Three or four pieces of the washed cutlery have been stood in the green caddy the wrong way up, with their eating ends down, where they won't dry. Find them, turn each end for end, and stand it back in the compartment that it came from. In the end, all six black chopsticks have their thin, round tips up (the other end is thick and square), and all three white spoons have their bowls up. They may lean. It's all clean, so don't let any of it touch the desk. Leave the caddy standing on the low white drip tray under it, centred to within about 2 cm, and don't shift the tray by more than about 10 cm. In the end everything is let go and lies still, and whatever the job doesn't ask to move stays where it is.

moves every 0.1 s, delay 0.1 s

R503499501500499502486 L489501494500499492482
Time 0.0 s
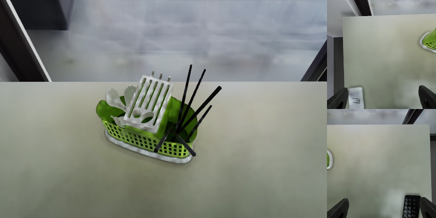C562 R587640320499589547600500501094 L409639319498588548600502500094

R507498503500498505486 L478503488500498484482
R515495507502502505475 L494504496497497477485
R519490511505506505482 L523505506495500473493
R502490507508506504488 L550501517495504475494
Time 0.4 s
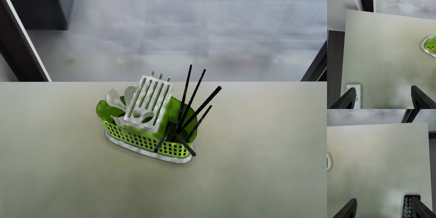C562 R591640321499589546600503496068 L401641318505588547599490509072

R485491504510505503500 L555497518495502477500
R474493501512505503500 L554495517495500480500
R476493499510504502500 L540495512496498484500
R479495500509506502500 L538497512495497484500
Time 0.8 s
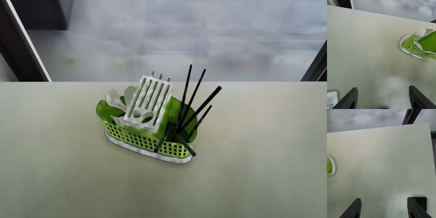C562 R587641320498587550600506494061 L416642325523588542596472505068

R479499502508507502500 L539496515495497484500
R474505501507507503500 L545495520495498483500
R481501502507507503500 L537495517496498486500
R481498502508508503493 L536494518497497486495
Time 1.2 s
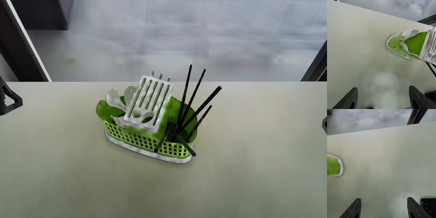C562 R578643319496585553599509492061 L427643329533587536592461508068

R478499503509508504493 L538492520498497485495
R470503501508507504500 L545492525498498484500
R478500502508507504500 L538492522499499486500
R478499503509508505500 L538492523499499485500
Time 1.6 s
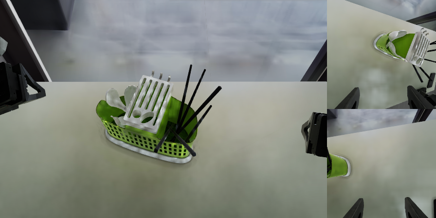C562 R568646318494583555599513491055 L438643334542585532587452512064

R476500503509508505500 L540491523499499485500
R469502502509507506500 L546490525498499483500
R477498503508507505500 L539491521499500485500
R477500505508508506493 L538492521498500485494
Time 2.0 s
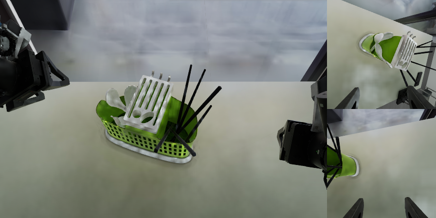C562 R558649316492582557598517490055 L449644339551581529581444515064

R473502505508508506493 L540491522498500485494
R465506503507507506500 L547490525498500483500
R474503504507507505500 L540491521499501485500
R474504506507508505500 L540490521498500485500
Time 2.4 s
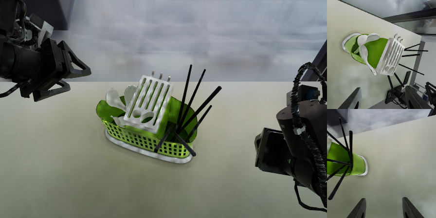C562 R547652315489580560597521490048 L459644345559576526574436519058

R471507506506508505500 L541488523499500484500
R463511503505506505500 L547488525499501483500
R472508504505506505500 L541490520499501485500
R473507504505506505493 L541490521499501484495
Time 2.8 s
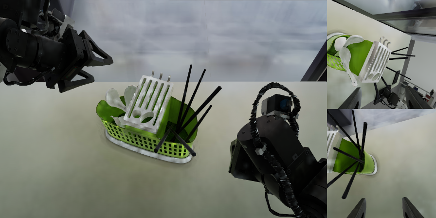C562 R536656314487578561596525490048 L470644351567570524567429522058

R471506503506506505493 L543488522499501483495
R464509501506504504500 L548486525499502482500
R472509502505504503500 L541488521499503485500
R474508503505505504500 L541486520501503483500
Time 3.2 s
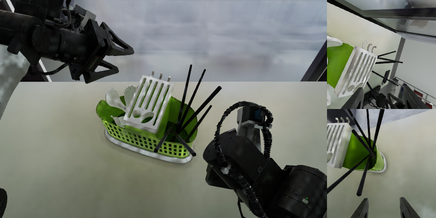C562 R525660312484577562596528490042 L481644357575563522558422525054

R473506503506505505500 L541483521502504481500
R467508500506504505500 L546479523503505479500
R464513497505503503493 L534478516503505477500
R464515495504502502493 L519475507503504475500
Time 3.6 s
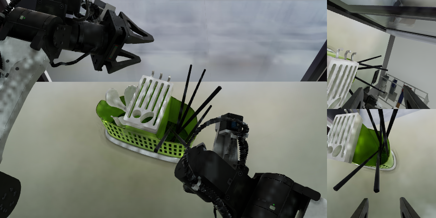C562 R515664310482575563595531491040 L491643363583551521546415525054

R476509498503502501500 L508476501503503480500
R497497503504502503500 L500470494504503480500
R515484507505503505500 L493459492508503478500
R520482508506503505500 L486460488507502477500
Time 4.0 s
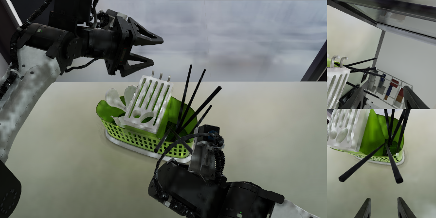C562 R508668308481575563595531492035 L495647364590539517533411531054

R522482509505504504500 L484462489507502478500
R513488507504502502500 L488469491506502483500
R507494505503501500500 L493474492505502487500
R504497503 L496478492504503491500
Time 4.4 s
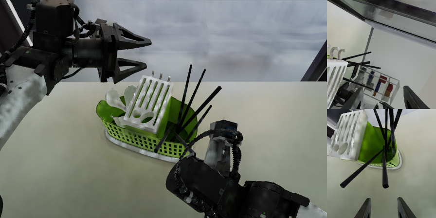C562 R513664309480573566593536489035 L491646362595526519518408535054

R504497503 L496481492504502493500
R504497503 L495482492504502495500
R504497503 L494484493503501496500
R504496503 L494484493503501496500
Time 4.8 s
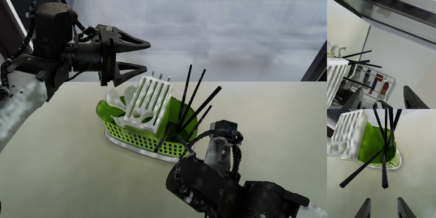C562 R513664309480573565593536489035 L491648361596523518515409538054

R504496503 L494484493503501496500
R504496503 L495482493504502496500
R504496503 L496479494506502496500
R504496503 L496478494506502496500
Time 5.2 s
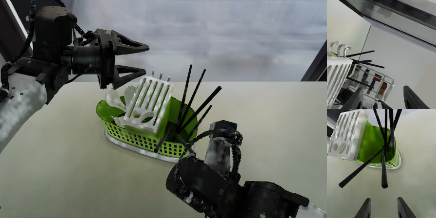C562 R513665309480573565593535490035 L490649360596523518514410541054

R503495503 L496479494506502497500
R503494503 L496479494506502497500
R503495503 L496479494506502497500
R502495503 L496479494506502497500
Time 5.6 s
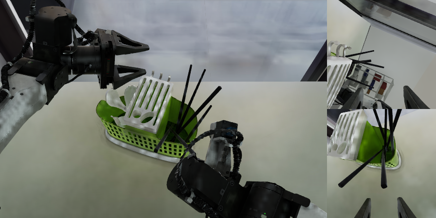C562 R513665309480573566593535490035 L490649361596522518514410541054

R502496503 L496478494506502497500
R502496503 L496479494506502497500
R502496503 L496479494506502497500
R503496503 L496479494506502497500
R503496503 L496479494506502497500
R502496502 L496479494506502497500
R502497502 L497481495506502497500
R502497502 L498487497504501498500
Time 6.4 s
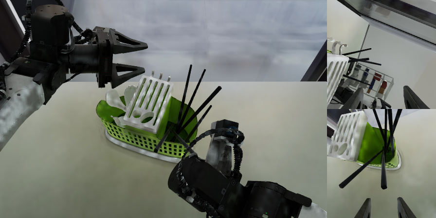C562 R513664309480572566593535490035 L489646360596520518512408538054

R502497502 L500495499
R502497502
R502497502 L500502500
R502497502 L500502500
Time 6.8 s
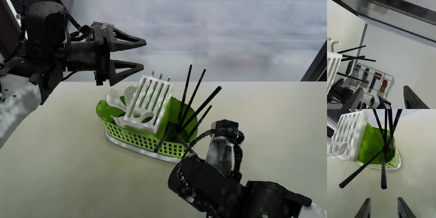C562 R513664309480572566593535490035 L489643359597519518511407535054

R502498502 L500502500
R501498502
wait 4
R495507508500499500500
R490515515
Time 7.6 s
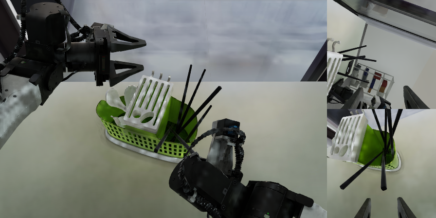C562 R514663310480571567593536490035 L489644359597519518511407536054

R489519518
R488522516498497499500
R488521514497496500500
R487519512497496501500
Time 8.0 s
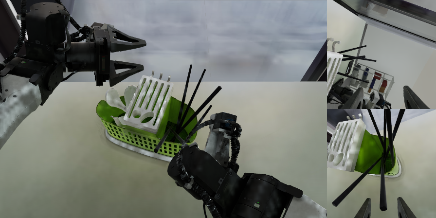C562 R513667316482570569593535489035 L489644359597519518511407536054

R486520511497496501500
R486522510497496500500
R489523509496496500500
R490523508495497500500
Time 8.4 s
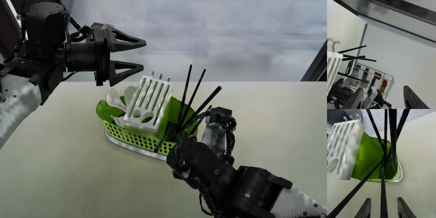C562 R512670321482570569593535489035 L489644359597519518511407536054

R491521506495497500500
R491518502495497500500
R493507498497497501500
R495498495498497503500
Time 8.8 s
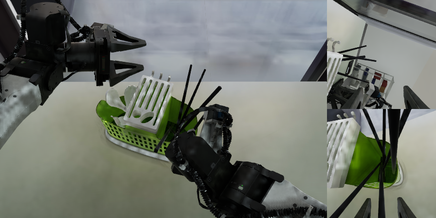C562 R512673323483571569593534488035 L489644359597519518511407536054

R495498495498497503465
R495498495498497503465
R495499495498497503487
R495501495498497502494
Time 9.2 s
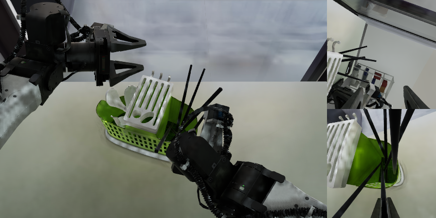C562 R512673323482570569593535489008 L489644359597519518511407536054

R495501495498497502494
R495501495498497502494
R495501495498497502494
R496501495498497502494
R496501495498497502494
R496501496498498501494
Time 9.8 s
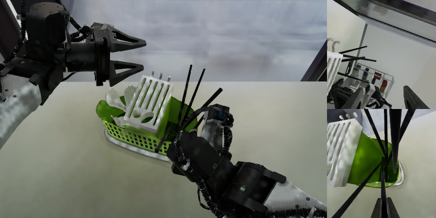C562 R512673323481570569593535489008 L489644359597519518511407536054

R496501497498498501494
R496502497498498501494
R496502497498498501494
R496502497498498501494
R496502497498498501494
R496502497498498501494
R496501497498498501494
R496501497
R497501497
R497501497
R497501498
R497501497
R497501497
R497501497
R497501498
R497501498
R497501498
R497501497
R497501498
R497501498
R498501498
R502487495500501501494
R506474492502503501494
R510466492503505502494
R511462492505506502494
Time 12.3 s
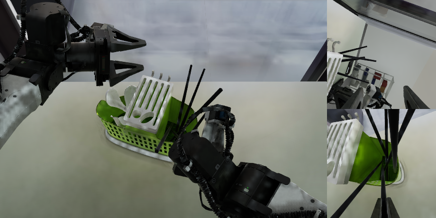C562 R512670321480570568593536490007 L489644359597519518511407536054

R516465492505508501494
R520467491504510500494
R523461487504512502494
R525455484505513504494
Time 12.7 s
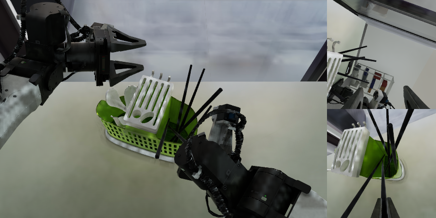C562 R514662317479569569591539489007 L489644359597519518511407536054

R527451480506513506494
R529452478505513506494
R528452478505513507494
R526452479505513508494
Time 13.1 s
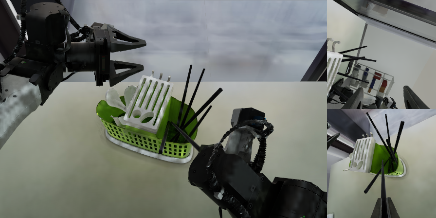C562 R517648310476564573586549486007 L489644359597519518511407536054

R521449482506512512494
R517447485507510516494
R512458500509508518494
R508470514511506519494
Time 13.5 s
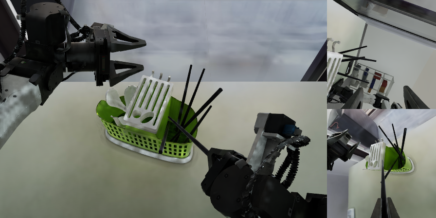C562 R519633303468557576577562485007 L489644359597519518511407536054

R499480528514503520494
R487486536515498521494
R479484538517494522494
R476478537520491524494
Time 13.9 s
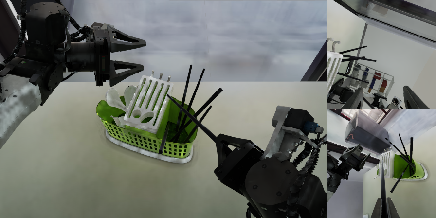C562 R521631310462544581565576489007 L489644359597519518511407536054

R479479536519492523494
R483482535518493521494
R487490530514495515494
R490498524509497510494
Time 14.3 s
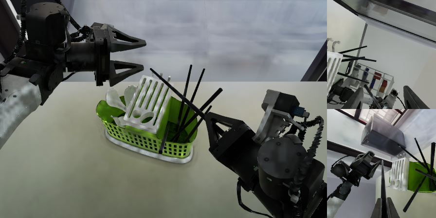C562 R518633321452528583551586501007 L489644359597519518511407536054

R492504519505498505494
R495505516504500503494
R497505514503501502494
R498506513502501502494
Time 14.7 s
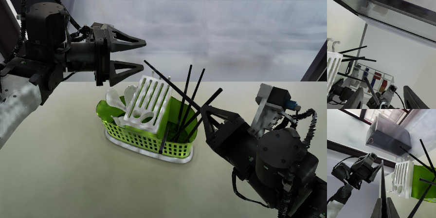C562 R516637325449524583548588504007 L489644359597519518511407536054

R499505512
R500503511
R499500508
R499498507502502501494
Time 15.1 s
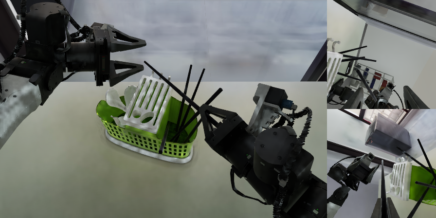C562 R516639327449524583548588504007 L489644359597519518511407536054

R503493505503503501494
R507489503504505501494
R507490503504505501494
R506490503503504501494
R506491504503504501494
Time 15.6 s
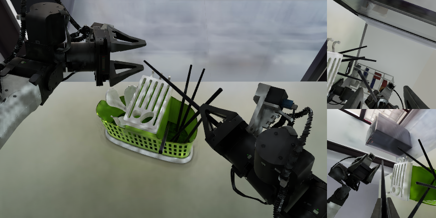C562 R516639327449523583547588504007 L489644359597519518511407536054

R506492504503504501494
R505492504503504501494
R505492504503504501494
R505492504503504501494
R505492504503504501494
R505492504503504501494
R505492504503504501494
R504492503503503501494
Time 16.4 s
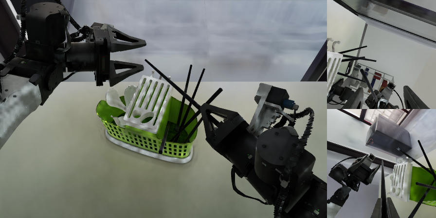C562 R517639327450523583548588504007 L489644359597519518511407536054

R503493502502502501494
R502493502502502502494
R501493502
R501493502
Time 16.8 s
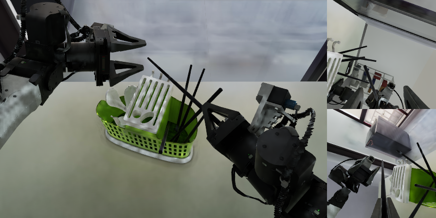C562 R518638328451523584548588504007 L489644359597519518511407536054

R501494501
R501494501
R501494501
R501494501
R500494501
R500495501
R500495501
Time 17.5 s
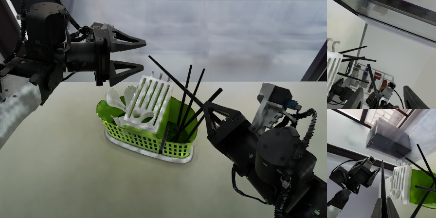C562 R518638328452522585548588504007 L489644359597519518511407536054

R501496501
R500496501
R500496501
R500498500501500501494 L504506496498497498500
R500500500500500500494 L507511492496494496500
L506512495496495496500
L503501502499498497500
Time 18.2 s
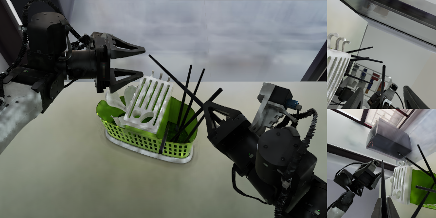C562 R518638328452522585547588505007 L488650358596519520509409541054

L512490509504499498500
L518491511504498498500
L522493512504498499500
L524498511
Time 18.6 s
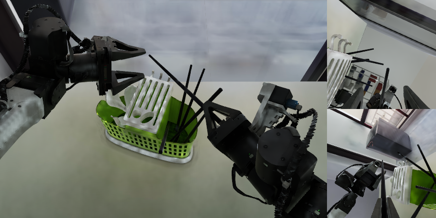C562 R518638328452522585547588505007 L489649358596517522507409541054

L522503511500499500500
L519507511
L517507510
L514505509
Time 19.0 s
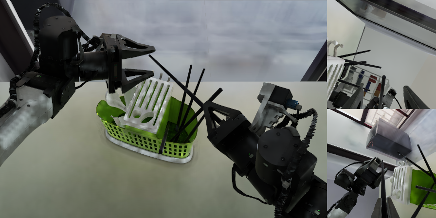C562 R518638328452522585547588505007 L494649359596517522507409541054

L515503508500501500500
L516502507
L517502507
L515504505
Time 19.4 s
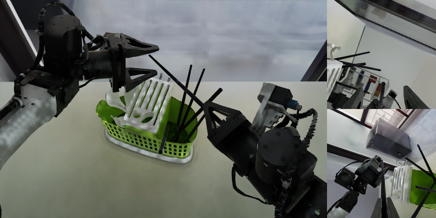C562 R518638328452522585547588505007 L496649360596517522507409541054

L512505506
L510505506
L509504507
L510504507
L510505506
L509505506
L509505506
L509504506
L509504506
L509504506
L509504506
L509504506
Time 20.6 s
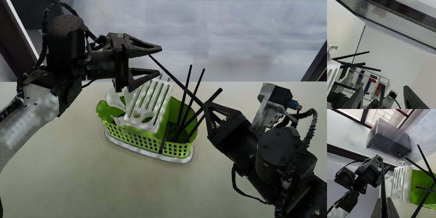C562 R518638328452522585547588505007 L497649360596517521507409541054

L508504504
L505503503
L502500502
L500498502
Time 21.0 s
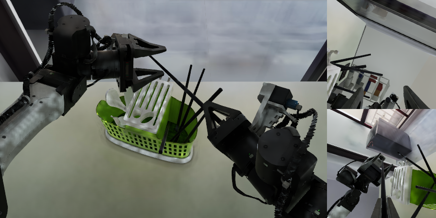C562 R518638328452522585547588505007 L499651360596518521508409542054

L500498502
L500499501
L500500500500500500500
L500500500500500500460
L500500500500500500460
L500500500500500500466
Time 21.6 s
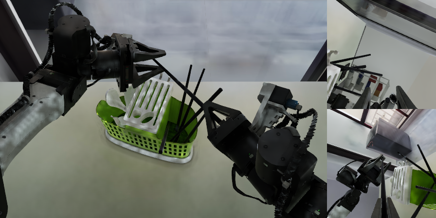C562 R518638328452522585547588505007 L499650361596518521508409542024

L500500500500500500486
hold
L500500500497499500500
L500500500497499500500
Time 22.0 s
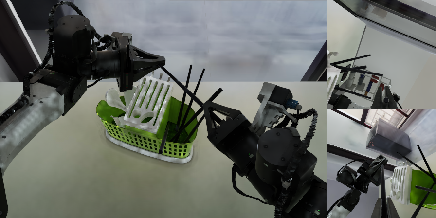C562 R518638328452522585548588505007 L499650361596518521508408539004

L500500500497499499500
L500500500497499499497
L499500500497499499497
L499500500497499500497
L499500500497499500497
R502508499497501497520 L499500500497499500497
R505517499494502495520 L499500500497499499497
R513517486493502494523 L499500500498500500497
R520515473493502495509 L500500500502501501497
R522512469494502496505 L500500500504501501497
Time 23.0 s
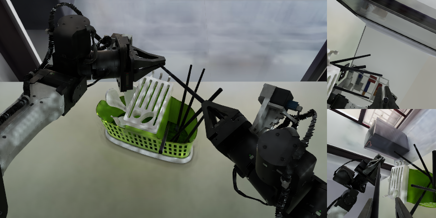C562 R519639326453524585549587503032 L499650361596518521507410542004

R518507464495497497510 L500500500504501501497
R513506463496494497510 L499500500504501501497
R508507463496491496505 L499500500504501501497
R509503473497489495500 L499495497510500507497
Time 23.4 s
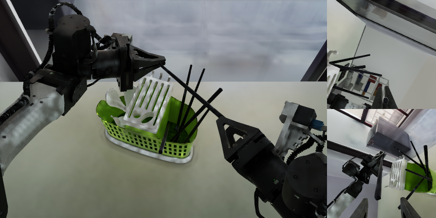C562 R525634315450522584547588506043 L499650361596518521507410542004

R512499485498488493500 L498491494515499512497
R510510500496487489500 L496485491521498517497
R506515507494486488500 L495479486524498519497
R502515507494485489500 L493471484527499520497
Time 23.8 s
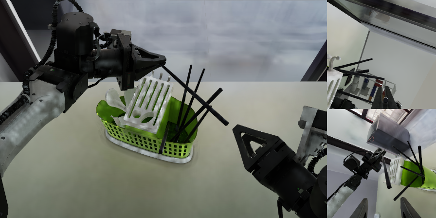C562 R531634313447524581550586507043 L500651361594525525515407535004

R500515506494484489500 L492466484529499519497
R501510505495484490494 L492467485529499519497
R502506504497484492494 L491472485528499519497
R501505505498485492494 L491474486527499519497
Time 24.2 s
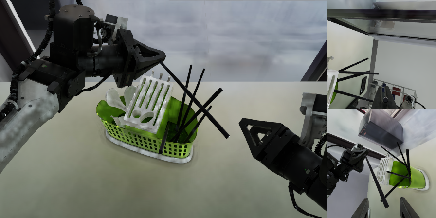C562 R535639318445534576558581506040 L499644359588532534530405514004

R501507506498485492500 L491473487527499519497
R500508507497485492500 L490470487528499519497
R500508508498486492500 L490468487528500519497
R497510509497486492500 L490467486528499519497
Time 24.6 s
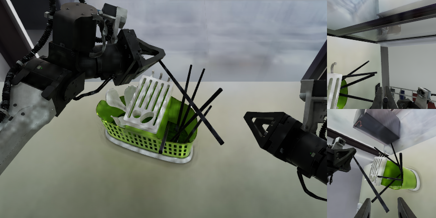C562 R538643324442542570564576507036 L498639357582538542544410495004

R496510509498487493500 L490466486528499519497
R495511511498487493500 L489467486528499520497
R494514511497487493500 L489466487528499520497
R494516512497487492500 L488466487528499519497
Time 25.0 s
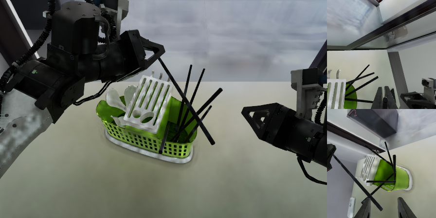C562 R539648329440549563569571511036 L498633355575540552558422477004

R494517512497488492500 L488466487528498519497
R494517513496488492500 L488462488529498518497
R494517513496489492500 L488458489531497518497
R494514512497490494500 L491464490531497517497
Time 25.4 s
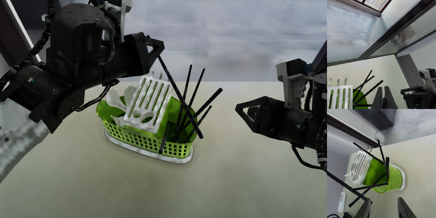C562 R538654334440557557575565514036 L498627353569539561569438463004

R495512510498491495500 L494470491532497515497
R496506505498493497500 L496482489526499513497
R497501501498494499500 L496494489520500511497
R497498498498495500500 L496498490515500509497
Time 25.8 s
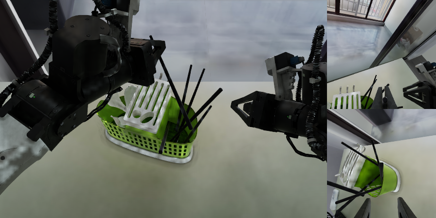C562 R537658338441561553578560518036 L499625350563534569576456452004

R497498497498496501500 L496497490513500507497
R497500497497496502500 L496493490512501505497
R497500497497497502500 L495488491511501504497
R497500497497497502500 L494484493511501503497
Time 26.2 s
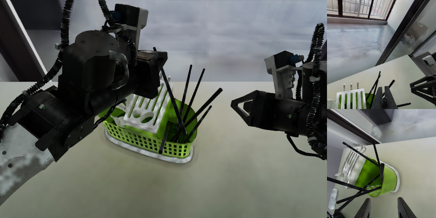C562 R537658338441561553578560519036 L499630348561536570579463451004

R497500497497497502500 L494483493510501502497
R497500497497497502500 L495486495508501502497
R497501497497497502500 L496490496506501502497
R498500498497497501500 L496493497505501502497
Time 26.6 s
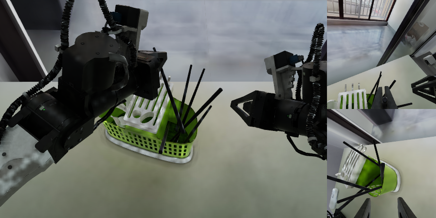C562 R537658338440561552577560519036 L499629348561536571579465450004

R499500498 L496495498504501503497
L496495498505501503497
L496495498505501503497
L496495498505501503497
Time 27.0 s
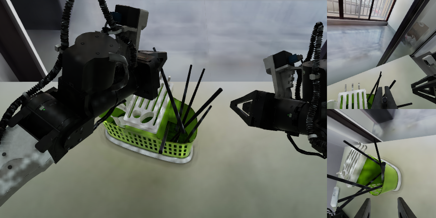C562 R536658338439561550577561519036 L499629348561536571579465450004

L496495498505501503497
L496495498505501503497
L496495498504501502497
L497495498503501501497
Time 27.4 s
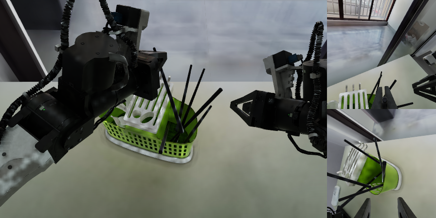C562 R536658338438561550577561520036 L499630348561536571579467449004

L497494498
L497493498
L497493498
L497493498
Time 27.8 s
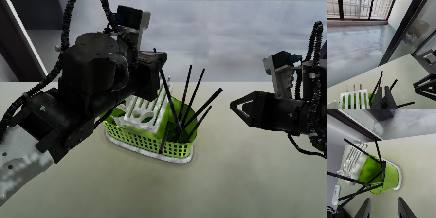C562 R536658337438561549577561520036 L499630348561536571579468448004

L497493498
L497493498
L497494498
L498495498
L500497499
hold
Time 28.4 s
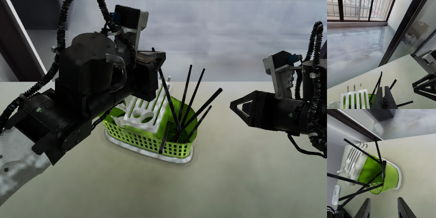C562 R536658337438561549577561520036 L499628348561535571579469448004

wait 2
L502497504506499498497
L505495507512497496497
L503500503513497495497
L502500497512497495497
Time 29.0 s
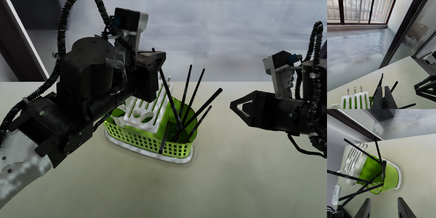C562 R536658337438561549577561520036 L499630349560531573579470447004

L502505493510498496497
L503508493509499496497
L504514495507499497497
L504519497505498498497
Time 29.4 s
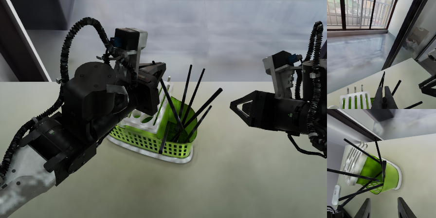C562 R536658337438561549577561520036 L499637347560525576580472446004

L505518496504499499497
L504518496504499499497
L504519497503499500497
L505519498
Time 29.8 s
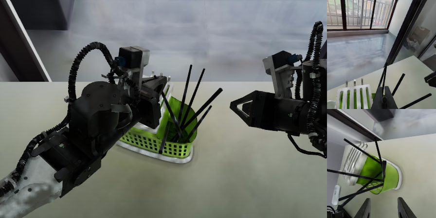C562 R536658337438561549577561520036 L499645345559524577580474446004

L505516499501499501497
L505511501
L505513501
L505517501
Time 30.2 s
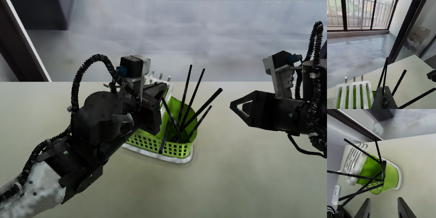C562 R536658337438561549577561520036 L499648344559523577580475446004

L506522500498500502497
L506522501498500503497
L506519502498500502497
L505521502497500503497
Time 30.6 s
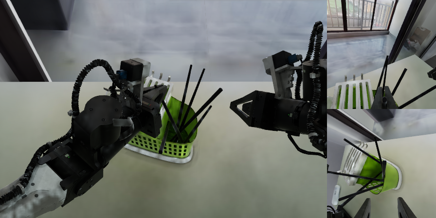C562 R536658337438561549577561520036 L499650344559522578580475446004

L505524501496500503497
L504525500496500504497
L505523501496500504497
L505521501496500503497
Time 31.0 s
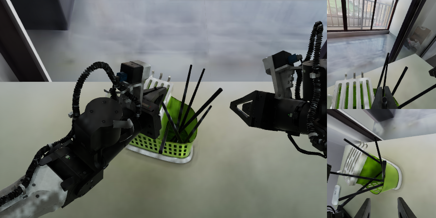C562 R536658337438561549577561520036 L499651343559523577580475446004

L505518502497500503497
L505518502497500503497
L505518502497500503497
L505518502497500503497
L505518502497500503497
L504516501497500502497
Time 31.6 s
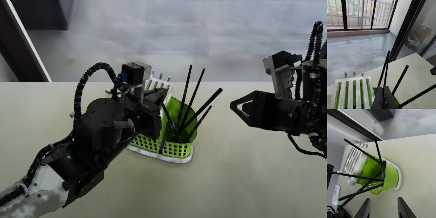C562 R536658337438561549577561520036 L500653343559524577581475446004

L503509500
L501503500
hold
hold
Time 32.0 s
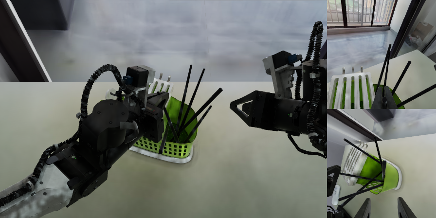C562 R536658337438561549577561520036 L500656343559527577581476447004

R495501504503499502500 L501500501500500500527
R490502507505498503500 L500500501500500500527
R488504509507498504500 L500500501500500500519
R488510508507497504500
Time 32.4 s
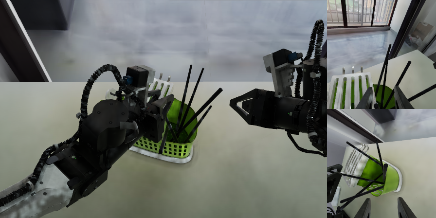C562 R536657339438559551576561522036 L500656343559527577581476447029

R488513505505497504500 L491498489498500501500
R486513504505496504500 L481495478497500503500
R487510503504496504500 L478494474496499503500
R488510502504496504500 L478481467498501500500
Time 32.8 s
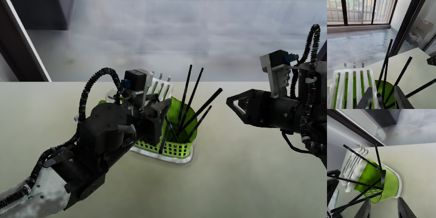C562 R535660342436556553575561525036 L498657341558529576581476447030

R488511503504496504500 L481476464498503497500
R489511501503497503500 L485486470497503497500
R490512500503497503500 L490491475492507494510
R491513500503497503500 L495497479487510490510
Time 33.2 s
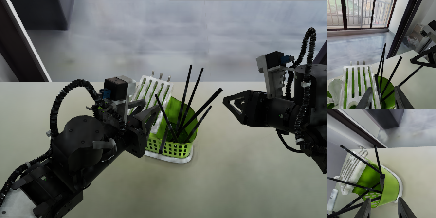C562 R533662343435553554573561529036 L493648333560524576580475445032

R492512499502498502500 L492488486488511488507
R492510499501498502500 L485475494491509487500
R493508498 L481462501495507487500
R493508497 L486462500497506488500
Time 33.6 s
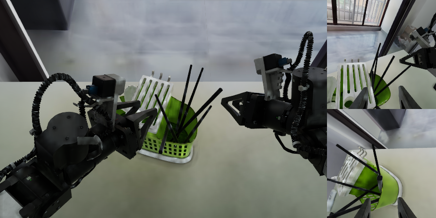C562 R533664344434551555573561530036 L490646331567523570573464442041

R493509496 L487454500499506488500
R493508495498498502500 L485451500500507487500
R493508495498498502500 L481446503500506486500
R493507495 L484453500500505488500
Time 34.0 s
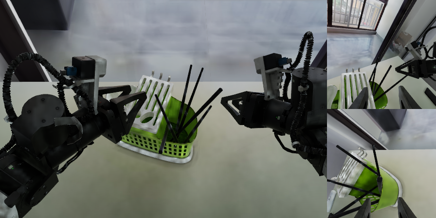C562 R533664345434550556573561531036 L486636335571516569568457440041

R493507495 L486455501500506488505
R493507495 L485457505499507488505
R493507495 L480453512500506486500
R493507495 L487465508499505489500
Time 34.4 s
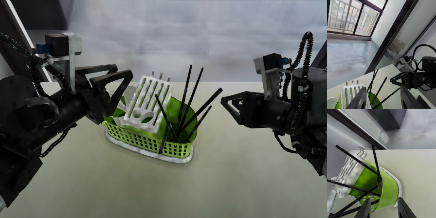C562 R533664345434550555573561531036 L480625339573507568562451438045

R494506495 L489467505499506490500
R497504497 L488461504500507489500
R499501499 L480449508502505487500
L483455505503505489500
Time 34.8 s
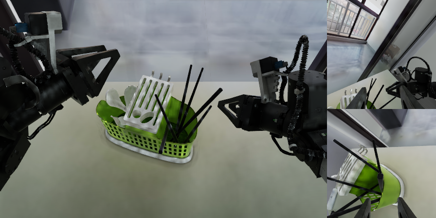C562 R531666343432550554571563531036 L476617344575501566556446437045

L485456503503505489500
L484456504503506489500
L480451507504505488500
L482457504504504490500
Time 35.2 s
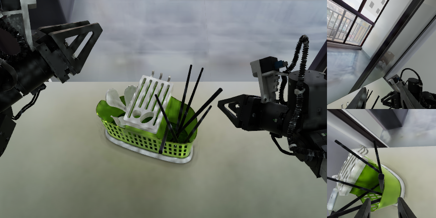C562 R531666343432550554571563531036 L470606348576491565549442435045

L486468501505503488505
L489479500506502485500
L495494498503502486500
L500508496498502489500
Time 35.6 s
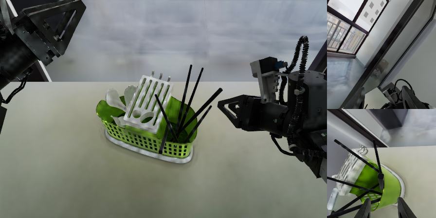C562 R531666343432550554571563531036 L467598349575479563542442430050

L503512495496502491500
L503508494496501493500
L504504493497501494500
L503500492498501495500
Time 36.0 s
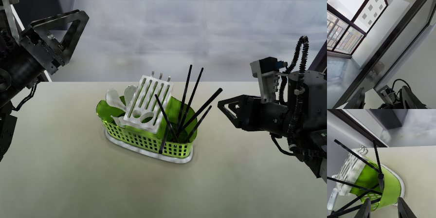C562 R531666343432550554571563531036 L467604349574476563537437432050

L501497492499501496500
L499495493499500496500
L498493493499500497500
L499494496
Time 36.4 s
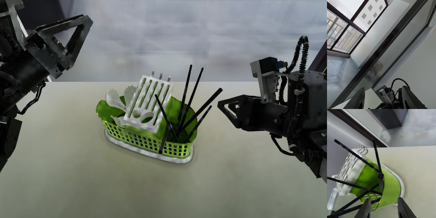C562 R531666343432550554571563531036 L468606349574476563535435433050

L499497497499500500500
L499499499
L500501500498500501500
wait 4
R494498507503502499500
R489496515505503499500
R485497519505503498500
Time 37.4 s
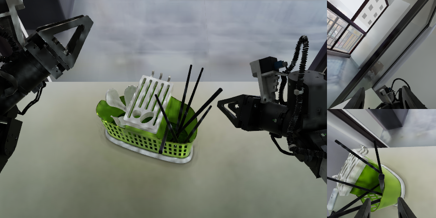C562 R530666344432549554571563532036 L468606349574476563536434434050

R486498522505504498500 L499497499
R488496523505505499500 L499495499
R488492525506505499500 L499494498
R489491524506504499500 L499493498
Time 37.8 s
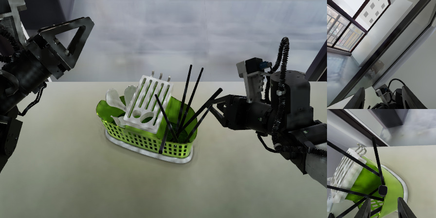C562 R525671346432551553571563531036 L468607349574478564536433435050

R490492522505503499500 L499494498
R493493519505503499500 L499493498
R494493517505503499500 L499493498
R496490515505503499500 L499493498
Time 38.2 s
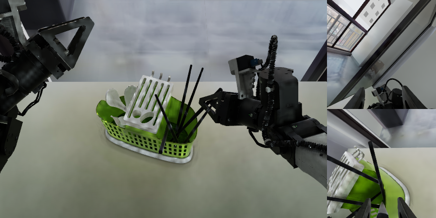C562 R522673349432551553571563531036 L468607349574478564536433435050

R498489511504503499500 L499493498
R499489508503502500500 L499494498
R499491505503502500500 L499494498
R499493503502501500500 L499496498
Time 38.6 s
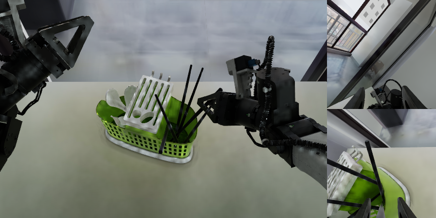C562 R521674350432551552571563531036 L468607349574478564536433435050

R500493503502501500465 L499496498
R500493503502501499465 L499496498
R500493503502501499486 L499497498
R501495503502502498494 L499497498
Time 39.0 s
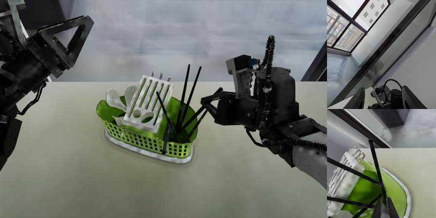C562 R521673350431550552571563532007 L468607349574478564536433435050

R501495503502502498494 L500497498
R501495503502502498494 L499497498
R501495503 L499497498
R501495503 L499497498
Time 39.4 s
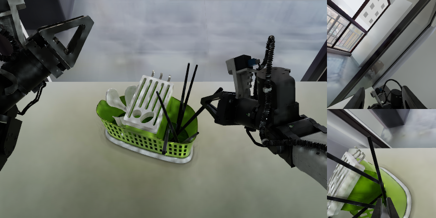C562 R521673350431550552571563532007 L468607349574478564536433435050

R501495503 L500497498
R501495503 L499497498
R502495503 L499497498
R502495503 L499497498
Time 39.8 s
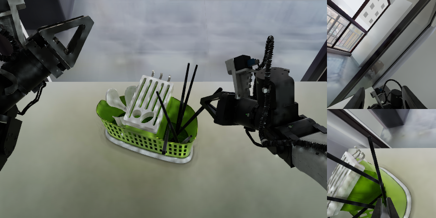C562 R521673350432551553571563532007 L468607349574478564536433435050

R502495503 L500497498
R502495503 L500497498
R502495503 L500497498
R502495503 L499497498
R501496502 L499497498
R501497500 L499497498
R500498499 L500497498
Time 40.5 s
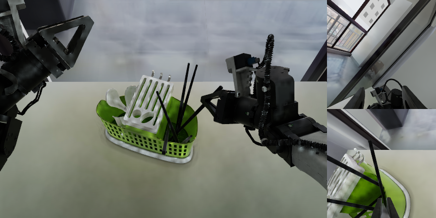C562 R521673351433551554572562532007 L468607349574478564536433435050

L500497498
L500497498
R500498499 L499497499
L499497499
R500498499 L499497498
R500498499 L500497498
R500498499 L500497498
R500498499 L500497499
L499497499
L499497499
L499497498
L500497498
L500497498
R505486499501499499494 L500497499
R511472498502499497494 L499497499
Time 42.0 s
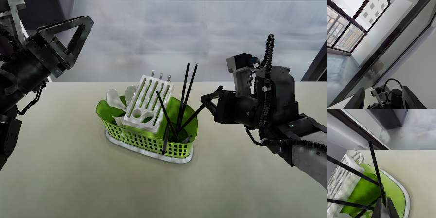C562 R521672351433551554572561531007 L468607349574478564536433435050

R512464498503499499494 L499497499
R512466498502499501494 L499497499
R516471498497500505494 L500497498
R519474499494500508494 L500497498
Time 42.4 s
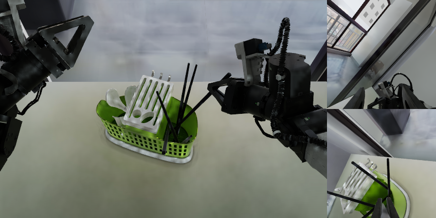C562 R524659351434548558573559535007 L468607349574478564536433435050

R523469500494500512494 L500497499
R524463500494500514494 L499497499
R523460499494499515494 L499497499
R522459499494499516494 L500497499
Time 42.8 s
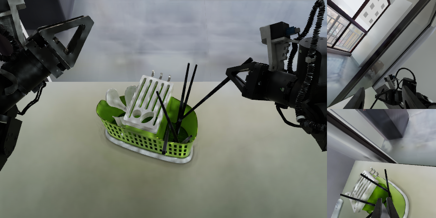C562 R533648354433543560570564531007 L468607349574478564536433435050

R522462505495499518494 L500497498
R522464511494499519494 L500497498
R517458515498500522494 L499497499
R513454518501500524494 L499497499
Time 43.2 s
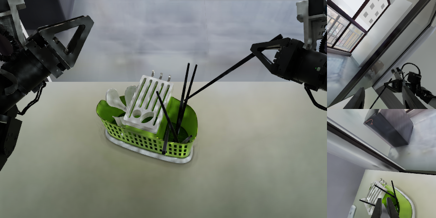C562 R543632357431532564562573530007 L468607349574478564536433435050

R495467513500498527494 L499497499
R483475510500496529494 L500497498
R476486510499496530494 L500497498
R473498511496497531494 L500497499
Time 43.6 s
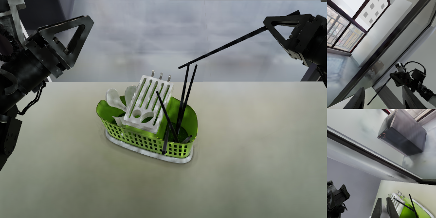C562 R544619361427514567544584530007 L468607349574478564536433435050

R472499510495497531494 L500497499
R474497512495499531494 L500497499
R477498514495500531494 L499497499
R478500514494501532494 L499498499
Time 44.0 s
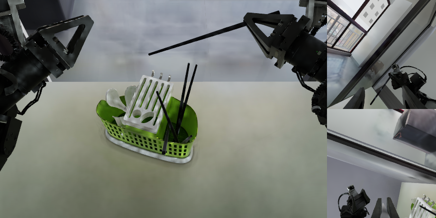C562 R534617361424496564519594528007 L468606349574478563536433435050

R479501513494501532494 L500498499
R480501512494501532494 L500498498
R480502512494501532494 L500498499
R481505512493501529494 L500498499
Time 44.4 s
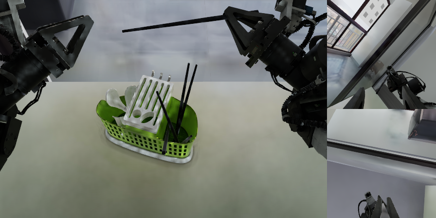C562 R525615363427478564492597524007 L468606349574478563536433435050

R488508510494501523494 L500498499
R491510510495501517494 L500498499
R494512509495501513494 L499498499
R491515509495500511494 L499498499
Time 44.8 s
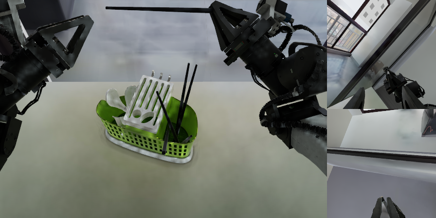C562 R520612364432466565473594520007 L468606349574478563536433435050

R490516509495499509494 L500498499
R490516509496499508494 L500498499
R492514509497499506494 L500498498
R495512508498500505494 L500498499
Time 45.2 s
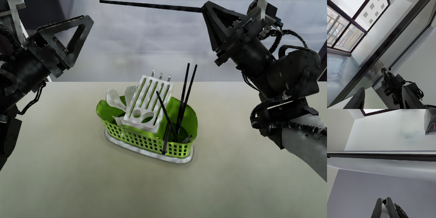C562 R517614365434464565467593517007 L468606349574478563536433435050

R497509506498500504494 L500498499
R498510504498499502494 L500498499
R498514503498498501494 L499498499
R498514502 L500498499
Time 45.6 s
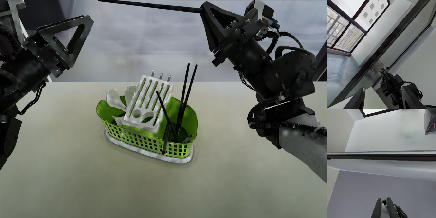C562 R516614365434464566466593516007 L468606349574478563536433435050

R498514502 L500498499
R498514502 L500498499
R498514502 L499498499
R497514502 L499498499
R498514503 L500498499
R498515503497499500494 L500498499
R498514503497499499494 L500498499
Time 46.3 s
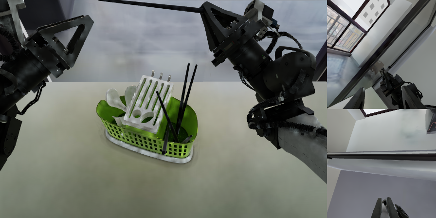C562 R516614365434463565465592517007 L468606349574478563536433435050

R498514503497499499494 L500498499
R498514503 L500498499
R498514503 L500498499
R498514503 L500498499
R498514503 L500498499
R498513503 L500498499
R498509502 L500498499
R499504500
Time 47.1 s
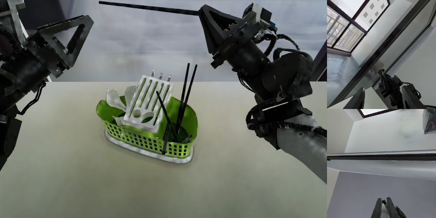C562 R516617366434465566465593514007 L468606349574478563536434435050

hold
R500499498
R500498498
R500498498
R500498498
R500497498
R500498498
R499498498
R500498498
R500497499
R500499499 L501503502504497496500
R500500500 L503507505508494491500
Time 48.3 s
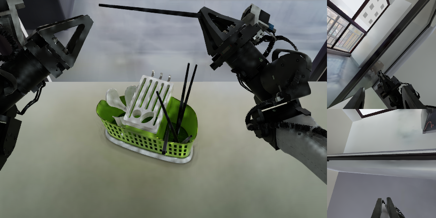C562 R516618366433466566465593513007 L468606349574477563536434434050

L508522508504494491500
L513540513497495493500
L507530513495497495500
L502516510496498497500
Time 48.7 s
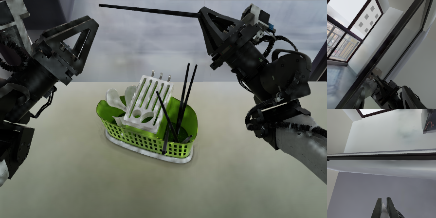C562 R516618366433465566465593514007 L471606348570466562534439429050

L504513515495497499500
L510519524492496501500
L515519528491497501500
L518520529491498502500
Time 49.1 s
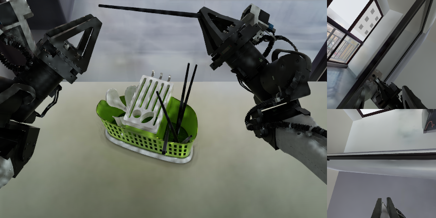C562 R515618366433465566465593514007 L472605349569464563534439428050

L517523529490498502500
L517523528490498502500
L517521527490498502500
L517521525491499502500
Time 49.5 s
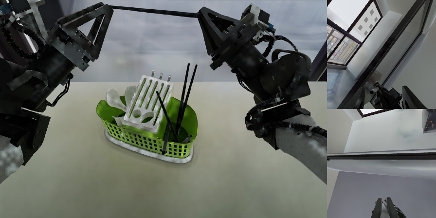C562 R515618366433465566465593514007 L477603353569463563533440428050

L515521523491499502500
L512522521491499502500
L510522519491499502500
L510521518492499502500
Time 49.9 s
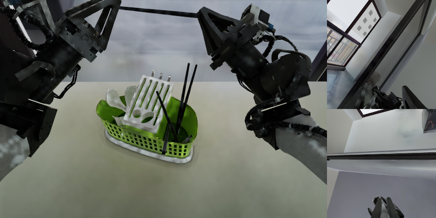C562 R515618366433465566465593514007 L480600355569462562532440427050

L510521518492499502500
L510522519492499502500
L509524518491499503500
L508526517491499503500
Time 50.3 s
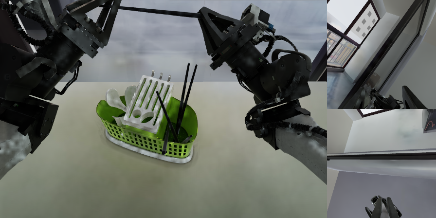C562 R515618366433465566465593514007 L480598356568460561532441426050

L508527517491499503500
L508527517491499503500
L508527517491499503500
L508528517491499503500
L508528516491499503500
L508528516491499503500
L508528516491499503500
L508528516491499503500
L508528516491499503500
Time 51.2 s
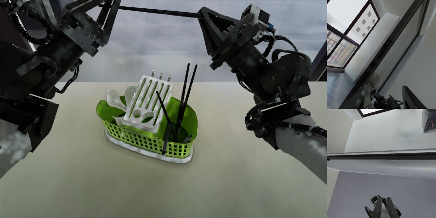C562 R515618366433465566465593514007 L481598356568460561532441426050

L506525515491499502500
L503518511493499502500
L501509505496499501500
L500503502
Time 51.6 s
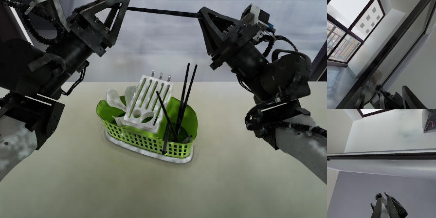C562 R515618366433465566465593514007 L482604359569466564534437430050

hold
hold
hold
L500500500500500500460
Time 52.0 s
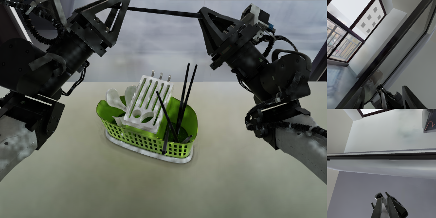C562 R515618366433465566465593514007 L482604360569467565534436431050

L500500500500500500460
L500500500500500500469
L500500499500500500489
hold
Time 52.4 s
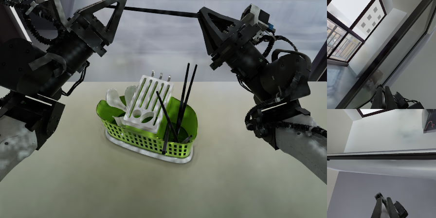C562 R515618366433465566465593514007 L482605360569467565534436431004

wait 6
R499495496502498500520
R497491492504496501520
R510494485505496501524 L500500500
R524498479505496502510
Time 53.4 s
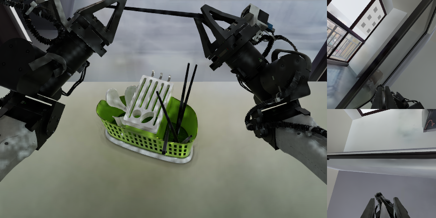C562 R515618365432465564465593514027 L482605360569467565534436431004

R529499478504497502505
R534497478503498502510
R531496478502497500510 L499497499
R530502479500497499505 L499498499
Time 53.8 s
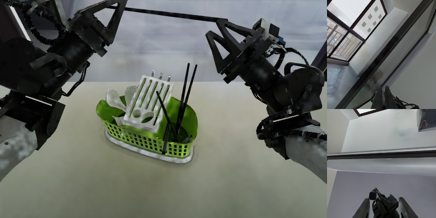C562 R523627363431468565467594510041 L482605360569468565535436432004

R529502482498496496500 L506502494500501508497
R528499484497496493500 L513506489500501516497
R523486484499495491500 L520507483500502522497
R518479485500494491500 L522500477502503525497
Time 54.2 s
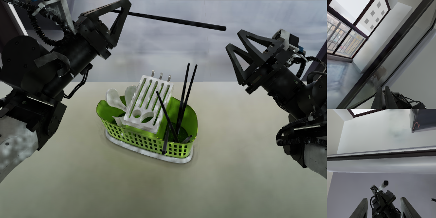C562 R533631360429474565471596506044 L485609360571476566541437434004

R513481486499493490500 L521494473503504526497
R512483489498493490500 L519495473503504527497
R513482489498493489505 L519502474502504528497
R514482488498493489505 L518508475501503529497
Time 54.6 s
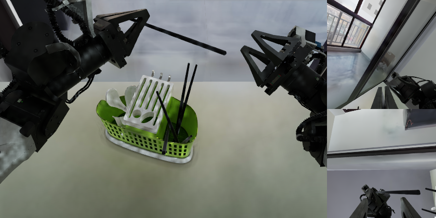C562 R539629357423483562479598502045 L493609354577493563552449431004

R514483487498494489500 L517510476500503529497
R513485487498494489500 L515510477500502529497
R513487488497494490500 L514511480500502529497
R513487489497494490500 L515516482499501530497
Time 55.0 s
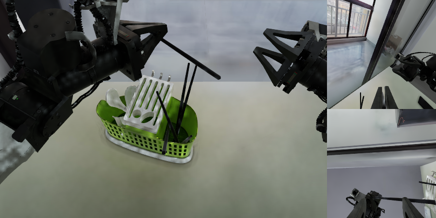C562 R544627356419493558489599498048 L500609347579513560560466428004

R513481490501496492500 L516524486498501531497
R511475490504497493500 L517531488496500532497
R506477490505498495500 L515533488496500532497
R503479490504498496500 L513530488496500532497
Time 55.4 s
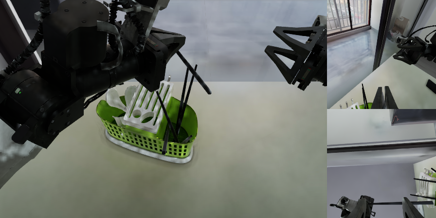C562 R548626356417499556496600496048 L507610341575532558565484425004

R501483491503499498500 L510533488496500532497
R501483491503499499500 L508536489496501531497
R501481492504500499500 L501536493495500525497
R501481492504500499500 L498537498495500519497
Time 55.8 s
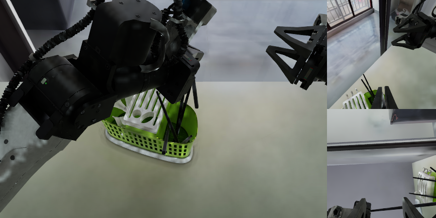C562 R548626355416500555498600496048 L514615336565551556565501424004

R502481492504500499500 L496533502495500514497
R502481492504500499500 L499527503496501511497
R502481492504500499500 L502524503496502508497
R502481493504500499500 L503520503497502506497
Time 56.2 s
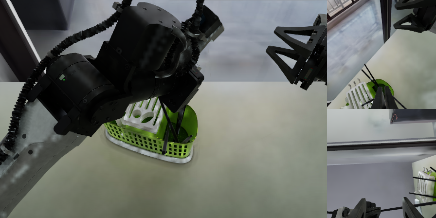C562 R548626355416500554498600496048 L513623336557562554564508423004

R502481493504500499500 L503516502498502505497
R501482493504500499500 L503512501498501504497
R501485494 L503512501498501503497
R501487495 L503510501498501502497
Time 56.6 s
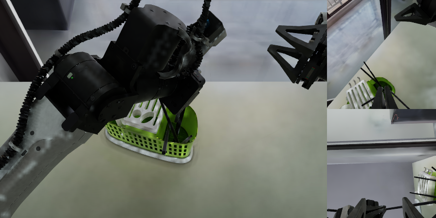C562 R548624355416500554499600498048 L513626336556564553562510422004

R501487495 L503504502499500500497
R501487495 L503500502499500499497
R501486495 L503498502500500498497
R501486495 L503498502
R501487495 L503500502
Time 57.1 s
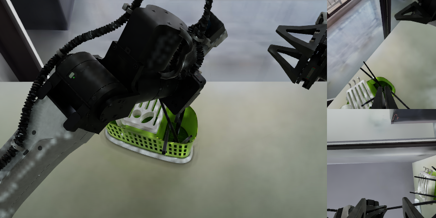C562 R548624354416500554499600498048 L513626336555564553562510422004

R500490496 L503500502
R500492497 L503500502
R501492498 L503500502
R501492498 L503500502
R501492498 L503500502
R500492497 L503500502
R500492497 L503500502
R500493498 L503500502
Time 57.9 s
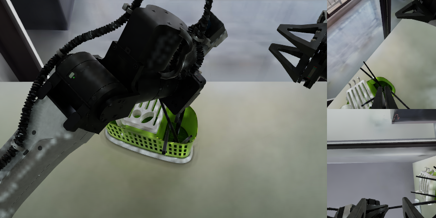C562 R548622354416500554499600499048 L513626336555564553562510422004

R500494498 L503500502
R501494498 L503500502
R501495498 L503500502
R501495498 L502500502
R500495498 L502499502
R500495498 L502498502
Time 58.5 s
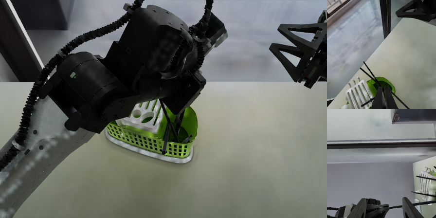C562 R548622354416500554499600499048 L514626336555565552562510422004

R500495498 L502498502
R500495498 L502497501
R500495498 L501496501
R500495498 L501496501
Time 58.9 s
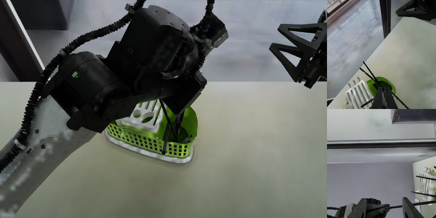C562 R548622354416500554499600499048 L514627337555565552562510422004

R500496499 L501496501
R500498500 L501496501
L501496501
L501496501
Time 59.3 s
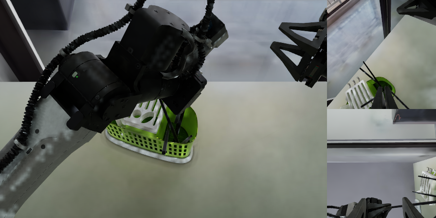C562 R548621353416499554499600500048 L514627337555565552562510422004

L501496501
L508507504499501498497
L515517506497501497497
L514527510495501498497
L511535511494500500497
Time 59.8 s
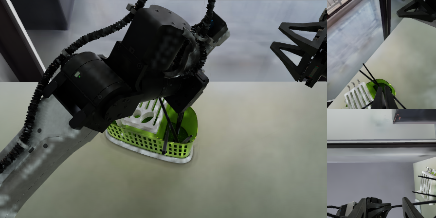C562 R548621353416499554499600500048 L515628338556564552562509422004

L508536510494500501497
L507533508494501500497
L507531507495501500497
L506532508495501501497
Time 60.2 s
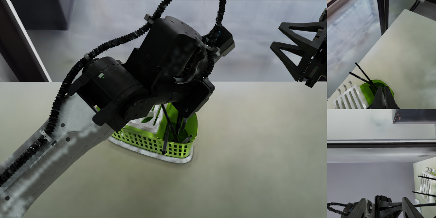C562 R548621353416499554499600500048 L519638339555568548561506421004

L505533509495501503497
L503532510496502504497
L502532510496502504497
L500530510497502505497
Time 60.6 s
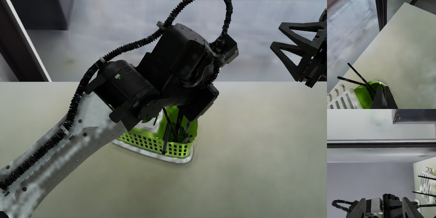C562 R548621353416499554499600500048 L521646341554571545560505420004

L499523508498502504497
L500521508498502503497
L501519508498502503497
L500516507499502502497
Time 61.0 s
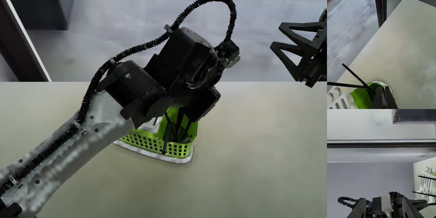C562 R548621353416499554499600500048 L522651342552574543559505420004

L500514508499502502497
L500509508
L500509508499502501497
L500511508
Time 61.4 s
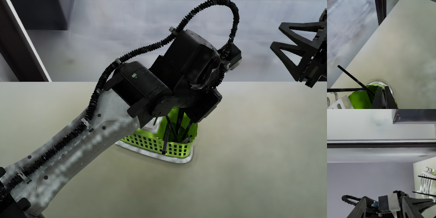C562 R548621353416499554499600500048 L523655343551575542558506419004

L500509507499502501497
L499507506
L499507506499501501497
L498505505
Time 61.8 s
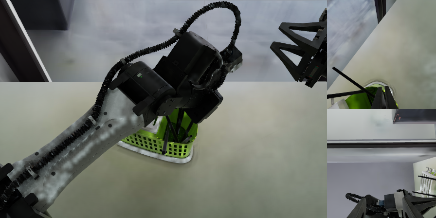C562 R548621353416499554499600500048 L524658344550576541558505419004

L498503505
L497501504
L497500504
L496501504
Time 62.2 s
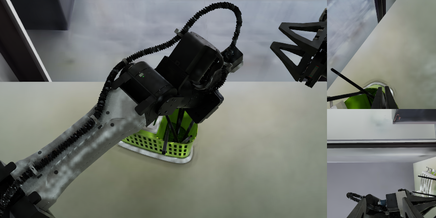C562 R548621353416499554499600500048 L524659345550576541558505419004

L496502504
L496502503
L496502503
L496502503
L496502504
L496502503
L497502503
L497502502
L498502502
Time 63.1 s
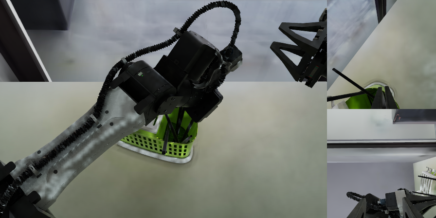C562 R548621353416499554499600500048 L524659345550576541558505419004

L498502502
L498502502
L498502502
L498502502
L498502502
L498502502
L498502502
L498501501
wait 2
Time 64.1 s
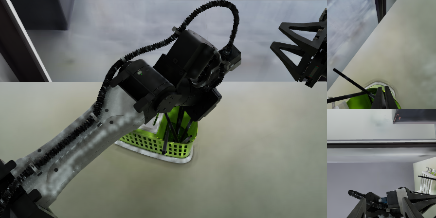C562 R548621353416499554499600500048 L523659346550577540558505418004

hold
L500499499500501500527
L499499499500500500527
L499499499500500500519
hold
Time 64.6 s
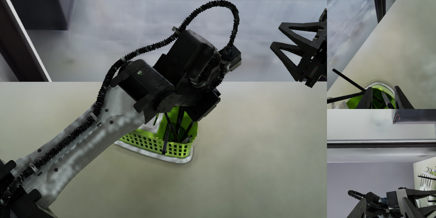C562 R548621353416499554499600500048 L524659346550577540557505418030

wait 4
L485487487498500502500
L471475474497500504500
L461463470498500506500
L454451469502499506500
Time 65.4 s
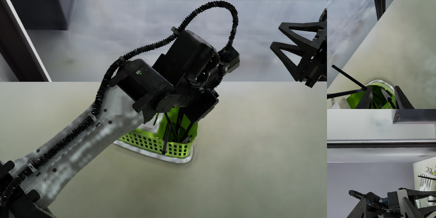C562 R548621353416499554499600500048 L521659344549578539557505418030

L455449466507501510500
L457453465511502514500
L461467462512503519500
L464479460513504522500
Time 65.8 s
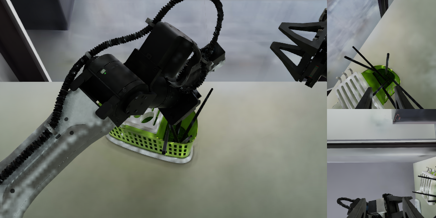C562 R548621353416499554499600500048 L510645337544579543556513418030

L468489457513506523500
L468497458514506524500
L470504462515505524500
L473507465516504522500
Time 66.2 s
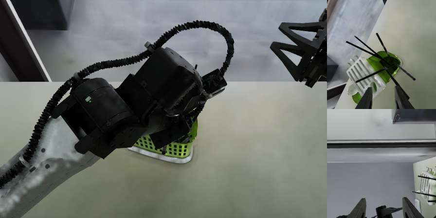C562 R548621353416499554499600500048 L505642325533580550545533417030

L478509466517505521500
L481508469518506519500
L488509479519506517500
L491513488519506517500
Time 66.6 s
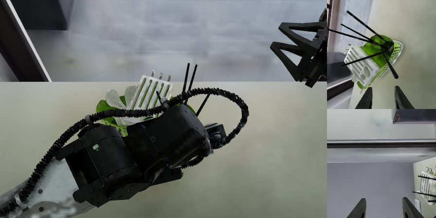C562 R548621353416499554499600500048 L500649313521580556527550418030

L493516498515504515500
L493516502511502513500
L494512504509501510500
L495512502507501509500
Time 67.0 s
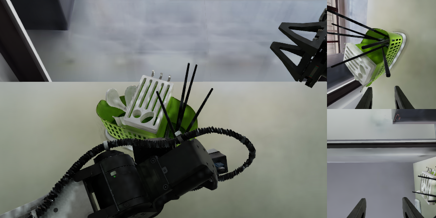C562 R548621353416499554499600500048 L499657311513577563514561422030

L496514500505501509500
L497514499504501508500
L498514499504500508500
L497515499503500508500
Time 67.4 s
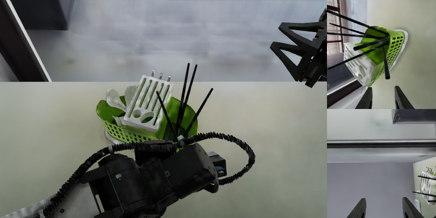C562 R548621353416499554499600500048 L499659312510576564510564424030

L497511499503500507500
L496508499503500506500
L497502499502500503500
L497498499501499501500
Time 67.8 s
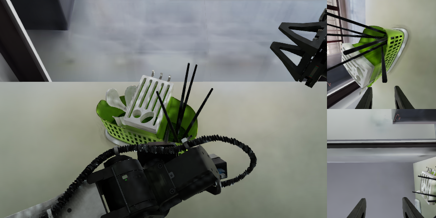C562 R548621353416499554499600500048 L499661312509576565509564424030

L497498499
L497499499
L498499498
L498499498
L498498498
L498499498
L498498498
L498498498
L498498498
L499499498
L498499498
L498499499
L497498499
L498498499
L497499499
L497499499
L497498499
L498499499
L497499499
L497499499
L497499499
L497498499
L497499499
L497499499
L497499499
L496500505504499499500
L495502512508499497500
L497514515506500499500
L499521516504501500500
L501517520503500499500
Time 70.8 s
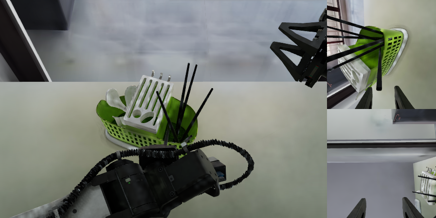C562 R548621353416499554499600500048 L499666313509575566507565425030

L501518520
L501520519
L501524518
L501520512
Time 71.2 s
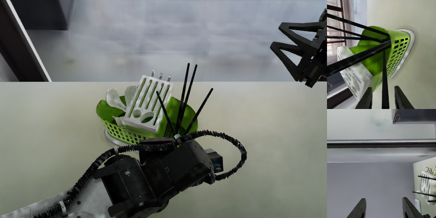C562 R548621353416499554499600500048 L499669319510573568509567426030

L500518510499501502500
L499517508
L497519508
L496520507498500503500
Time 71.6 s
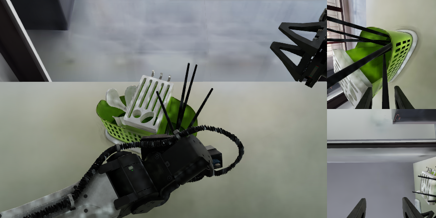C562 R548621353416499554499600500048 L499673322509573568508567426030

L496517505498500503500
L499508502499500501500
L499499500
L499499500500500499470
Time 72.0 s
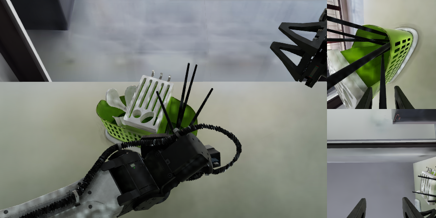C562 R548621353416499554499600500048 L499675323508574567507567426030

L499499500500500499470
L499499500500500499489
L499499500500500499494
L499499500500500499494
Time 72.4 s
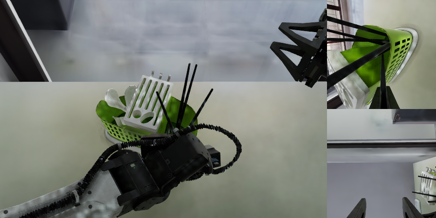C562 R548621353416499554499600500048 L499675323508574567507567426007

L499499500500500499494
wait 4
L494487492500499501494
L489476484500499502494
L488474483500499503494
L487469482500498503494
L489470480501499505494
L486470477500499507494
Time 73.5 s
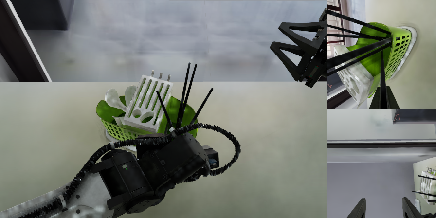C562 R548621353416499554499600500048 L497669320509574566507566425007

L482470474500499509494
L481464471501500509494
L480460468502501510494
L480466473502500509494
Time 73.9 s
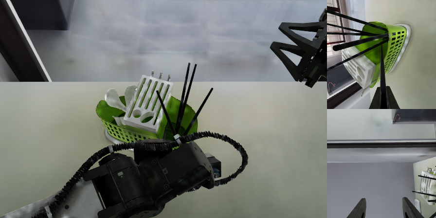C562 R548621353416499554499600500048 L496662313508575566503566425007

L480466474502501509494
L479465473502501509494
L482469476502501508494
L494469478503503504494
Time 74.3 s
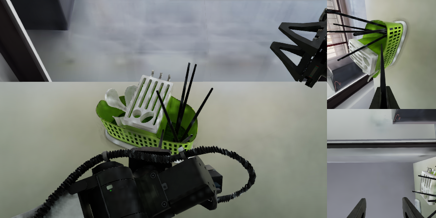C562 R548621353416499554499600500048 L495652306507575566497566425007

L505471480503505501494
L512471482503506499494
L505466487503508494494
L496466492503509491494
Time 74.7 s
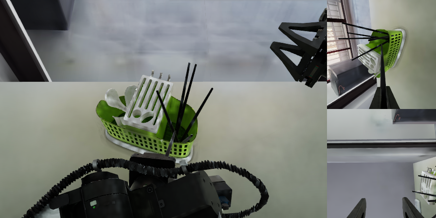C562 R548621353416499554499600500048 L499642300516573567496568427006

L489468500503510486494
L488464506504512480494
L489466513505512477494
L496469516505513476494
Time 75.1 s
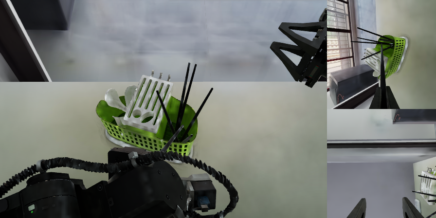C562 R548621353416499554499600500048 L494633300532568566500569428006

L503471515505514476494
L505470514506515475494
L506467513506516474494
L505465512507517473494
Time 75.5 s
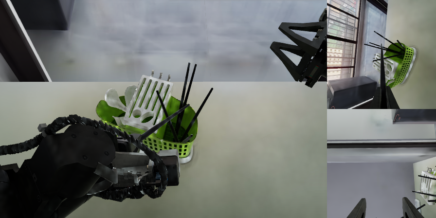C562 R548621353416499554499600500048 L488627307550558565511570429006

R493495495502501500500 L506462511507518473494
R485491491505501499500 L506462509507518473494
R480486487507501499500 L506462507508519473494
R477481482508501499500 L505462505508519472494
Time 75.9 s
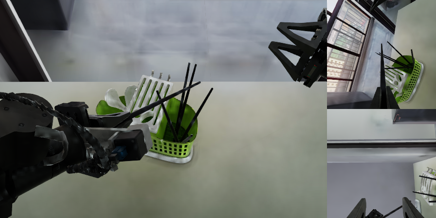C562 R547620353416499554499600501048 L485621313567542561522568429006

R479476480509501499500 L504461504508519472494
R481474480510502499500 L503459503508519472494
R481476482509502499500 L502458503507519471494
R481476483509502499500 L501458502506520470494
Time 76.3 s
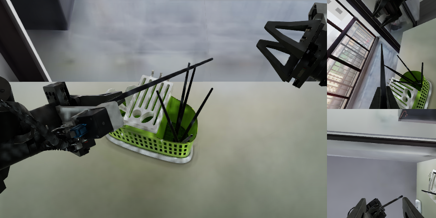C562 R539613348415495552500600509048 L483615319581522554530564429006

R482476483509502499500 L500459502505519470494
R482474483509502499500 L499462503503518470494
R484473483509503499500 L500474506500515477494
R486473483509503499500 L500486507497511484494
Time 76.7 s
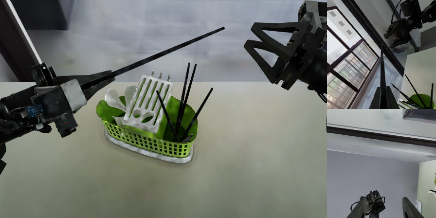C562 R532609344414493550501599515048 L480606323590496544538557427006

R490476485508503499500 L500492506496508490494
R494480489507503499500 L500496504496505493494
R496483491506502500500 L501500504496503496494
R496484490505502500500 L502503505496502497494
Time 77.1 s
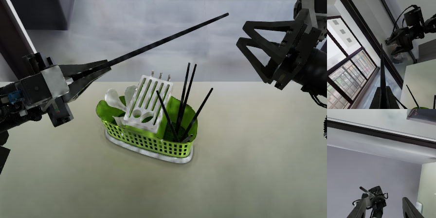C562 R529605341414491550502598521048 L479602324592487538539552424006

R495483489505501500500 L502505506496501499494
R495482488506500500500 L502506507496501499494
R495480487506500501500 L502507507496501499494
R496482487506501501500 L502507507496501499494
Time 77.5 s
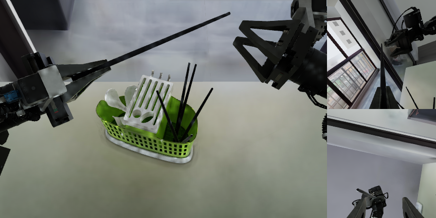C562 R527604340414491550502598522048 L480602323592485537539552424006

R497483488505501501500 L502507507496500500494
R499484490505501501500 L502507507496500500494
R500485491505501500500 L502507507496500500494
R500486492504502500500 L502507507496500500494
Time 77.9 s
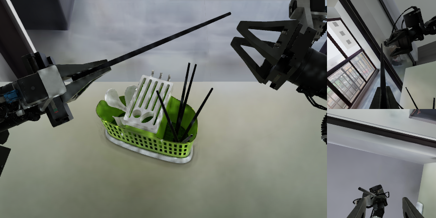C562 R526603339413490549502597523048 L480602323592485536539552423006

R500486492504502500500 L502507507496500500494
R500487492504501501500 L502507507496500500494
R501488492504501501500 L501506506496500500494
R501488492504501501500 L501504504
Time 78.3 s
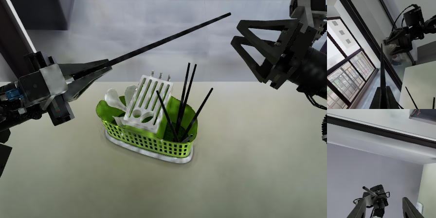C562 R526602339413490549502597524048 L480603324592486537538550423006

R501488492504501501500 L500502502
R501488492504501501500
R501488492504501501500
R500489493504501501500
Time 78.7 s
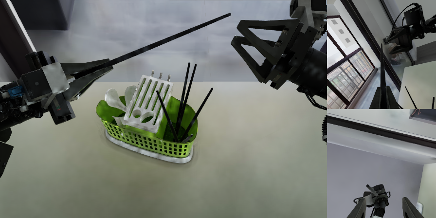C562 R526602339414490549502597524048 L480603324592486537538549422006

R500492495
R499495498
R500497500
R500498500
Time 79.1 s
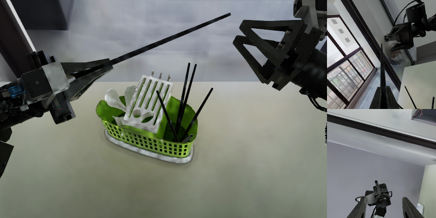C562 R526600337414488550502597526048 L480603325592486537539549422006

R499498500
R499498500
R499498500
R500498500
R500498500
R500498500
R500498500
R500498500
R499498500
R495492497503502497500
R490487493505504495500
R492490494504503496500
R497500498500502497500
R494514514495503497500
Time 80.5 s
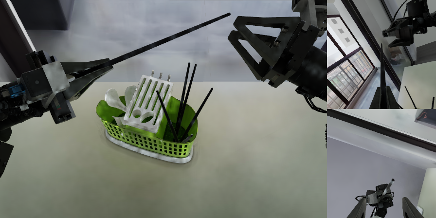C562 R523594335414487549504594533048 L480603325592486537539549422006

R487520526492504497500
R487520525493503497500
R485519524493503497500
R485516520494502497500
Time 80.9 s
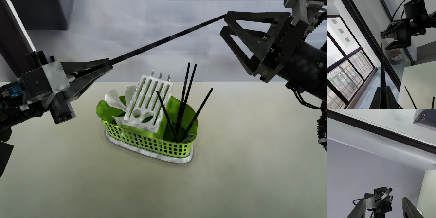C562 R520596338415488551506595531048 L480603325592487537539549422006

R481510518495501498500
R482510517496501498500
R485513516495501498500
R489511512496501498500
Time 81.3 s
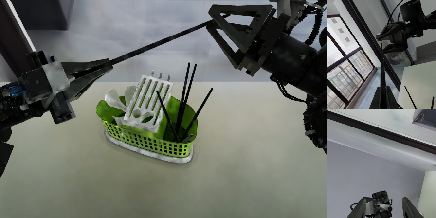C562 R515596341415489552506595531048 L480603325592487537539549422006

R492508509496501498500
R493506506497500499500
R492505505497500499500
R492507505497499498500
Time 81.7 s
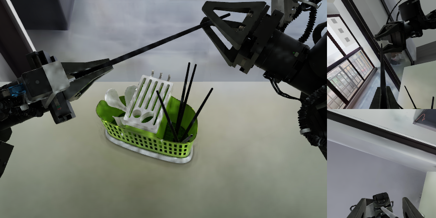C562 R513594341415488552506595531048 L480603325592487537538549421006

R492506505497499499500
R494508507497499498500
R495512508496500498500
R495513509496500498500
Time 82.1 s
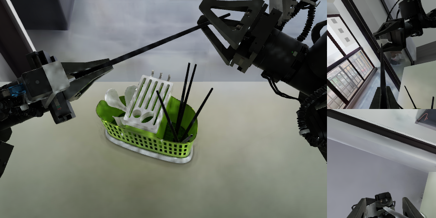C562 R512592340415487551505594533048 L480603325592487537538549421006

R496513509496500498500
R496514509496500498500
R496513509496500498500
R496513509496500498500
R496513509496500498500
R496513508496500498500
R496513508496500498500
R496512507496500498500
R497510506497500498500
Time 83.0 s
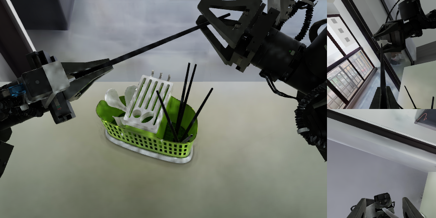C562 R511593341415487551505595532048 L480603325592487537538549421006

R497510505497500498500
R497510505497500498500
R498510505497499498500
R498510505496499498500
R498510505496499498500
R498510505497499498500
R498509505497499498500
R498509505497499498500
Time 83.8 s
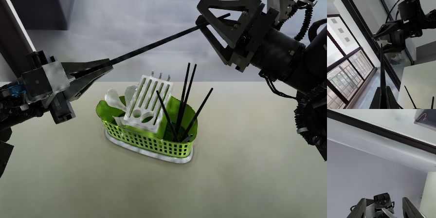C562 R511593341415488551506595532048 L480603325592487537538549421006

R498509505497499499500
R498509505497499499500
R498510505497499498500
R498509505497499498500
R498509505497499499500
R498510505498500499500
R498509505500500500500
R498510505
R498510505
R498511505
R498512505
R498512505
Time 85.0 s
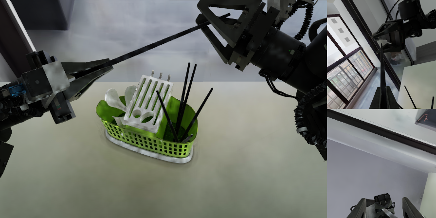C562 R511593341415487551505594533048 L480603325592487537538549421006

R498511505
R498507504
R498505503
R499505503
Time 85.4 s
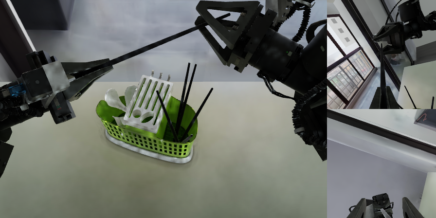C562 R511594342415487551506594533048 L480603325592487537538549421006

R499506503
R498506503
R498506503
R499506503
R499506503
R498506503
R498506503
R499506503
R498506503
R498506503
R499506503
R499506503
R499506503
R498506503
R498506503
R499505503
R499505502
R499504502
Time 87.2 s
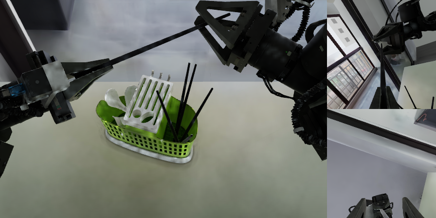C562 R511595342415487551506594533048 L480603325592487537539549422006

R499504502
R500502501
R500499499500500500500
R500499499500500500460
R500500500500500500460
R500499499500500500472
R500499499500500500493
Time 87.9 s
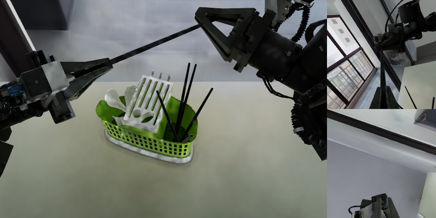C562 R511595342415487552506594532006 L480603325592486537539549422006

L500502501
L500502501
hold
L500502500
L500502500
L500502501
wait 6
L502500495500503500520
L504499489501507500520
L492496480503507500524
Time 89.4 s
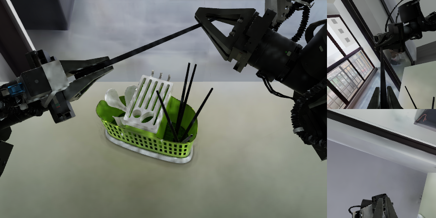C562 R511595342415487552506594533004 L480603325592487536538549421018

L480493473505506499509
R500500500497499502497 L470490467506505498505
R500500500497499502497 L466494468503502497511
R500500500497499502497 L464499474499500497511
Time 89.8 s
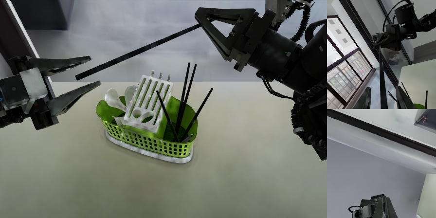C562 R511595342415487552507594535004 L473603321593486534536549421036

R500500500497499502497 L466507483495498497506
R501507500500498494497 L475508492487499495500
R503514499504496487497 L484505496482500492500
R505519499509495480497 L491500499478500490505
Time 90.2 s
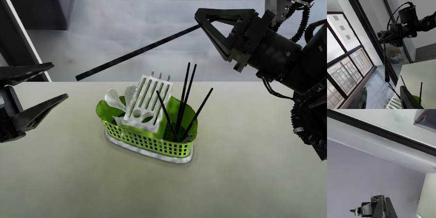C562 R511596342415489552508594534004 L462605319591486539541541419044

R507519498512493477497 L494499503476500489505
R508523498513492475497 L496499506475499488500
R508528497512491473497 L495498510473498488500
R507530498512491473497 L494497513472497487500
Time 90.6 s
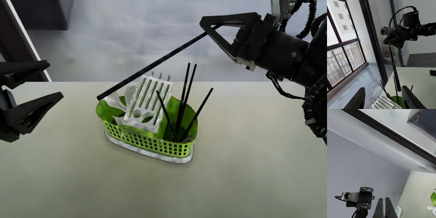C562 R513600342412501548526586544004 L460605320590487541543519412049

R507528498512491475497 L493497516471496487500
R508525497513492476497 L493500518470495487505
R509524497513492477497 L493501518470495487505
R510522499514493476497 L493501517470495487500
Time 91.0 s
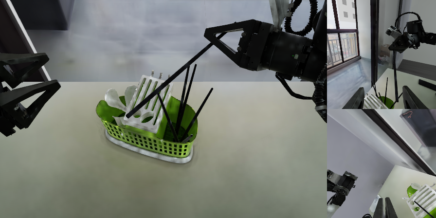C562 R515606341412517545542572556004 L459604323588489546545491411052

R511521502514494476497 L492501516471495488500
R511520504515495476497 L492501516471495488500
R512519506515496476497 L492502516471495488500
R511519507516497477497 L493503515470495488505
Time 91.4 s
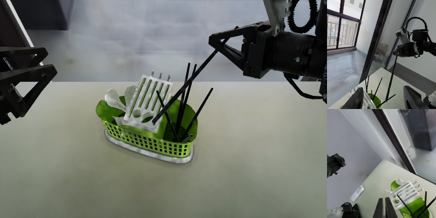C562 R517609341415529543552551568004 L457604328586494550545463419054

R509519507517497477497 L493504515470495488505
R504524504519498478497 L494504513471495488500
R499526502522498480497 L494504513471495488500
R493531499516498484497 L494503511474496489500
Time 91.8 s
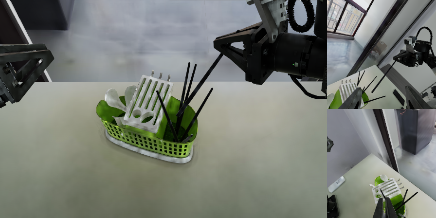C562 R519614342421539547559527576004 L456604332584499554541437434058

R492526496513498490497 L495502509478496491500
R493513498512498495497 L496501506482497493500
R494506499511499498497 L497500504486497494500
R496498501510499499497 L497500503491498496500
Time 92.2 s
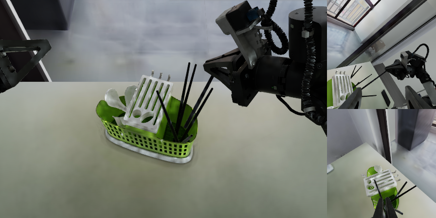C562 R517626340425546547559516579004 L455605335583504555537421451058

R497493501508499500497 L497500505488497494505
R499491502507499501497 L496498507483497492505
R500491501506499501497 L496495508480498491500
R499491500506499501497 L496495507479498490500
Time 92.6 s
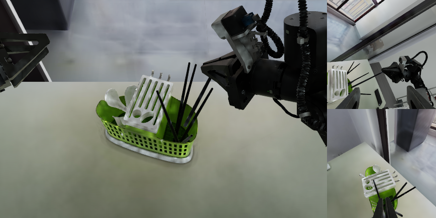C562 R516627340425545548559512580004 L454605336583507555532413463063

R499492500505499501497 L497496507482499492500
R500492500505500501497 L498498506485500493500
R499492500505499502497 L499496506488500494500
R499492500505499502497 L500497502492501496500
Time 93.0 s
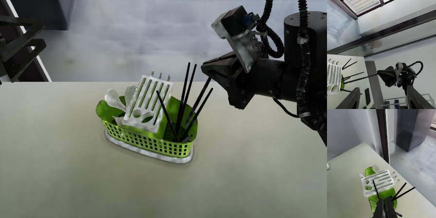C562 R516627340425545549559512580004 L453604340582510556526406479063

R499492499505499502497 L501497498496501498500
R499493499504499501497 L501497496
R499493499504499501497 L502497496502501500500
R499493499504499501497 L502495497505501500500
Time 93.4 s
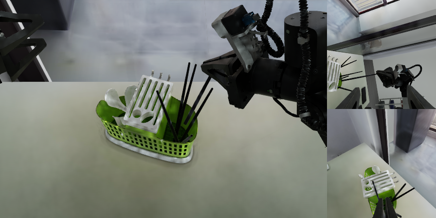C562 R516627340425545549559511580004 L453604340582512556525404485063

R499493499504499501497 L502495497505501501500
R499493499504499501497 L502495497505501501500
R499493499504499501497 L502495497505501501500
R499494499504499501497 L502495497505501501500
R500495499503499501497 L502495497505501501500
R500497499 L502495497505501501500
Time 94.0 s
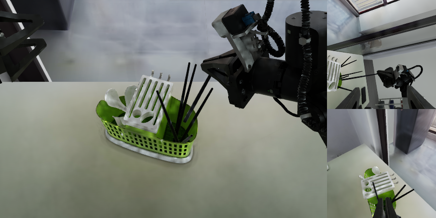C562 R516625340425543550559509580004 L453604341582512556524404485063

L502496497505501501500
L502497497504501500500
L502497496503501500500
L502496495
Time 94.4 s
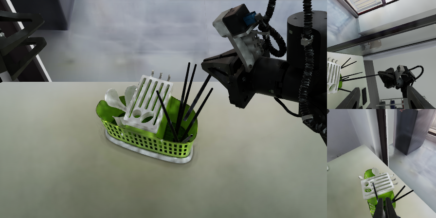C562 R516625340425543550559509580004 L453604341582511556525405483063

L502495495
L502495495
L502496495
L502497495
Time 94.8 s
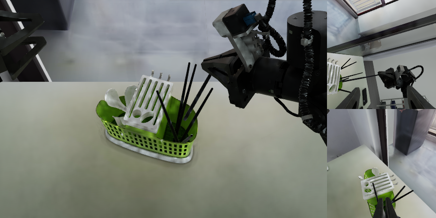C562 R516625340425543550559509580004 L453604341582510556525405481063

L502496495
L502497495
L502497495
L502497495
L502497495
L502497495
L502497496
L501498497
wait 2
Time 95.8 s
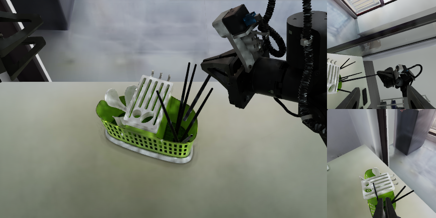C562 R516625340425543550558509581004 L453603340582510556525405480063

hold
R499506501504500500497
R497511503508499501497
R498518502508498500497
R497518502508498500497
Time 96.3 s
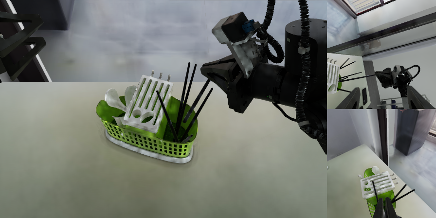C562 R516629340424542550558507581004 L453603340583510556525405480063

R496517500508497500497
R496517499508497500497
R494515497508496501497
R493513496508495503497
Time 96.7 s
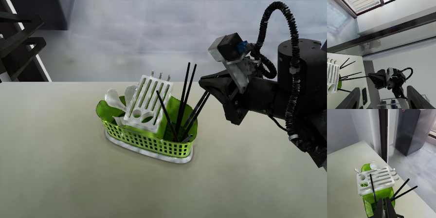C562 R516638339424541550556503583004 L453603340583510556524405480063

R496513498508495503497
R499513500508497504497
R500514500508497503497
R499516499506498503497
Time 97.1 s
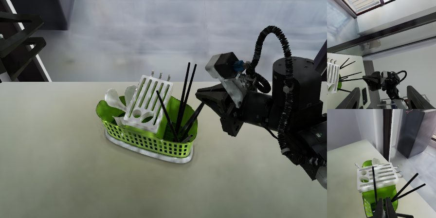C562 R515646337421538548552501585004 L453603340583510556524405480063

R500508501505498502497
R500506502505499502497
R500505502505499502497
R501506502503500502497
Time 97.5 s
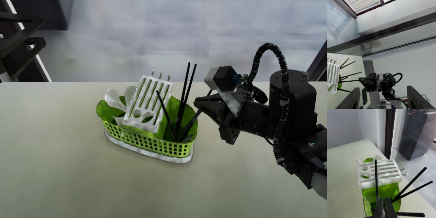C562 R514652336419535547550499587004 L453603340583510556524405480063

R502507503
R502505504503501501497
R502506504
R502508503
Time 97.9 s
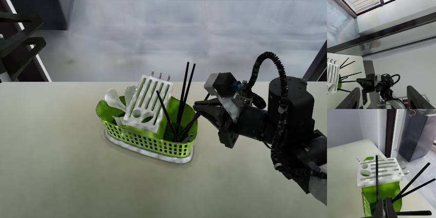C562 R514655336418533547549498587004 L453603340583510556524405480063

R502508503
R503508503500501500497
R503509502
R503507503499501499497
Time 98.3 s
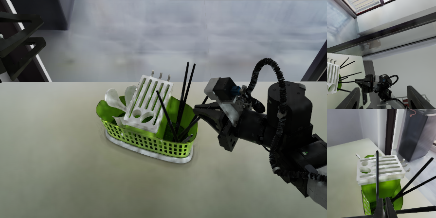C562 R514657335418533547549497587004 L453603340583510556524405480063

R502506503
R502503503
R502503504
R502503503
R502503504
R502503504
R502503503
R502503503
R502503504
R502503503
R502503504
R502503504
R502503503
R502503504
R502503503
R502503504
R502503503
R502503503
R502503504
R502503504
R502503504
R502503503
R502503504
R502503503
R502503503
R502503503499501500527
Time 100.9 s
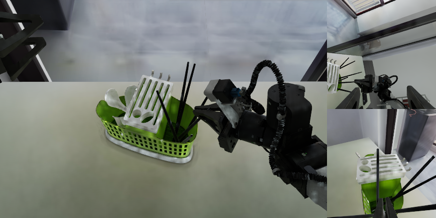C562 R514658335418533547549497587004 L453603340583510556524405480063

R502503503499501500527
R502503503499501500519
R502504503
R502504503
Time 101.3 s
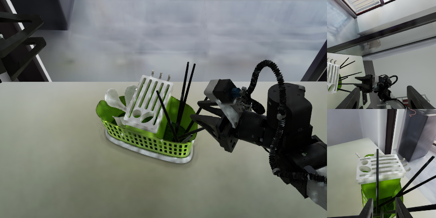C562 R514658335418533548549497587030 L453603340583510556524405480063

R502504503
R501504502
R501504502
R510505490495499499500
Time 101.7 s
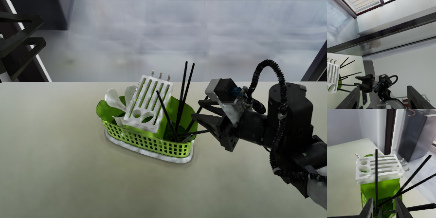C562 R515657335418532548550497587030 L453603340583510556524405480063

R520506478492497498500
R524506472490497497500
R529503469490498495500
R531504469489500494500
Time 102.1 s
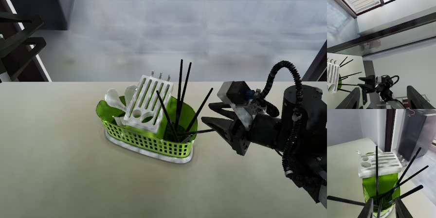C562 R521655332418533547549498587030 L453603340583510556524405480063

R525509476489501494500
R521497483491503491500
R519486489493506487500
R507471501496507482500
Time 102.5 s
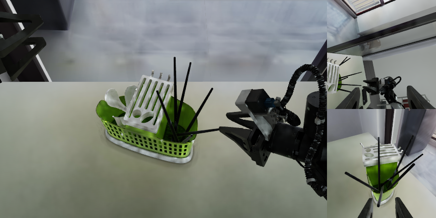C562 R528654326421539547551499586030 L453603340583510556524405480063

R496464510500508477500
R480480507498506476500
R471504502493506476500
R471519499490507476500
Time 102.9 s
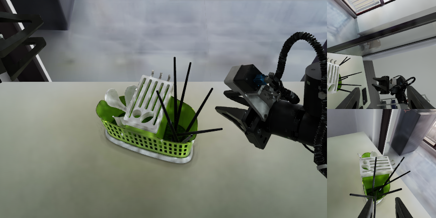C562 R522637328428546552551485585030 L453603340583510556524405480063

R472519500493507477500
R472512503496507479500
R472510503498507480500
R483509504498507484500
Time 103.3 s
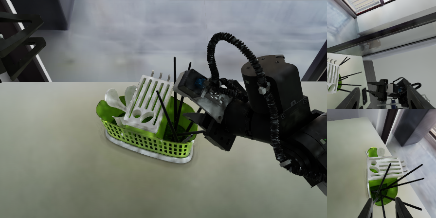C562 R508640327436560548545478587030 L453603340583510556524405480063

R483514504498507484500
R481518503498507483500
R471520503499506482500
R480518502498505485500
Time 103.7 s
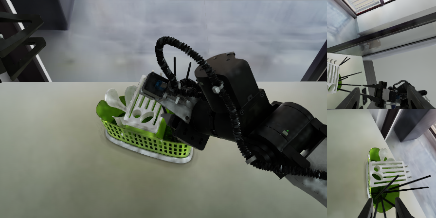C562 R498641327443567549541472587030 L453603340583510556524405480063

R484521503499505485500
R483522503499505485500
R474524504500504484500
R478523500499503486500
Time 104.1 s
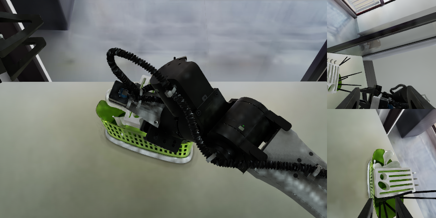C562 R488646327450572548536467587030 L453603340583510556524405480063

R485527505500503485500
R491526509501503484500
R491523511502503485500
R492526509501502485500
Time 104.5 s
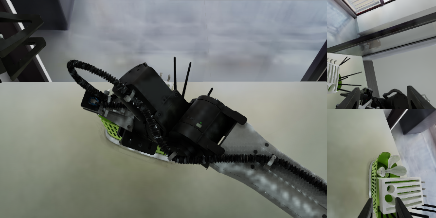C562 R480652328456576548532464588030 L453603340583510556524405480063

R497525507500502486500
R500522507500502488500
R501519506501502489500
R502517505501502489500
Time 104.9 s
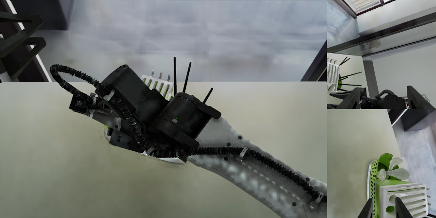C562 R476657330460579547529462588030 L453603340583510556524405480063

R501516505501502490500
R502514503500502491500
R504512501500502491500
R504510500500502492500
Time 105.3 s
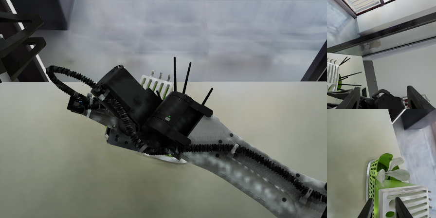C562 R475659332462580547528461588030 L453603340583510556524405480063

R504505500500502495500
R503502499500502497500
R503503499500502497500
R503503499500502497500
R503503499500502497500
R503503499500502497500
R503503499500502497500
R503503499500501497500
R503503499500501497500
R503503499500501497500
R503503500500501497500
R503503499500501497500
R503503499500501497500
R503503499500501497500
R503503499
R503503500500501497500
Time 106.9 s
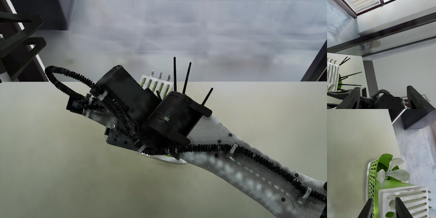C562 R475659332463580548528461588030 L453603340583510556524405480063

R503502500
R502502500
R502502500
R502502500
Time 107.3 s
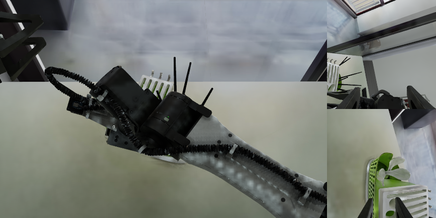C562 R476660332464580548528460587030 L453603340583510556524405480063

R501502500
R501502500
R501502500
R501502500
R502502500
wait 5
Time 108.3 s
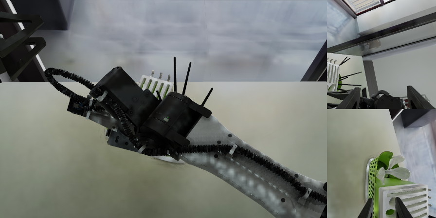C562 R476660332465580548528460587030 L453603340583510556524405480063

hold
hold
hold
R499502501
R496510506500499499500
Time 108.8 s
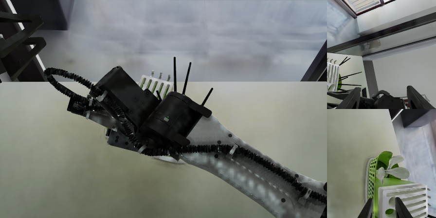C562 R476660332465580548528460587030 L453603340583510556524405480063

R493516510501498498500
R491520513501497497500
R492513512502497499500
R492508513503497501500
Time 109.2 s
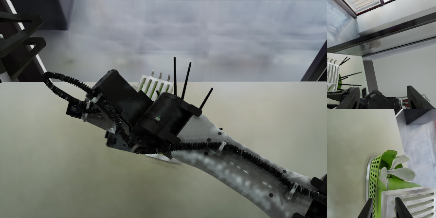C562 R475666332468583546525461588030 L453603340583510556524405480063

R492502512503498503500
R492503512503498503500
R493504511502499503500
R493505511502499503500
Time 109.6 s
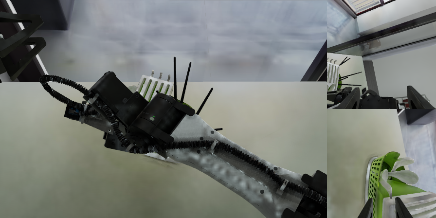C562 R474668333468583546523460589030 L453603340583510556524405480063

R493504511502499503500
R492505511502499503500
R493506511502499503500
R493503511503499503500
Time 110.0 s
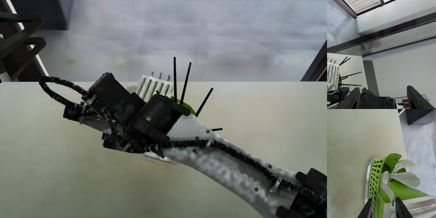C562 R473670334468583546522460589030 L453603340583510556524405480063

R494499511503499504500
R495499510503499504500
R496500509502499503500
R497501508502499503500
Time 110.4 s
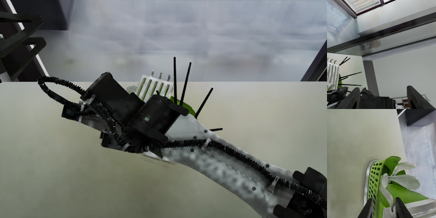C562 R472670335467582547523459588030 L453603340583510556524405480063

R498501508
R498502508
R498502507
R499502507
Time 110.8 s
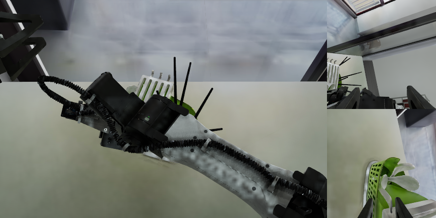C562 R471670335466582547523459588030 L453603340583510556524405480063

R499502507
R499503507
R499502507
R499502507
R499503507
R499502507
R499502507
R499503507
R499502507
R499503507
R499503507
R499503507
R499503507
R499503507
R500504505
R500503503
R499503501
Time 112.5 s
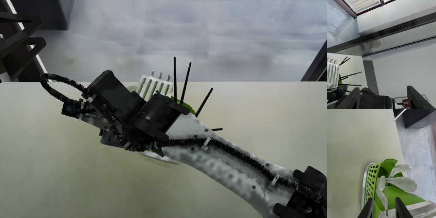C562 R471670337466581548523458587030 L453603340583510556524405480063

R500502501
R500502501
R500501500
R500500500500500500500
R500500500500500500470
R500500500500500500470
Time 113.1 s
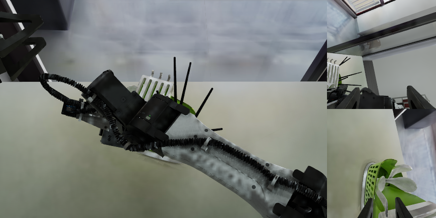C562 R471670337465580548523457587021 L453603340583510556524405480063

R500500500500500500489
hold
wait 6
R503494498494500501498
R506488497489500502498
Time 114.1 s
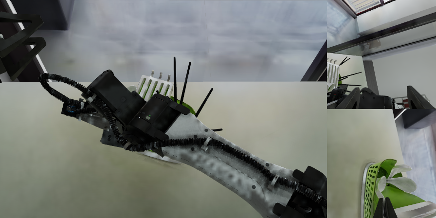C562 R471670337466580548523457587004 L453603340583510556524405480063

R504477502489500506498
R502470504490501508498
R501465498493500510498
R499463491495499511498
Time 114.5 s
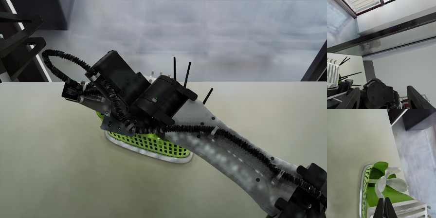C562 R471661341461580546527462589004 L453603340583510556524405480063

R499461485496498512498
R500462486497498511498
R495451482500497515498
R490444478502496518498
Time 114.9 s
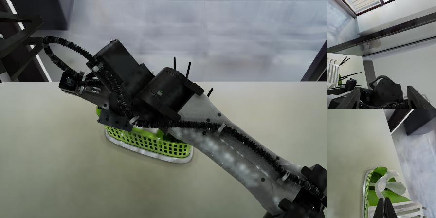C562 R469656339455578543528466590004 L453603340583510556524405480063

R487439474503495520498
R488431474504493523498
R488430471505492525498
R491437474504492523498
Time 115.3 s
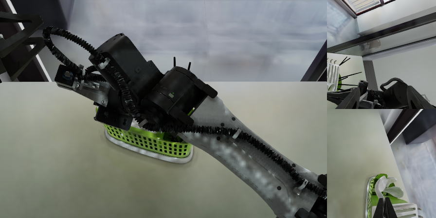C562 R467646336445571543529468590004 L453603340583510556524405480063

R499439479506492526498
R505439484507491530498
R513442488509490533498
R517436495511490536498
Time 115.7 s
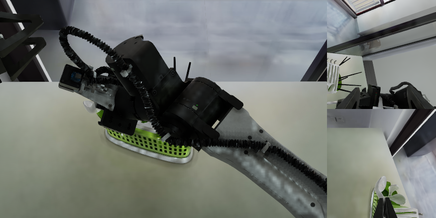C562 R468638330431561540528471591004 L453603340583510556524405480063

R519432499514490538498
R518431497515488538498
R518432494516487538498
R520432491516487538498
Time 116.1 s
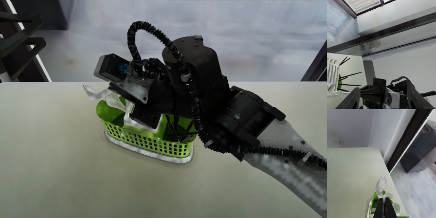C562 R476631333417538541532473591004 L453603340583510556524405480063

R522434489516487536498
R524435486516487535498
R525437484516487533498 L505492496505502497500
R525441481515488531498 L511485491510503493500
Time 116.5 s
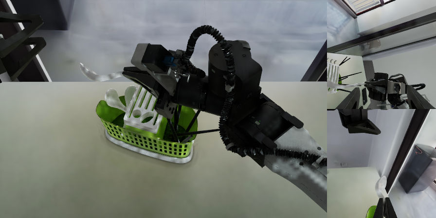C562 R482623336408510538534475591004 L453603340583509556524405480063

R523452484513489528498 L512488492509503490500
R520463488511489525498 L514488493508503490500
R522464488511490524498 L512489497508503490500
R522467489511490524498 L511492500506502489500
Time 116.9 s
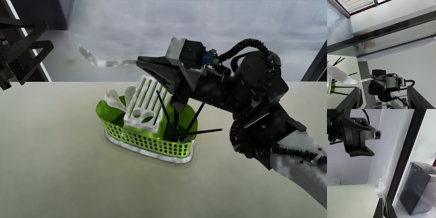C562 R488616337406486532535477591004 L456604339584501554516404477063

R522471490510491523498 L510497502505501489500
R522473490509491522498 L511497502504502489500
R518481494506493517498 L510499504503502490500
R514489496503494513498 L509500506503501491500
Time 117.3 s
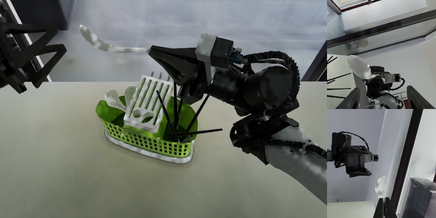C562 R494611338410465526535478591004 L459607339586493551506403476063

R509497499501496508498 L507504508501501492500
R506500498500497505498 L505505510500500493500
R505500497499497503498 L504507510498500495500
R504499496 L504507509498499496500
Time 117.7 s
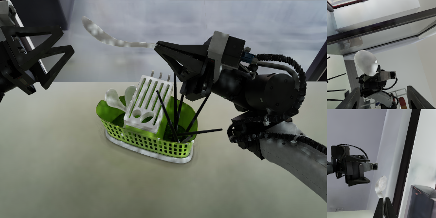C562 R496610339412457523534479592003 L461608340587487548500403475063

R504499497 L504509508497500497500
R503501498 L504512509496500497500
R503502498 L504514510495500497500
R502502498 L504514509495500497500
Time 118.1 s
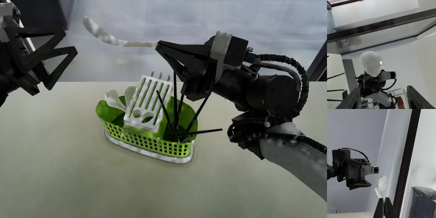C562 R496609339413456522534479592003 L462609340587486547497403477063

R502502498 L503511508497499498500
R502502498 L502507507
R502502498 L502505507
R502502498 L502505507
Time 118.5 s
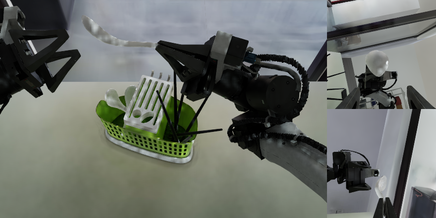C562 R496609338413456522533479592003 L463611340587487547496402479063

R502502499 L501505507
R502500499 L501505508
R501499499 L501505508
L501505508
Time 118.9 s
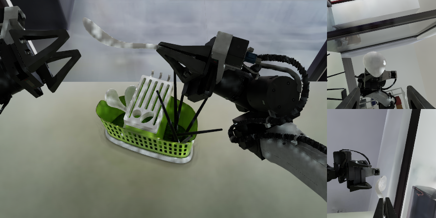C562 R496610338413456522533480592003 L463611340587487547496402479063

L501505508
L501505508
L501505506
L500504504
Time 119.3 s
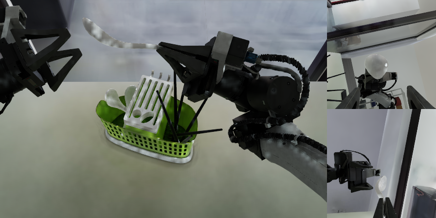C562 R496610338413456522533480592003 L463611341587486548496402479063

L500502502
hold
hold
hold
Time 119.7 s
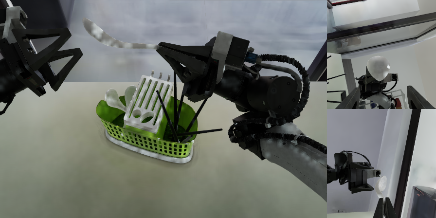C562 R496610338413456521533480593003 L463612342586486549496402480063

hold
L499504508493503500500
R500500500 L498507516487506500500
L499504513490505500500
L501498503496503500500
L505492500499501501500
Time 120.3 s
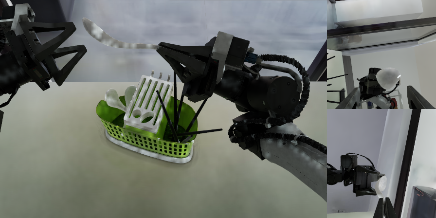C562 R496610338413456521533480592003 L464615347587489548495401488063

L510489504500499501500
L514487507
L517488510502499501500
L515492511
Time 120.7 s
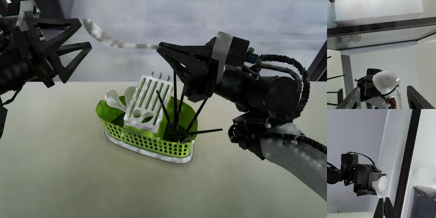C562 R497610338413456521533480592003 L467613347588489547494401488063

L511493511
L509492509
L505491506
L504493504
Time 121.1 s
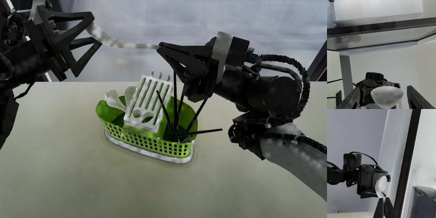C562 R497610338413456521533480592003 L472612350587489547494401488063

L505497504500500502500
L507498504
L508498504
L507498503500501501500
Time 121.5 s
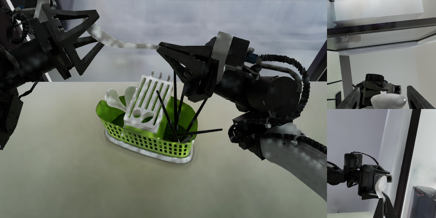C562 R497610338413456521533480592003 L473613351588489547494401489063

L504496502
L501494501
L500492500
L500491500
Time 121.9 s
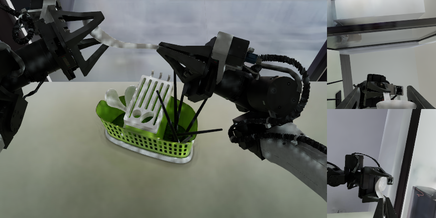C562 R497610338413456521533480592003 L475614351588490547494401490063

L500491500
L500491500
L500491500
L500491500
L500494500
hold
L500502501
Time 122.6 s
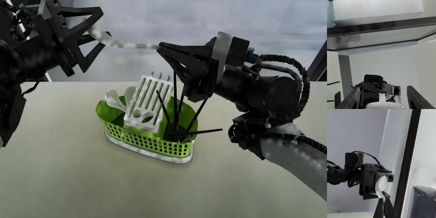C562 R497610338413456521533480592003 L475611351588489546494401488063

L500502500
hold
hold
hold
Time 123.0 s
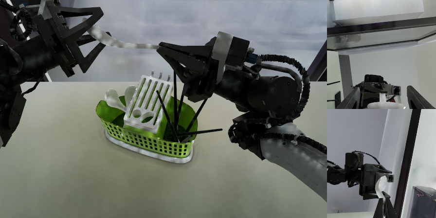C562 R497610338413456521533480592003 L475612351588489547494401488063

L500500500
L499499500500500500500
L499499500501500499460
L500499500501500499460
L500499500501500499460
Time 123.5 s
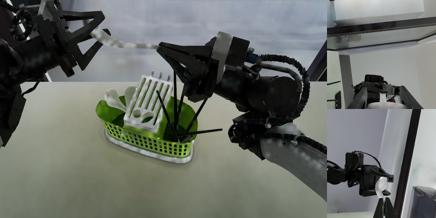C562 R497610338413456521533480592003 L475612352588489547494401488041

L500499500500500500462
L500499500500500500462
L500499500500500499462
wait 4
R501496495502498501524
R502492489505496502524
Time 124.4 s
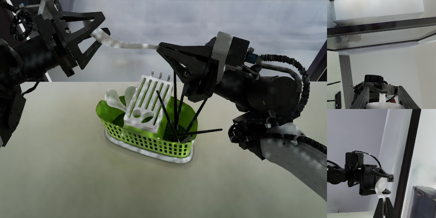C562 R497610338413456521532480593006 L475612352588489547494401488038

R515494484505497501527
R528498482504498500511
R531501483502500500506 L500500500501500501490
R534499484501502499511
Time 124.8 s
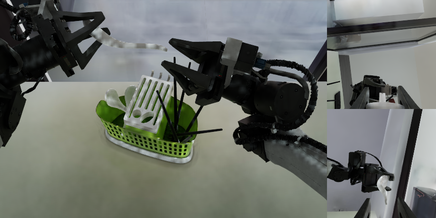C562 R501612337412456520532480593036 L475612352588489547494401489038

R535500485500503498511
R527500489499503498505
R522502493498505496500 L497508500503500509490
R517503495497506494500 L493516501505499517490
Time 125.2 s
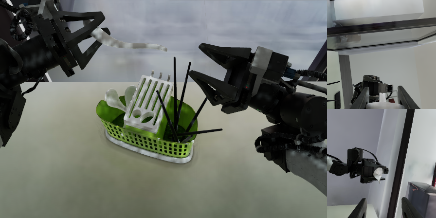C562 R512615336413458526536481591047 L475612352588489547494401488038

R519504496496508493500 L489524500506499523490
R521504498496510493500 L487530499506500527490
R520506500495511493506 L484534500506499529490
R519507501494511493506 L482535501506498529490
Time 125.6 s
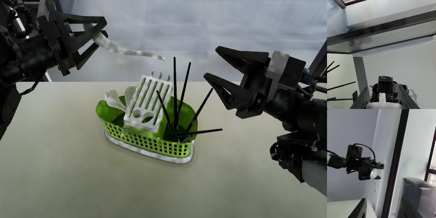C562 R518615334414462533542481589048 L474616353587503548514403480038

R519508502494511493505 L482534501506498529490
R520508502494512493500 L481533503506497528490
R520509502494512493500 L481530503507497528490
R520510501494512493500 L482527501508498528490
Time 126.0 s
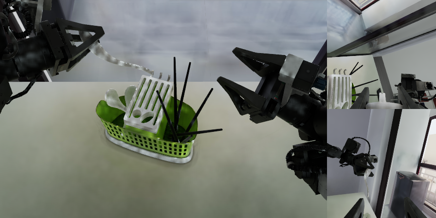C562 R525615334415468542549481585053 L470622354583520551538412472038

R520510501494512493500 L484524500509499527490
R521510501494512493500 L486523500509499527490
R521509501495511493505 L486522500509499527490
R521509501495511493505 L486521501509499527490
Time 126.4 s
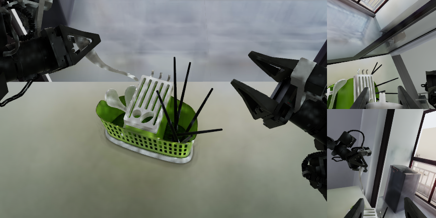C562 R531616333418474551556480580054 L466627355575534557560428464038

R520507501496510495505 L485517501510499526490
R518504502498510496500 L487513500511499526490
R512503502499507497500 L487511498513498526490
R507503501499505498500 L488509497514497525490
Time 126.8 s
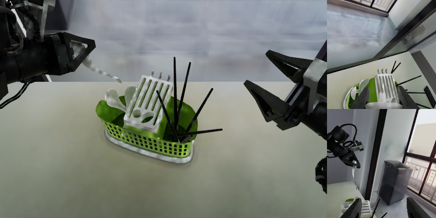C562 R536617333421478558562479576060 L462632357564544563576450459038

R504503500499504499500 L495514493515497523490
R504501499499503499500 L501519489515497521490
R504501499499503499500 L505515487512499516490
R503500499500503499500 L505505490511500511490
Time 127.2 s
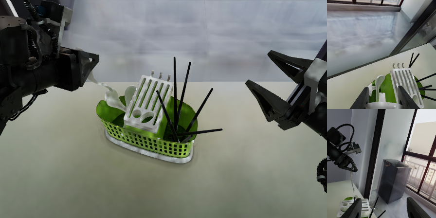C562 R537617334422479559562480575060 L463641355552552568585472456038

R502500498 L502499492510500507490
R502500498 L501498491508500505490
R502499498 L502497490507501503490
R502499498 L502494491506501502490
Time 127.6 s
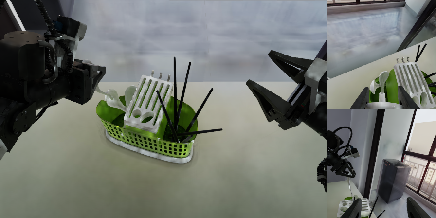C562 R537618334422480559563480575060 L465647353547554569587481455038

R502499498 L501492492506501501490
R502500498 L500489493505501500490
R502499498 L499489494505501499490
R502500498 L499491495503501499490
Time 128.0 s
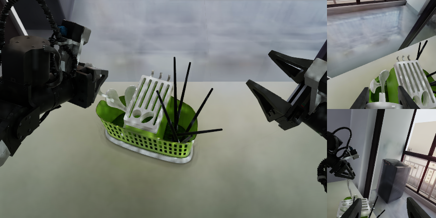C562 R537617334422480559563479575060 L466648353546555570588483455038

R502500499 L500494496502501499490
R502501499 L500496498500501498490
R502500499 L500498499
R502500499 L500498498
L500498498
R502500499 L500498498
R502500499 L500498498
L500498498
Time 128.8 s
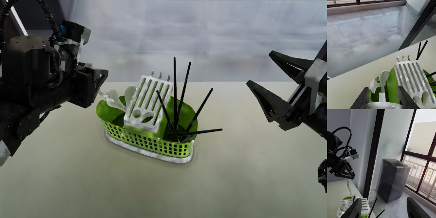C562 R538617334422480560563479575060 L466648353546555570588483455038

L501498498
L501498498
L501498498
L501498498
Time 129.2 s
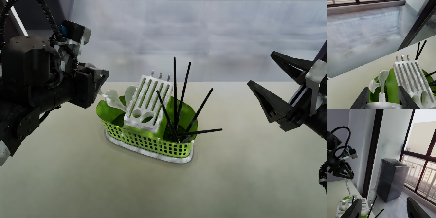C562 R538617333423480561564479574060 L466648353547555569587483454038

L501498498
L501498499
hold
hold
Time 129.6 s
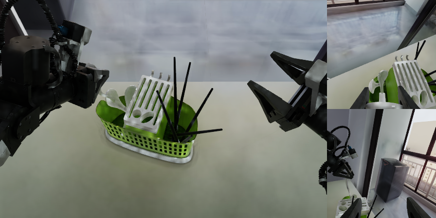C562 R538618333423480561564479574060 L466648352548554569587483454038

hold
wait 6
L499503502502497499490
L499506504506495499490
L499516506505494499490
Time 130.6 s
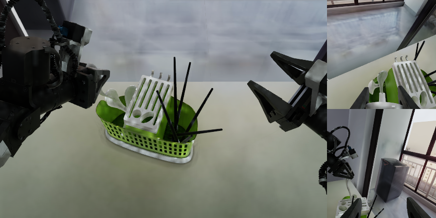C562 R538618333423480561564479574060 L467649353548554569587482454038

L498520508504493500490
L500520508503494501490
L501522508503494501490
L501523508502495502490
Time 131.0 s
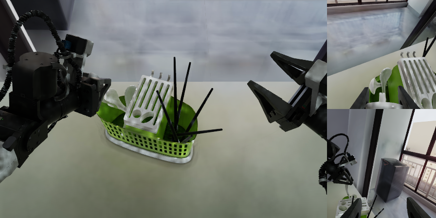C562 R538618333423480561564479574060 L466657353546553572588482457038

L500525509502495502490
L499525510502495503490
L499528510502495504490
L499531508501495505490
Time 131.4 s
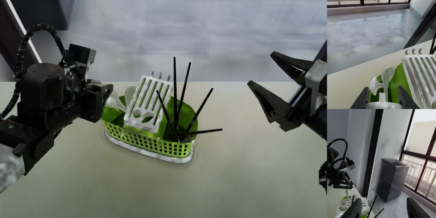C562 R538618333423480561564479574060 L466663353543552574590483459038

L498530507501495505490
L498524507501496504490
L498521507501496504490
L498519507501497504490
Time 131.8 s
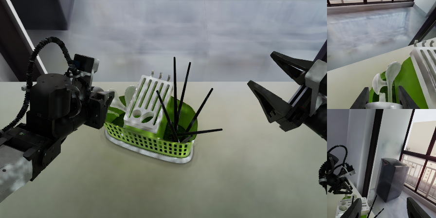C562 R538618333423480561564479574060 L466671354540552575591486461038

L499517506500497503490
L499518505499497504490
L499517504499498504490
L499519503498498504490
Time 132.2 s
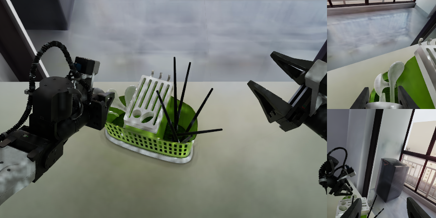C562 R538618333423480561564479574060 L465673354539552576592486462038

L499518502498498504490
L499519503497498504490
L499519503497498504490
L499518503497498504490
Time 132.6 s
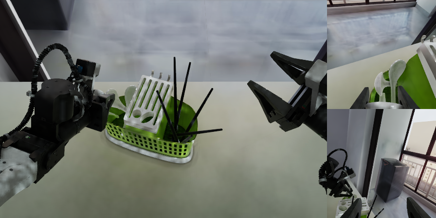C562 R538618333423480561564479574060 L465675354539552576592487463038

L499516503498498504490
L499514502498498503490
L499513502498498503490
L500513502498498503490
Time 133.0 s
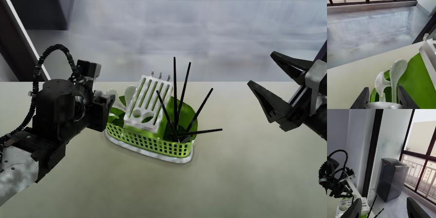C562 R538618333423480561564479574060 L465676355538553576592487463038

L500513502498499503490
L500513502498499503490
L499513502498498503490
L499513502497498503490
L499513502497499503490
L499513502497499503490
L499513502497498503490
L499513502497498504490
L499513502497498504490
L499513502497499503490
L499513502497498503490
L499513502497498503490
L499513502497498504490
L499513502497499503490
L499513502497499503490
L499513502497499503490
L499513502497498504490
L499513502497498504490
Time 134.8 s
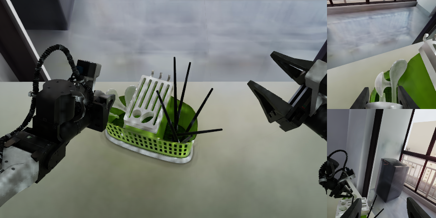C562 R538617333423480561564479574060 L465676355538553576592487463038

L499511502498499503490
L499507501499499503490
L500507501
L500507501
L501508501499498501490
L502509500499497500490
L504512499
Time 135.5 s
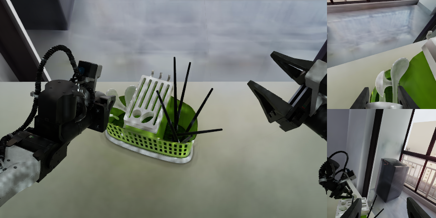C562 R538617333423480561564479574060 L465677355537553576592487463038

L504515497
L503510498499499501490
L501503500500501501490
L500500502500500501518
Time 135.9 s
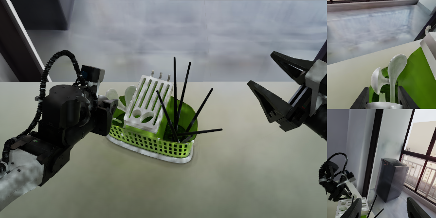C562 R538617333423480561564479574060 L467679354538554576592487464038

L499500502500500501518
L499500502500500501517
L499500502
hold
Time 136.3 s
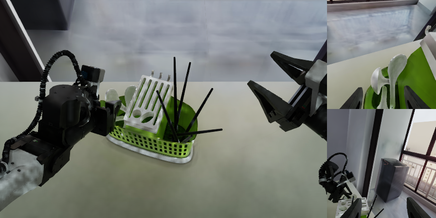C562 R538617333423480561564479574060 L467679353538554576592487464055

hold
hold
hold
L493498489497500502500
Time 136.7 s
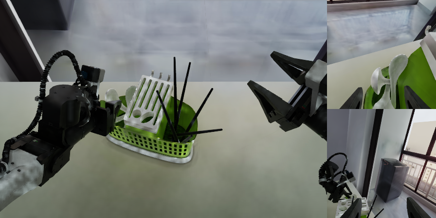C562 R538617333423480561564479574060 L467679353538554575592487464055

L485495476494501504500
L483495469492501505500
L482488461492503504500
L481491456491505503500
L484501462490505503500
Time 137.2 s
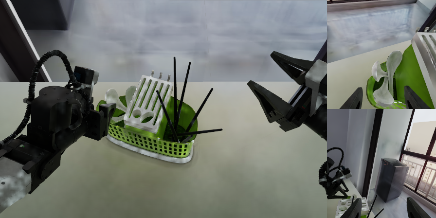C562 R538617333423480561564479574060 L464673347538555574592487462056

L483493464490508502500
L482483466490511501500
L471466470491513500500
L466448477493514498500
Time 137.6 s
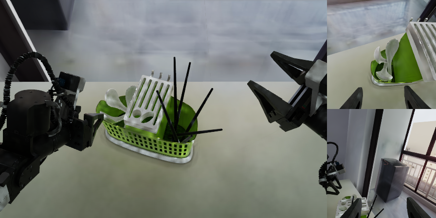C562 R538617333423480561564479574060 L458668340542560569590485458056

L462447486494513497500
L463458490491513497500
L467468495492511498500
L470474501494509499500
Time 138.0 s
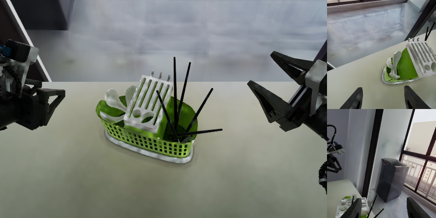C562 R538617333423480561564479574060 L442646342546556569587485454056

L486488495494507499500
L498498490495507499500
L507506486495506498500
L508506487497504498500
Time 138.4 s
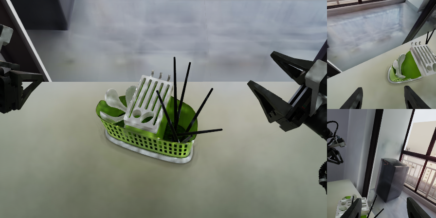C562 R538617333423480561564479574060 L435639345548556567586486451056

L507505489497502498500
L506505490497502498500
L504503490498502498500
L504503490498501498500
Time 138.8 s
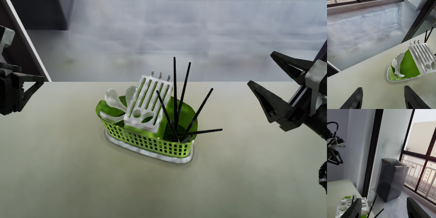C562 R538617333423480561564479574060 L436640344549557566585485450056

L504503490498501498500
L504502490498502499500
L504500491
L504500491
L504500491
L504500491
L503500491
L503500491
L503500491
L504500491
L504500491
L503501492
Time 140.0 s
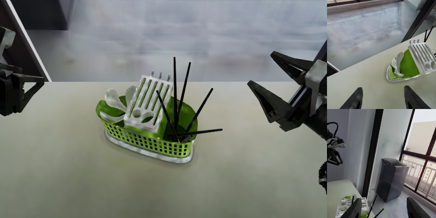C562 R538617333423480561564479574060 L436640344549557566585485450056

L503503492
L502503493
L502503493
L502503493
L503503493
L503503493
L502503494
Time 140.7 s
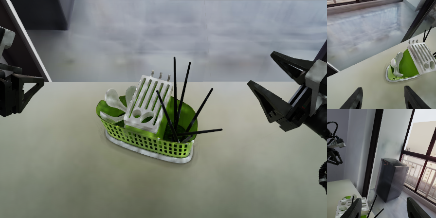C562 R538617333423480561564479574060 L436640344550556566585484449056

L502503494
L502503495
L502503495
L502503495
L502503495
L502503495
L501503495
L501503497
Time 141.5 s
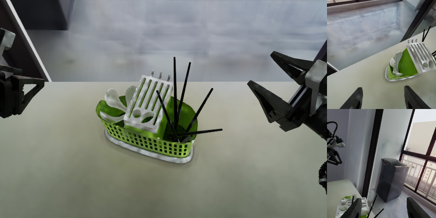C562 R538617333423480561564479574060 L436640343550557565585484449056

L501502498
hold
hold
hold
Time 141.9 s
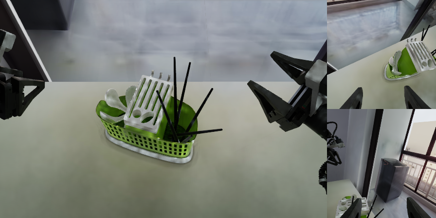C562 R538617333423480561564479574060 L436640342550557565584483449056

done
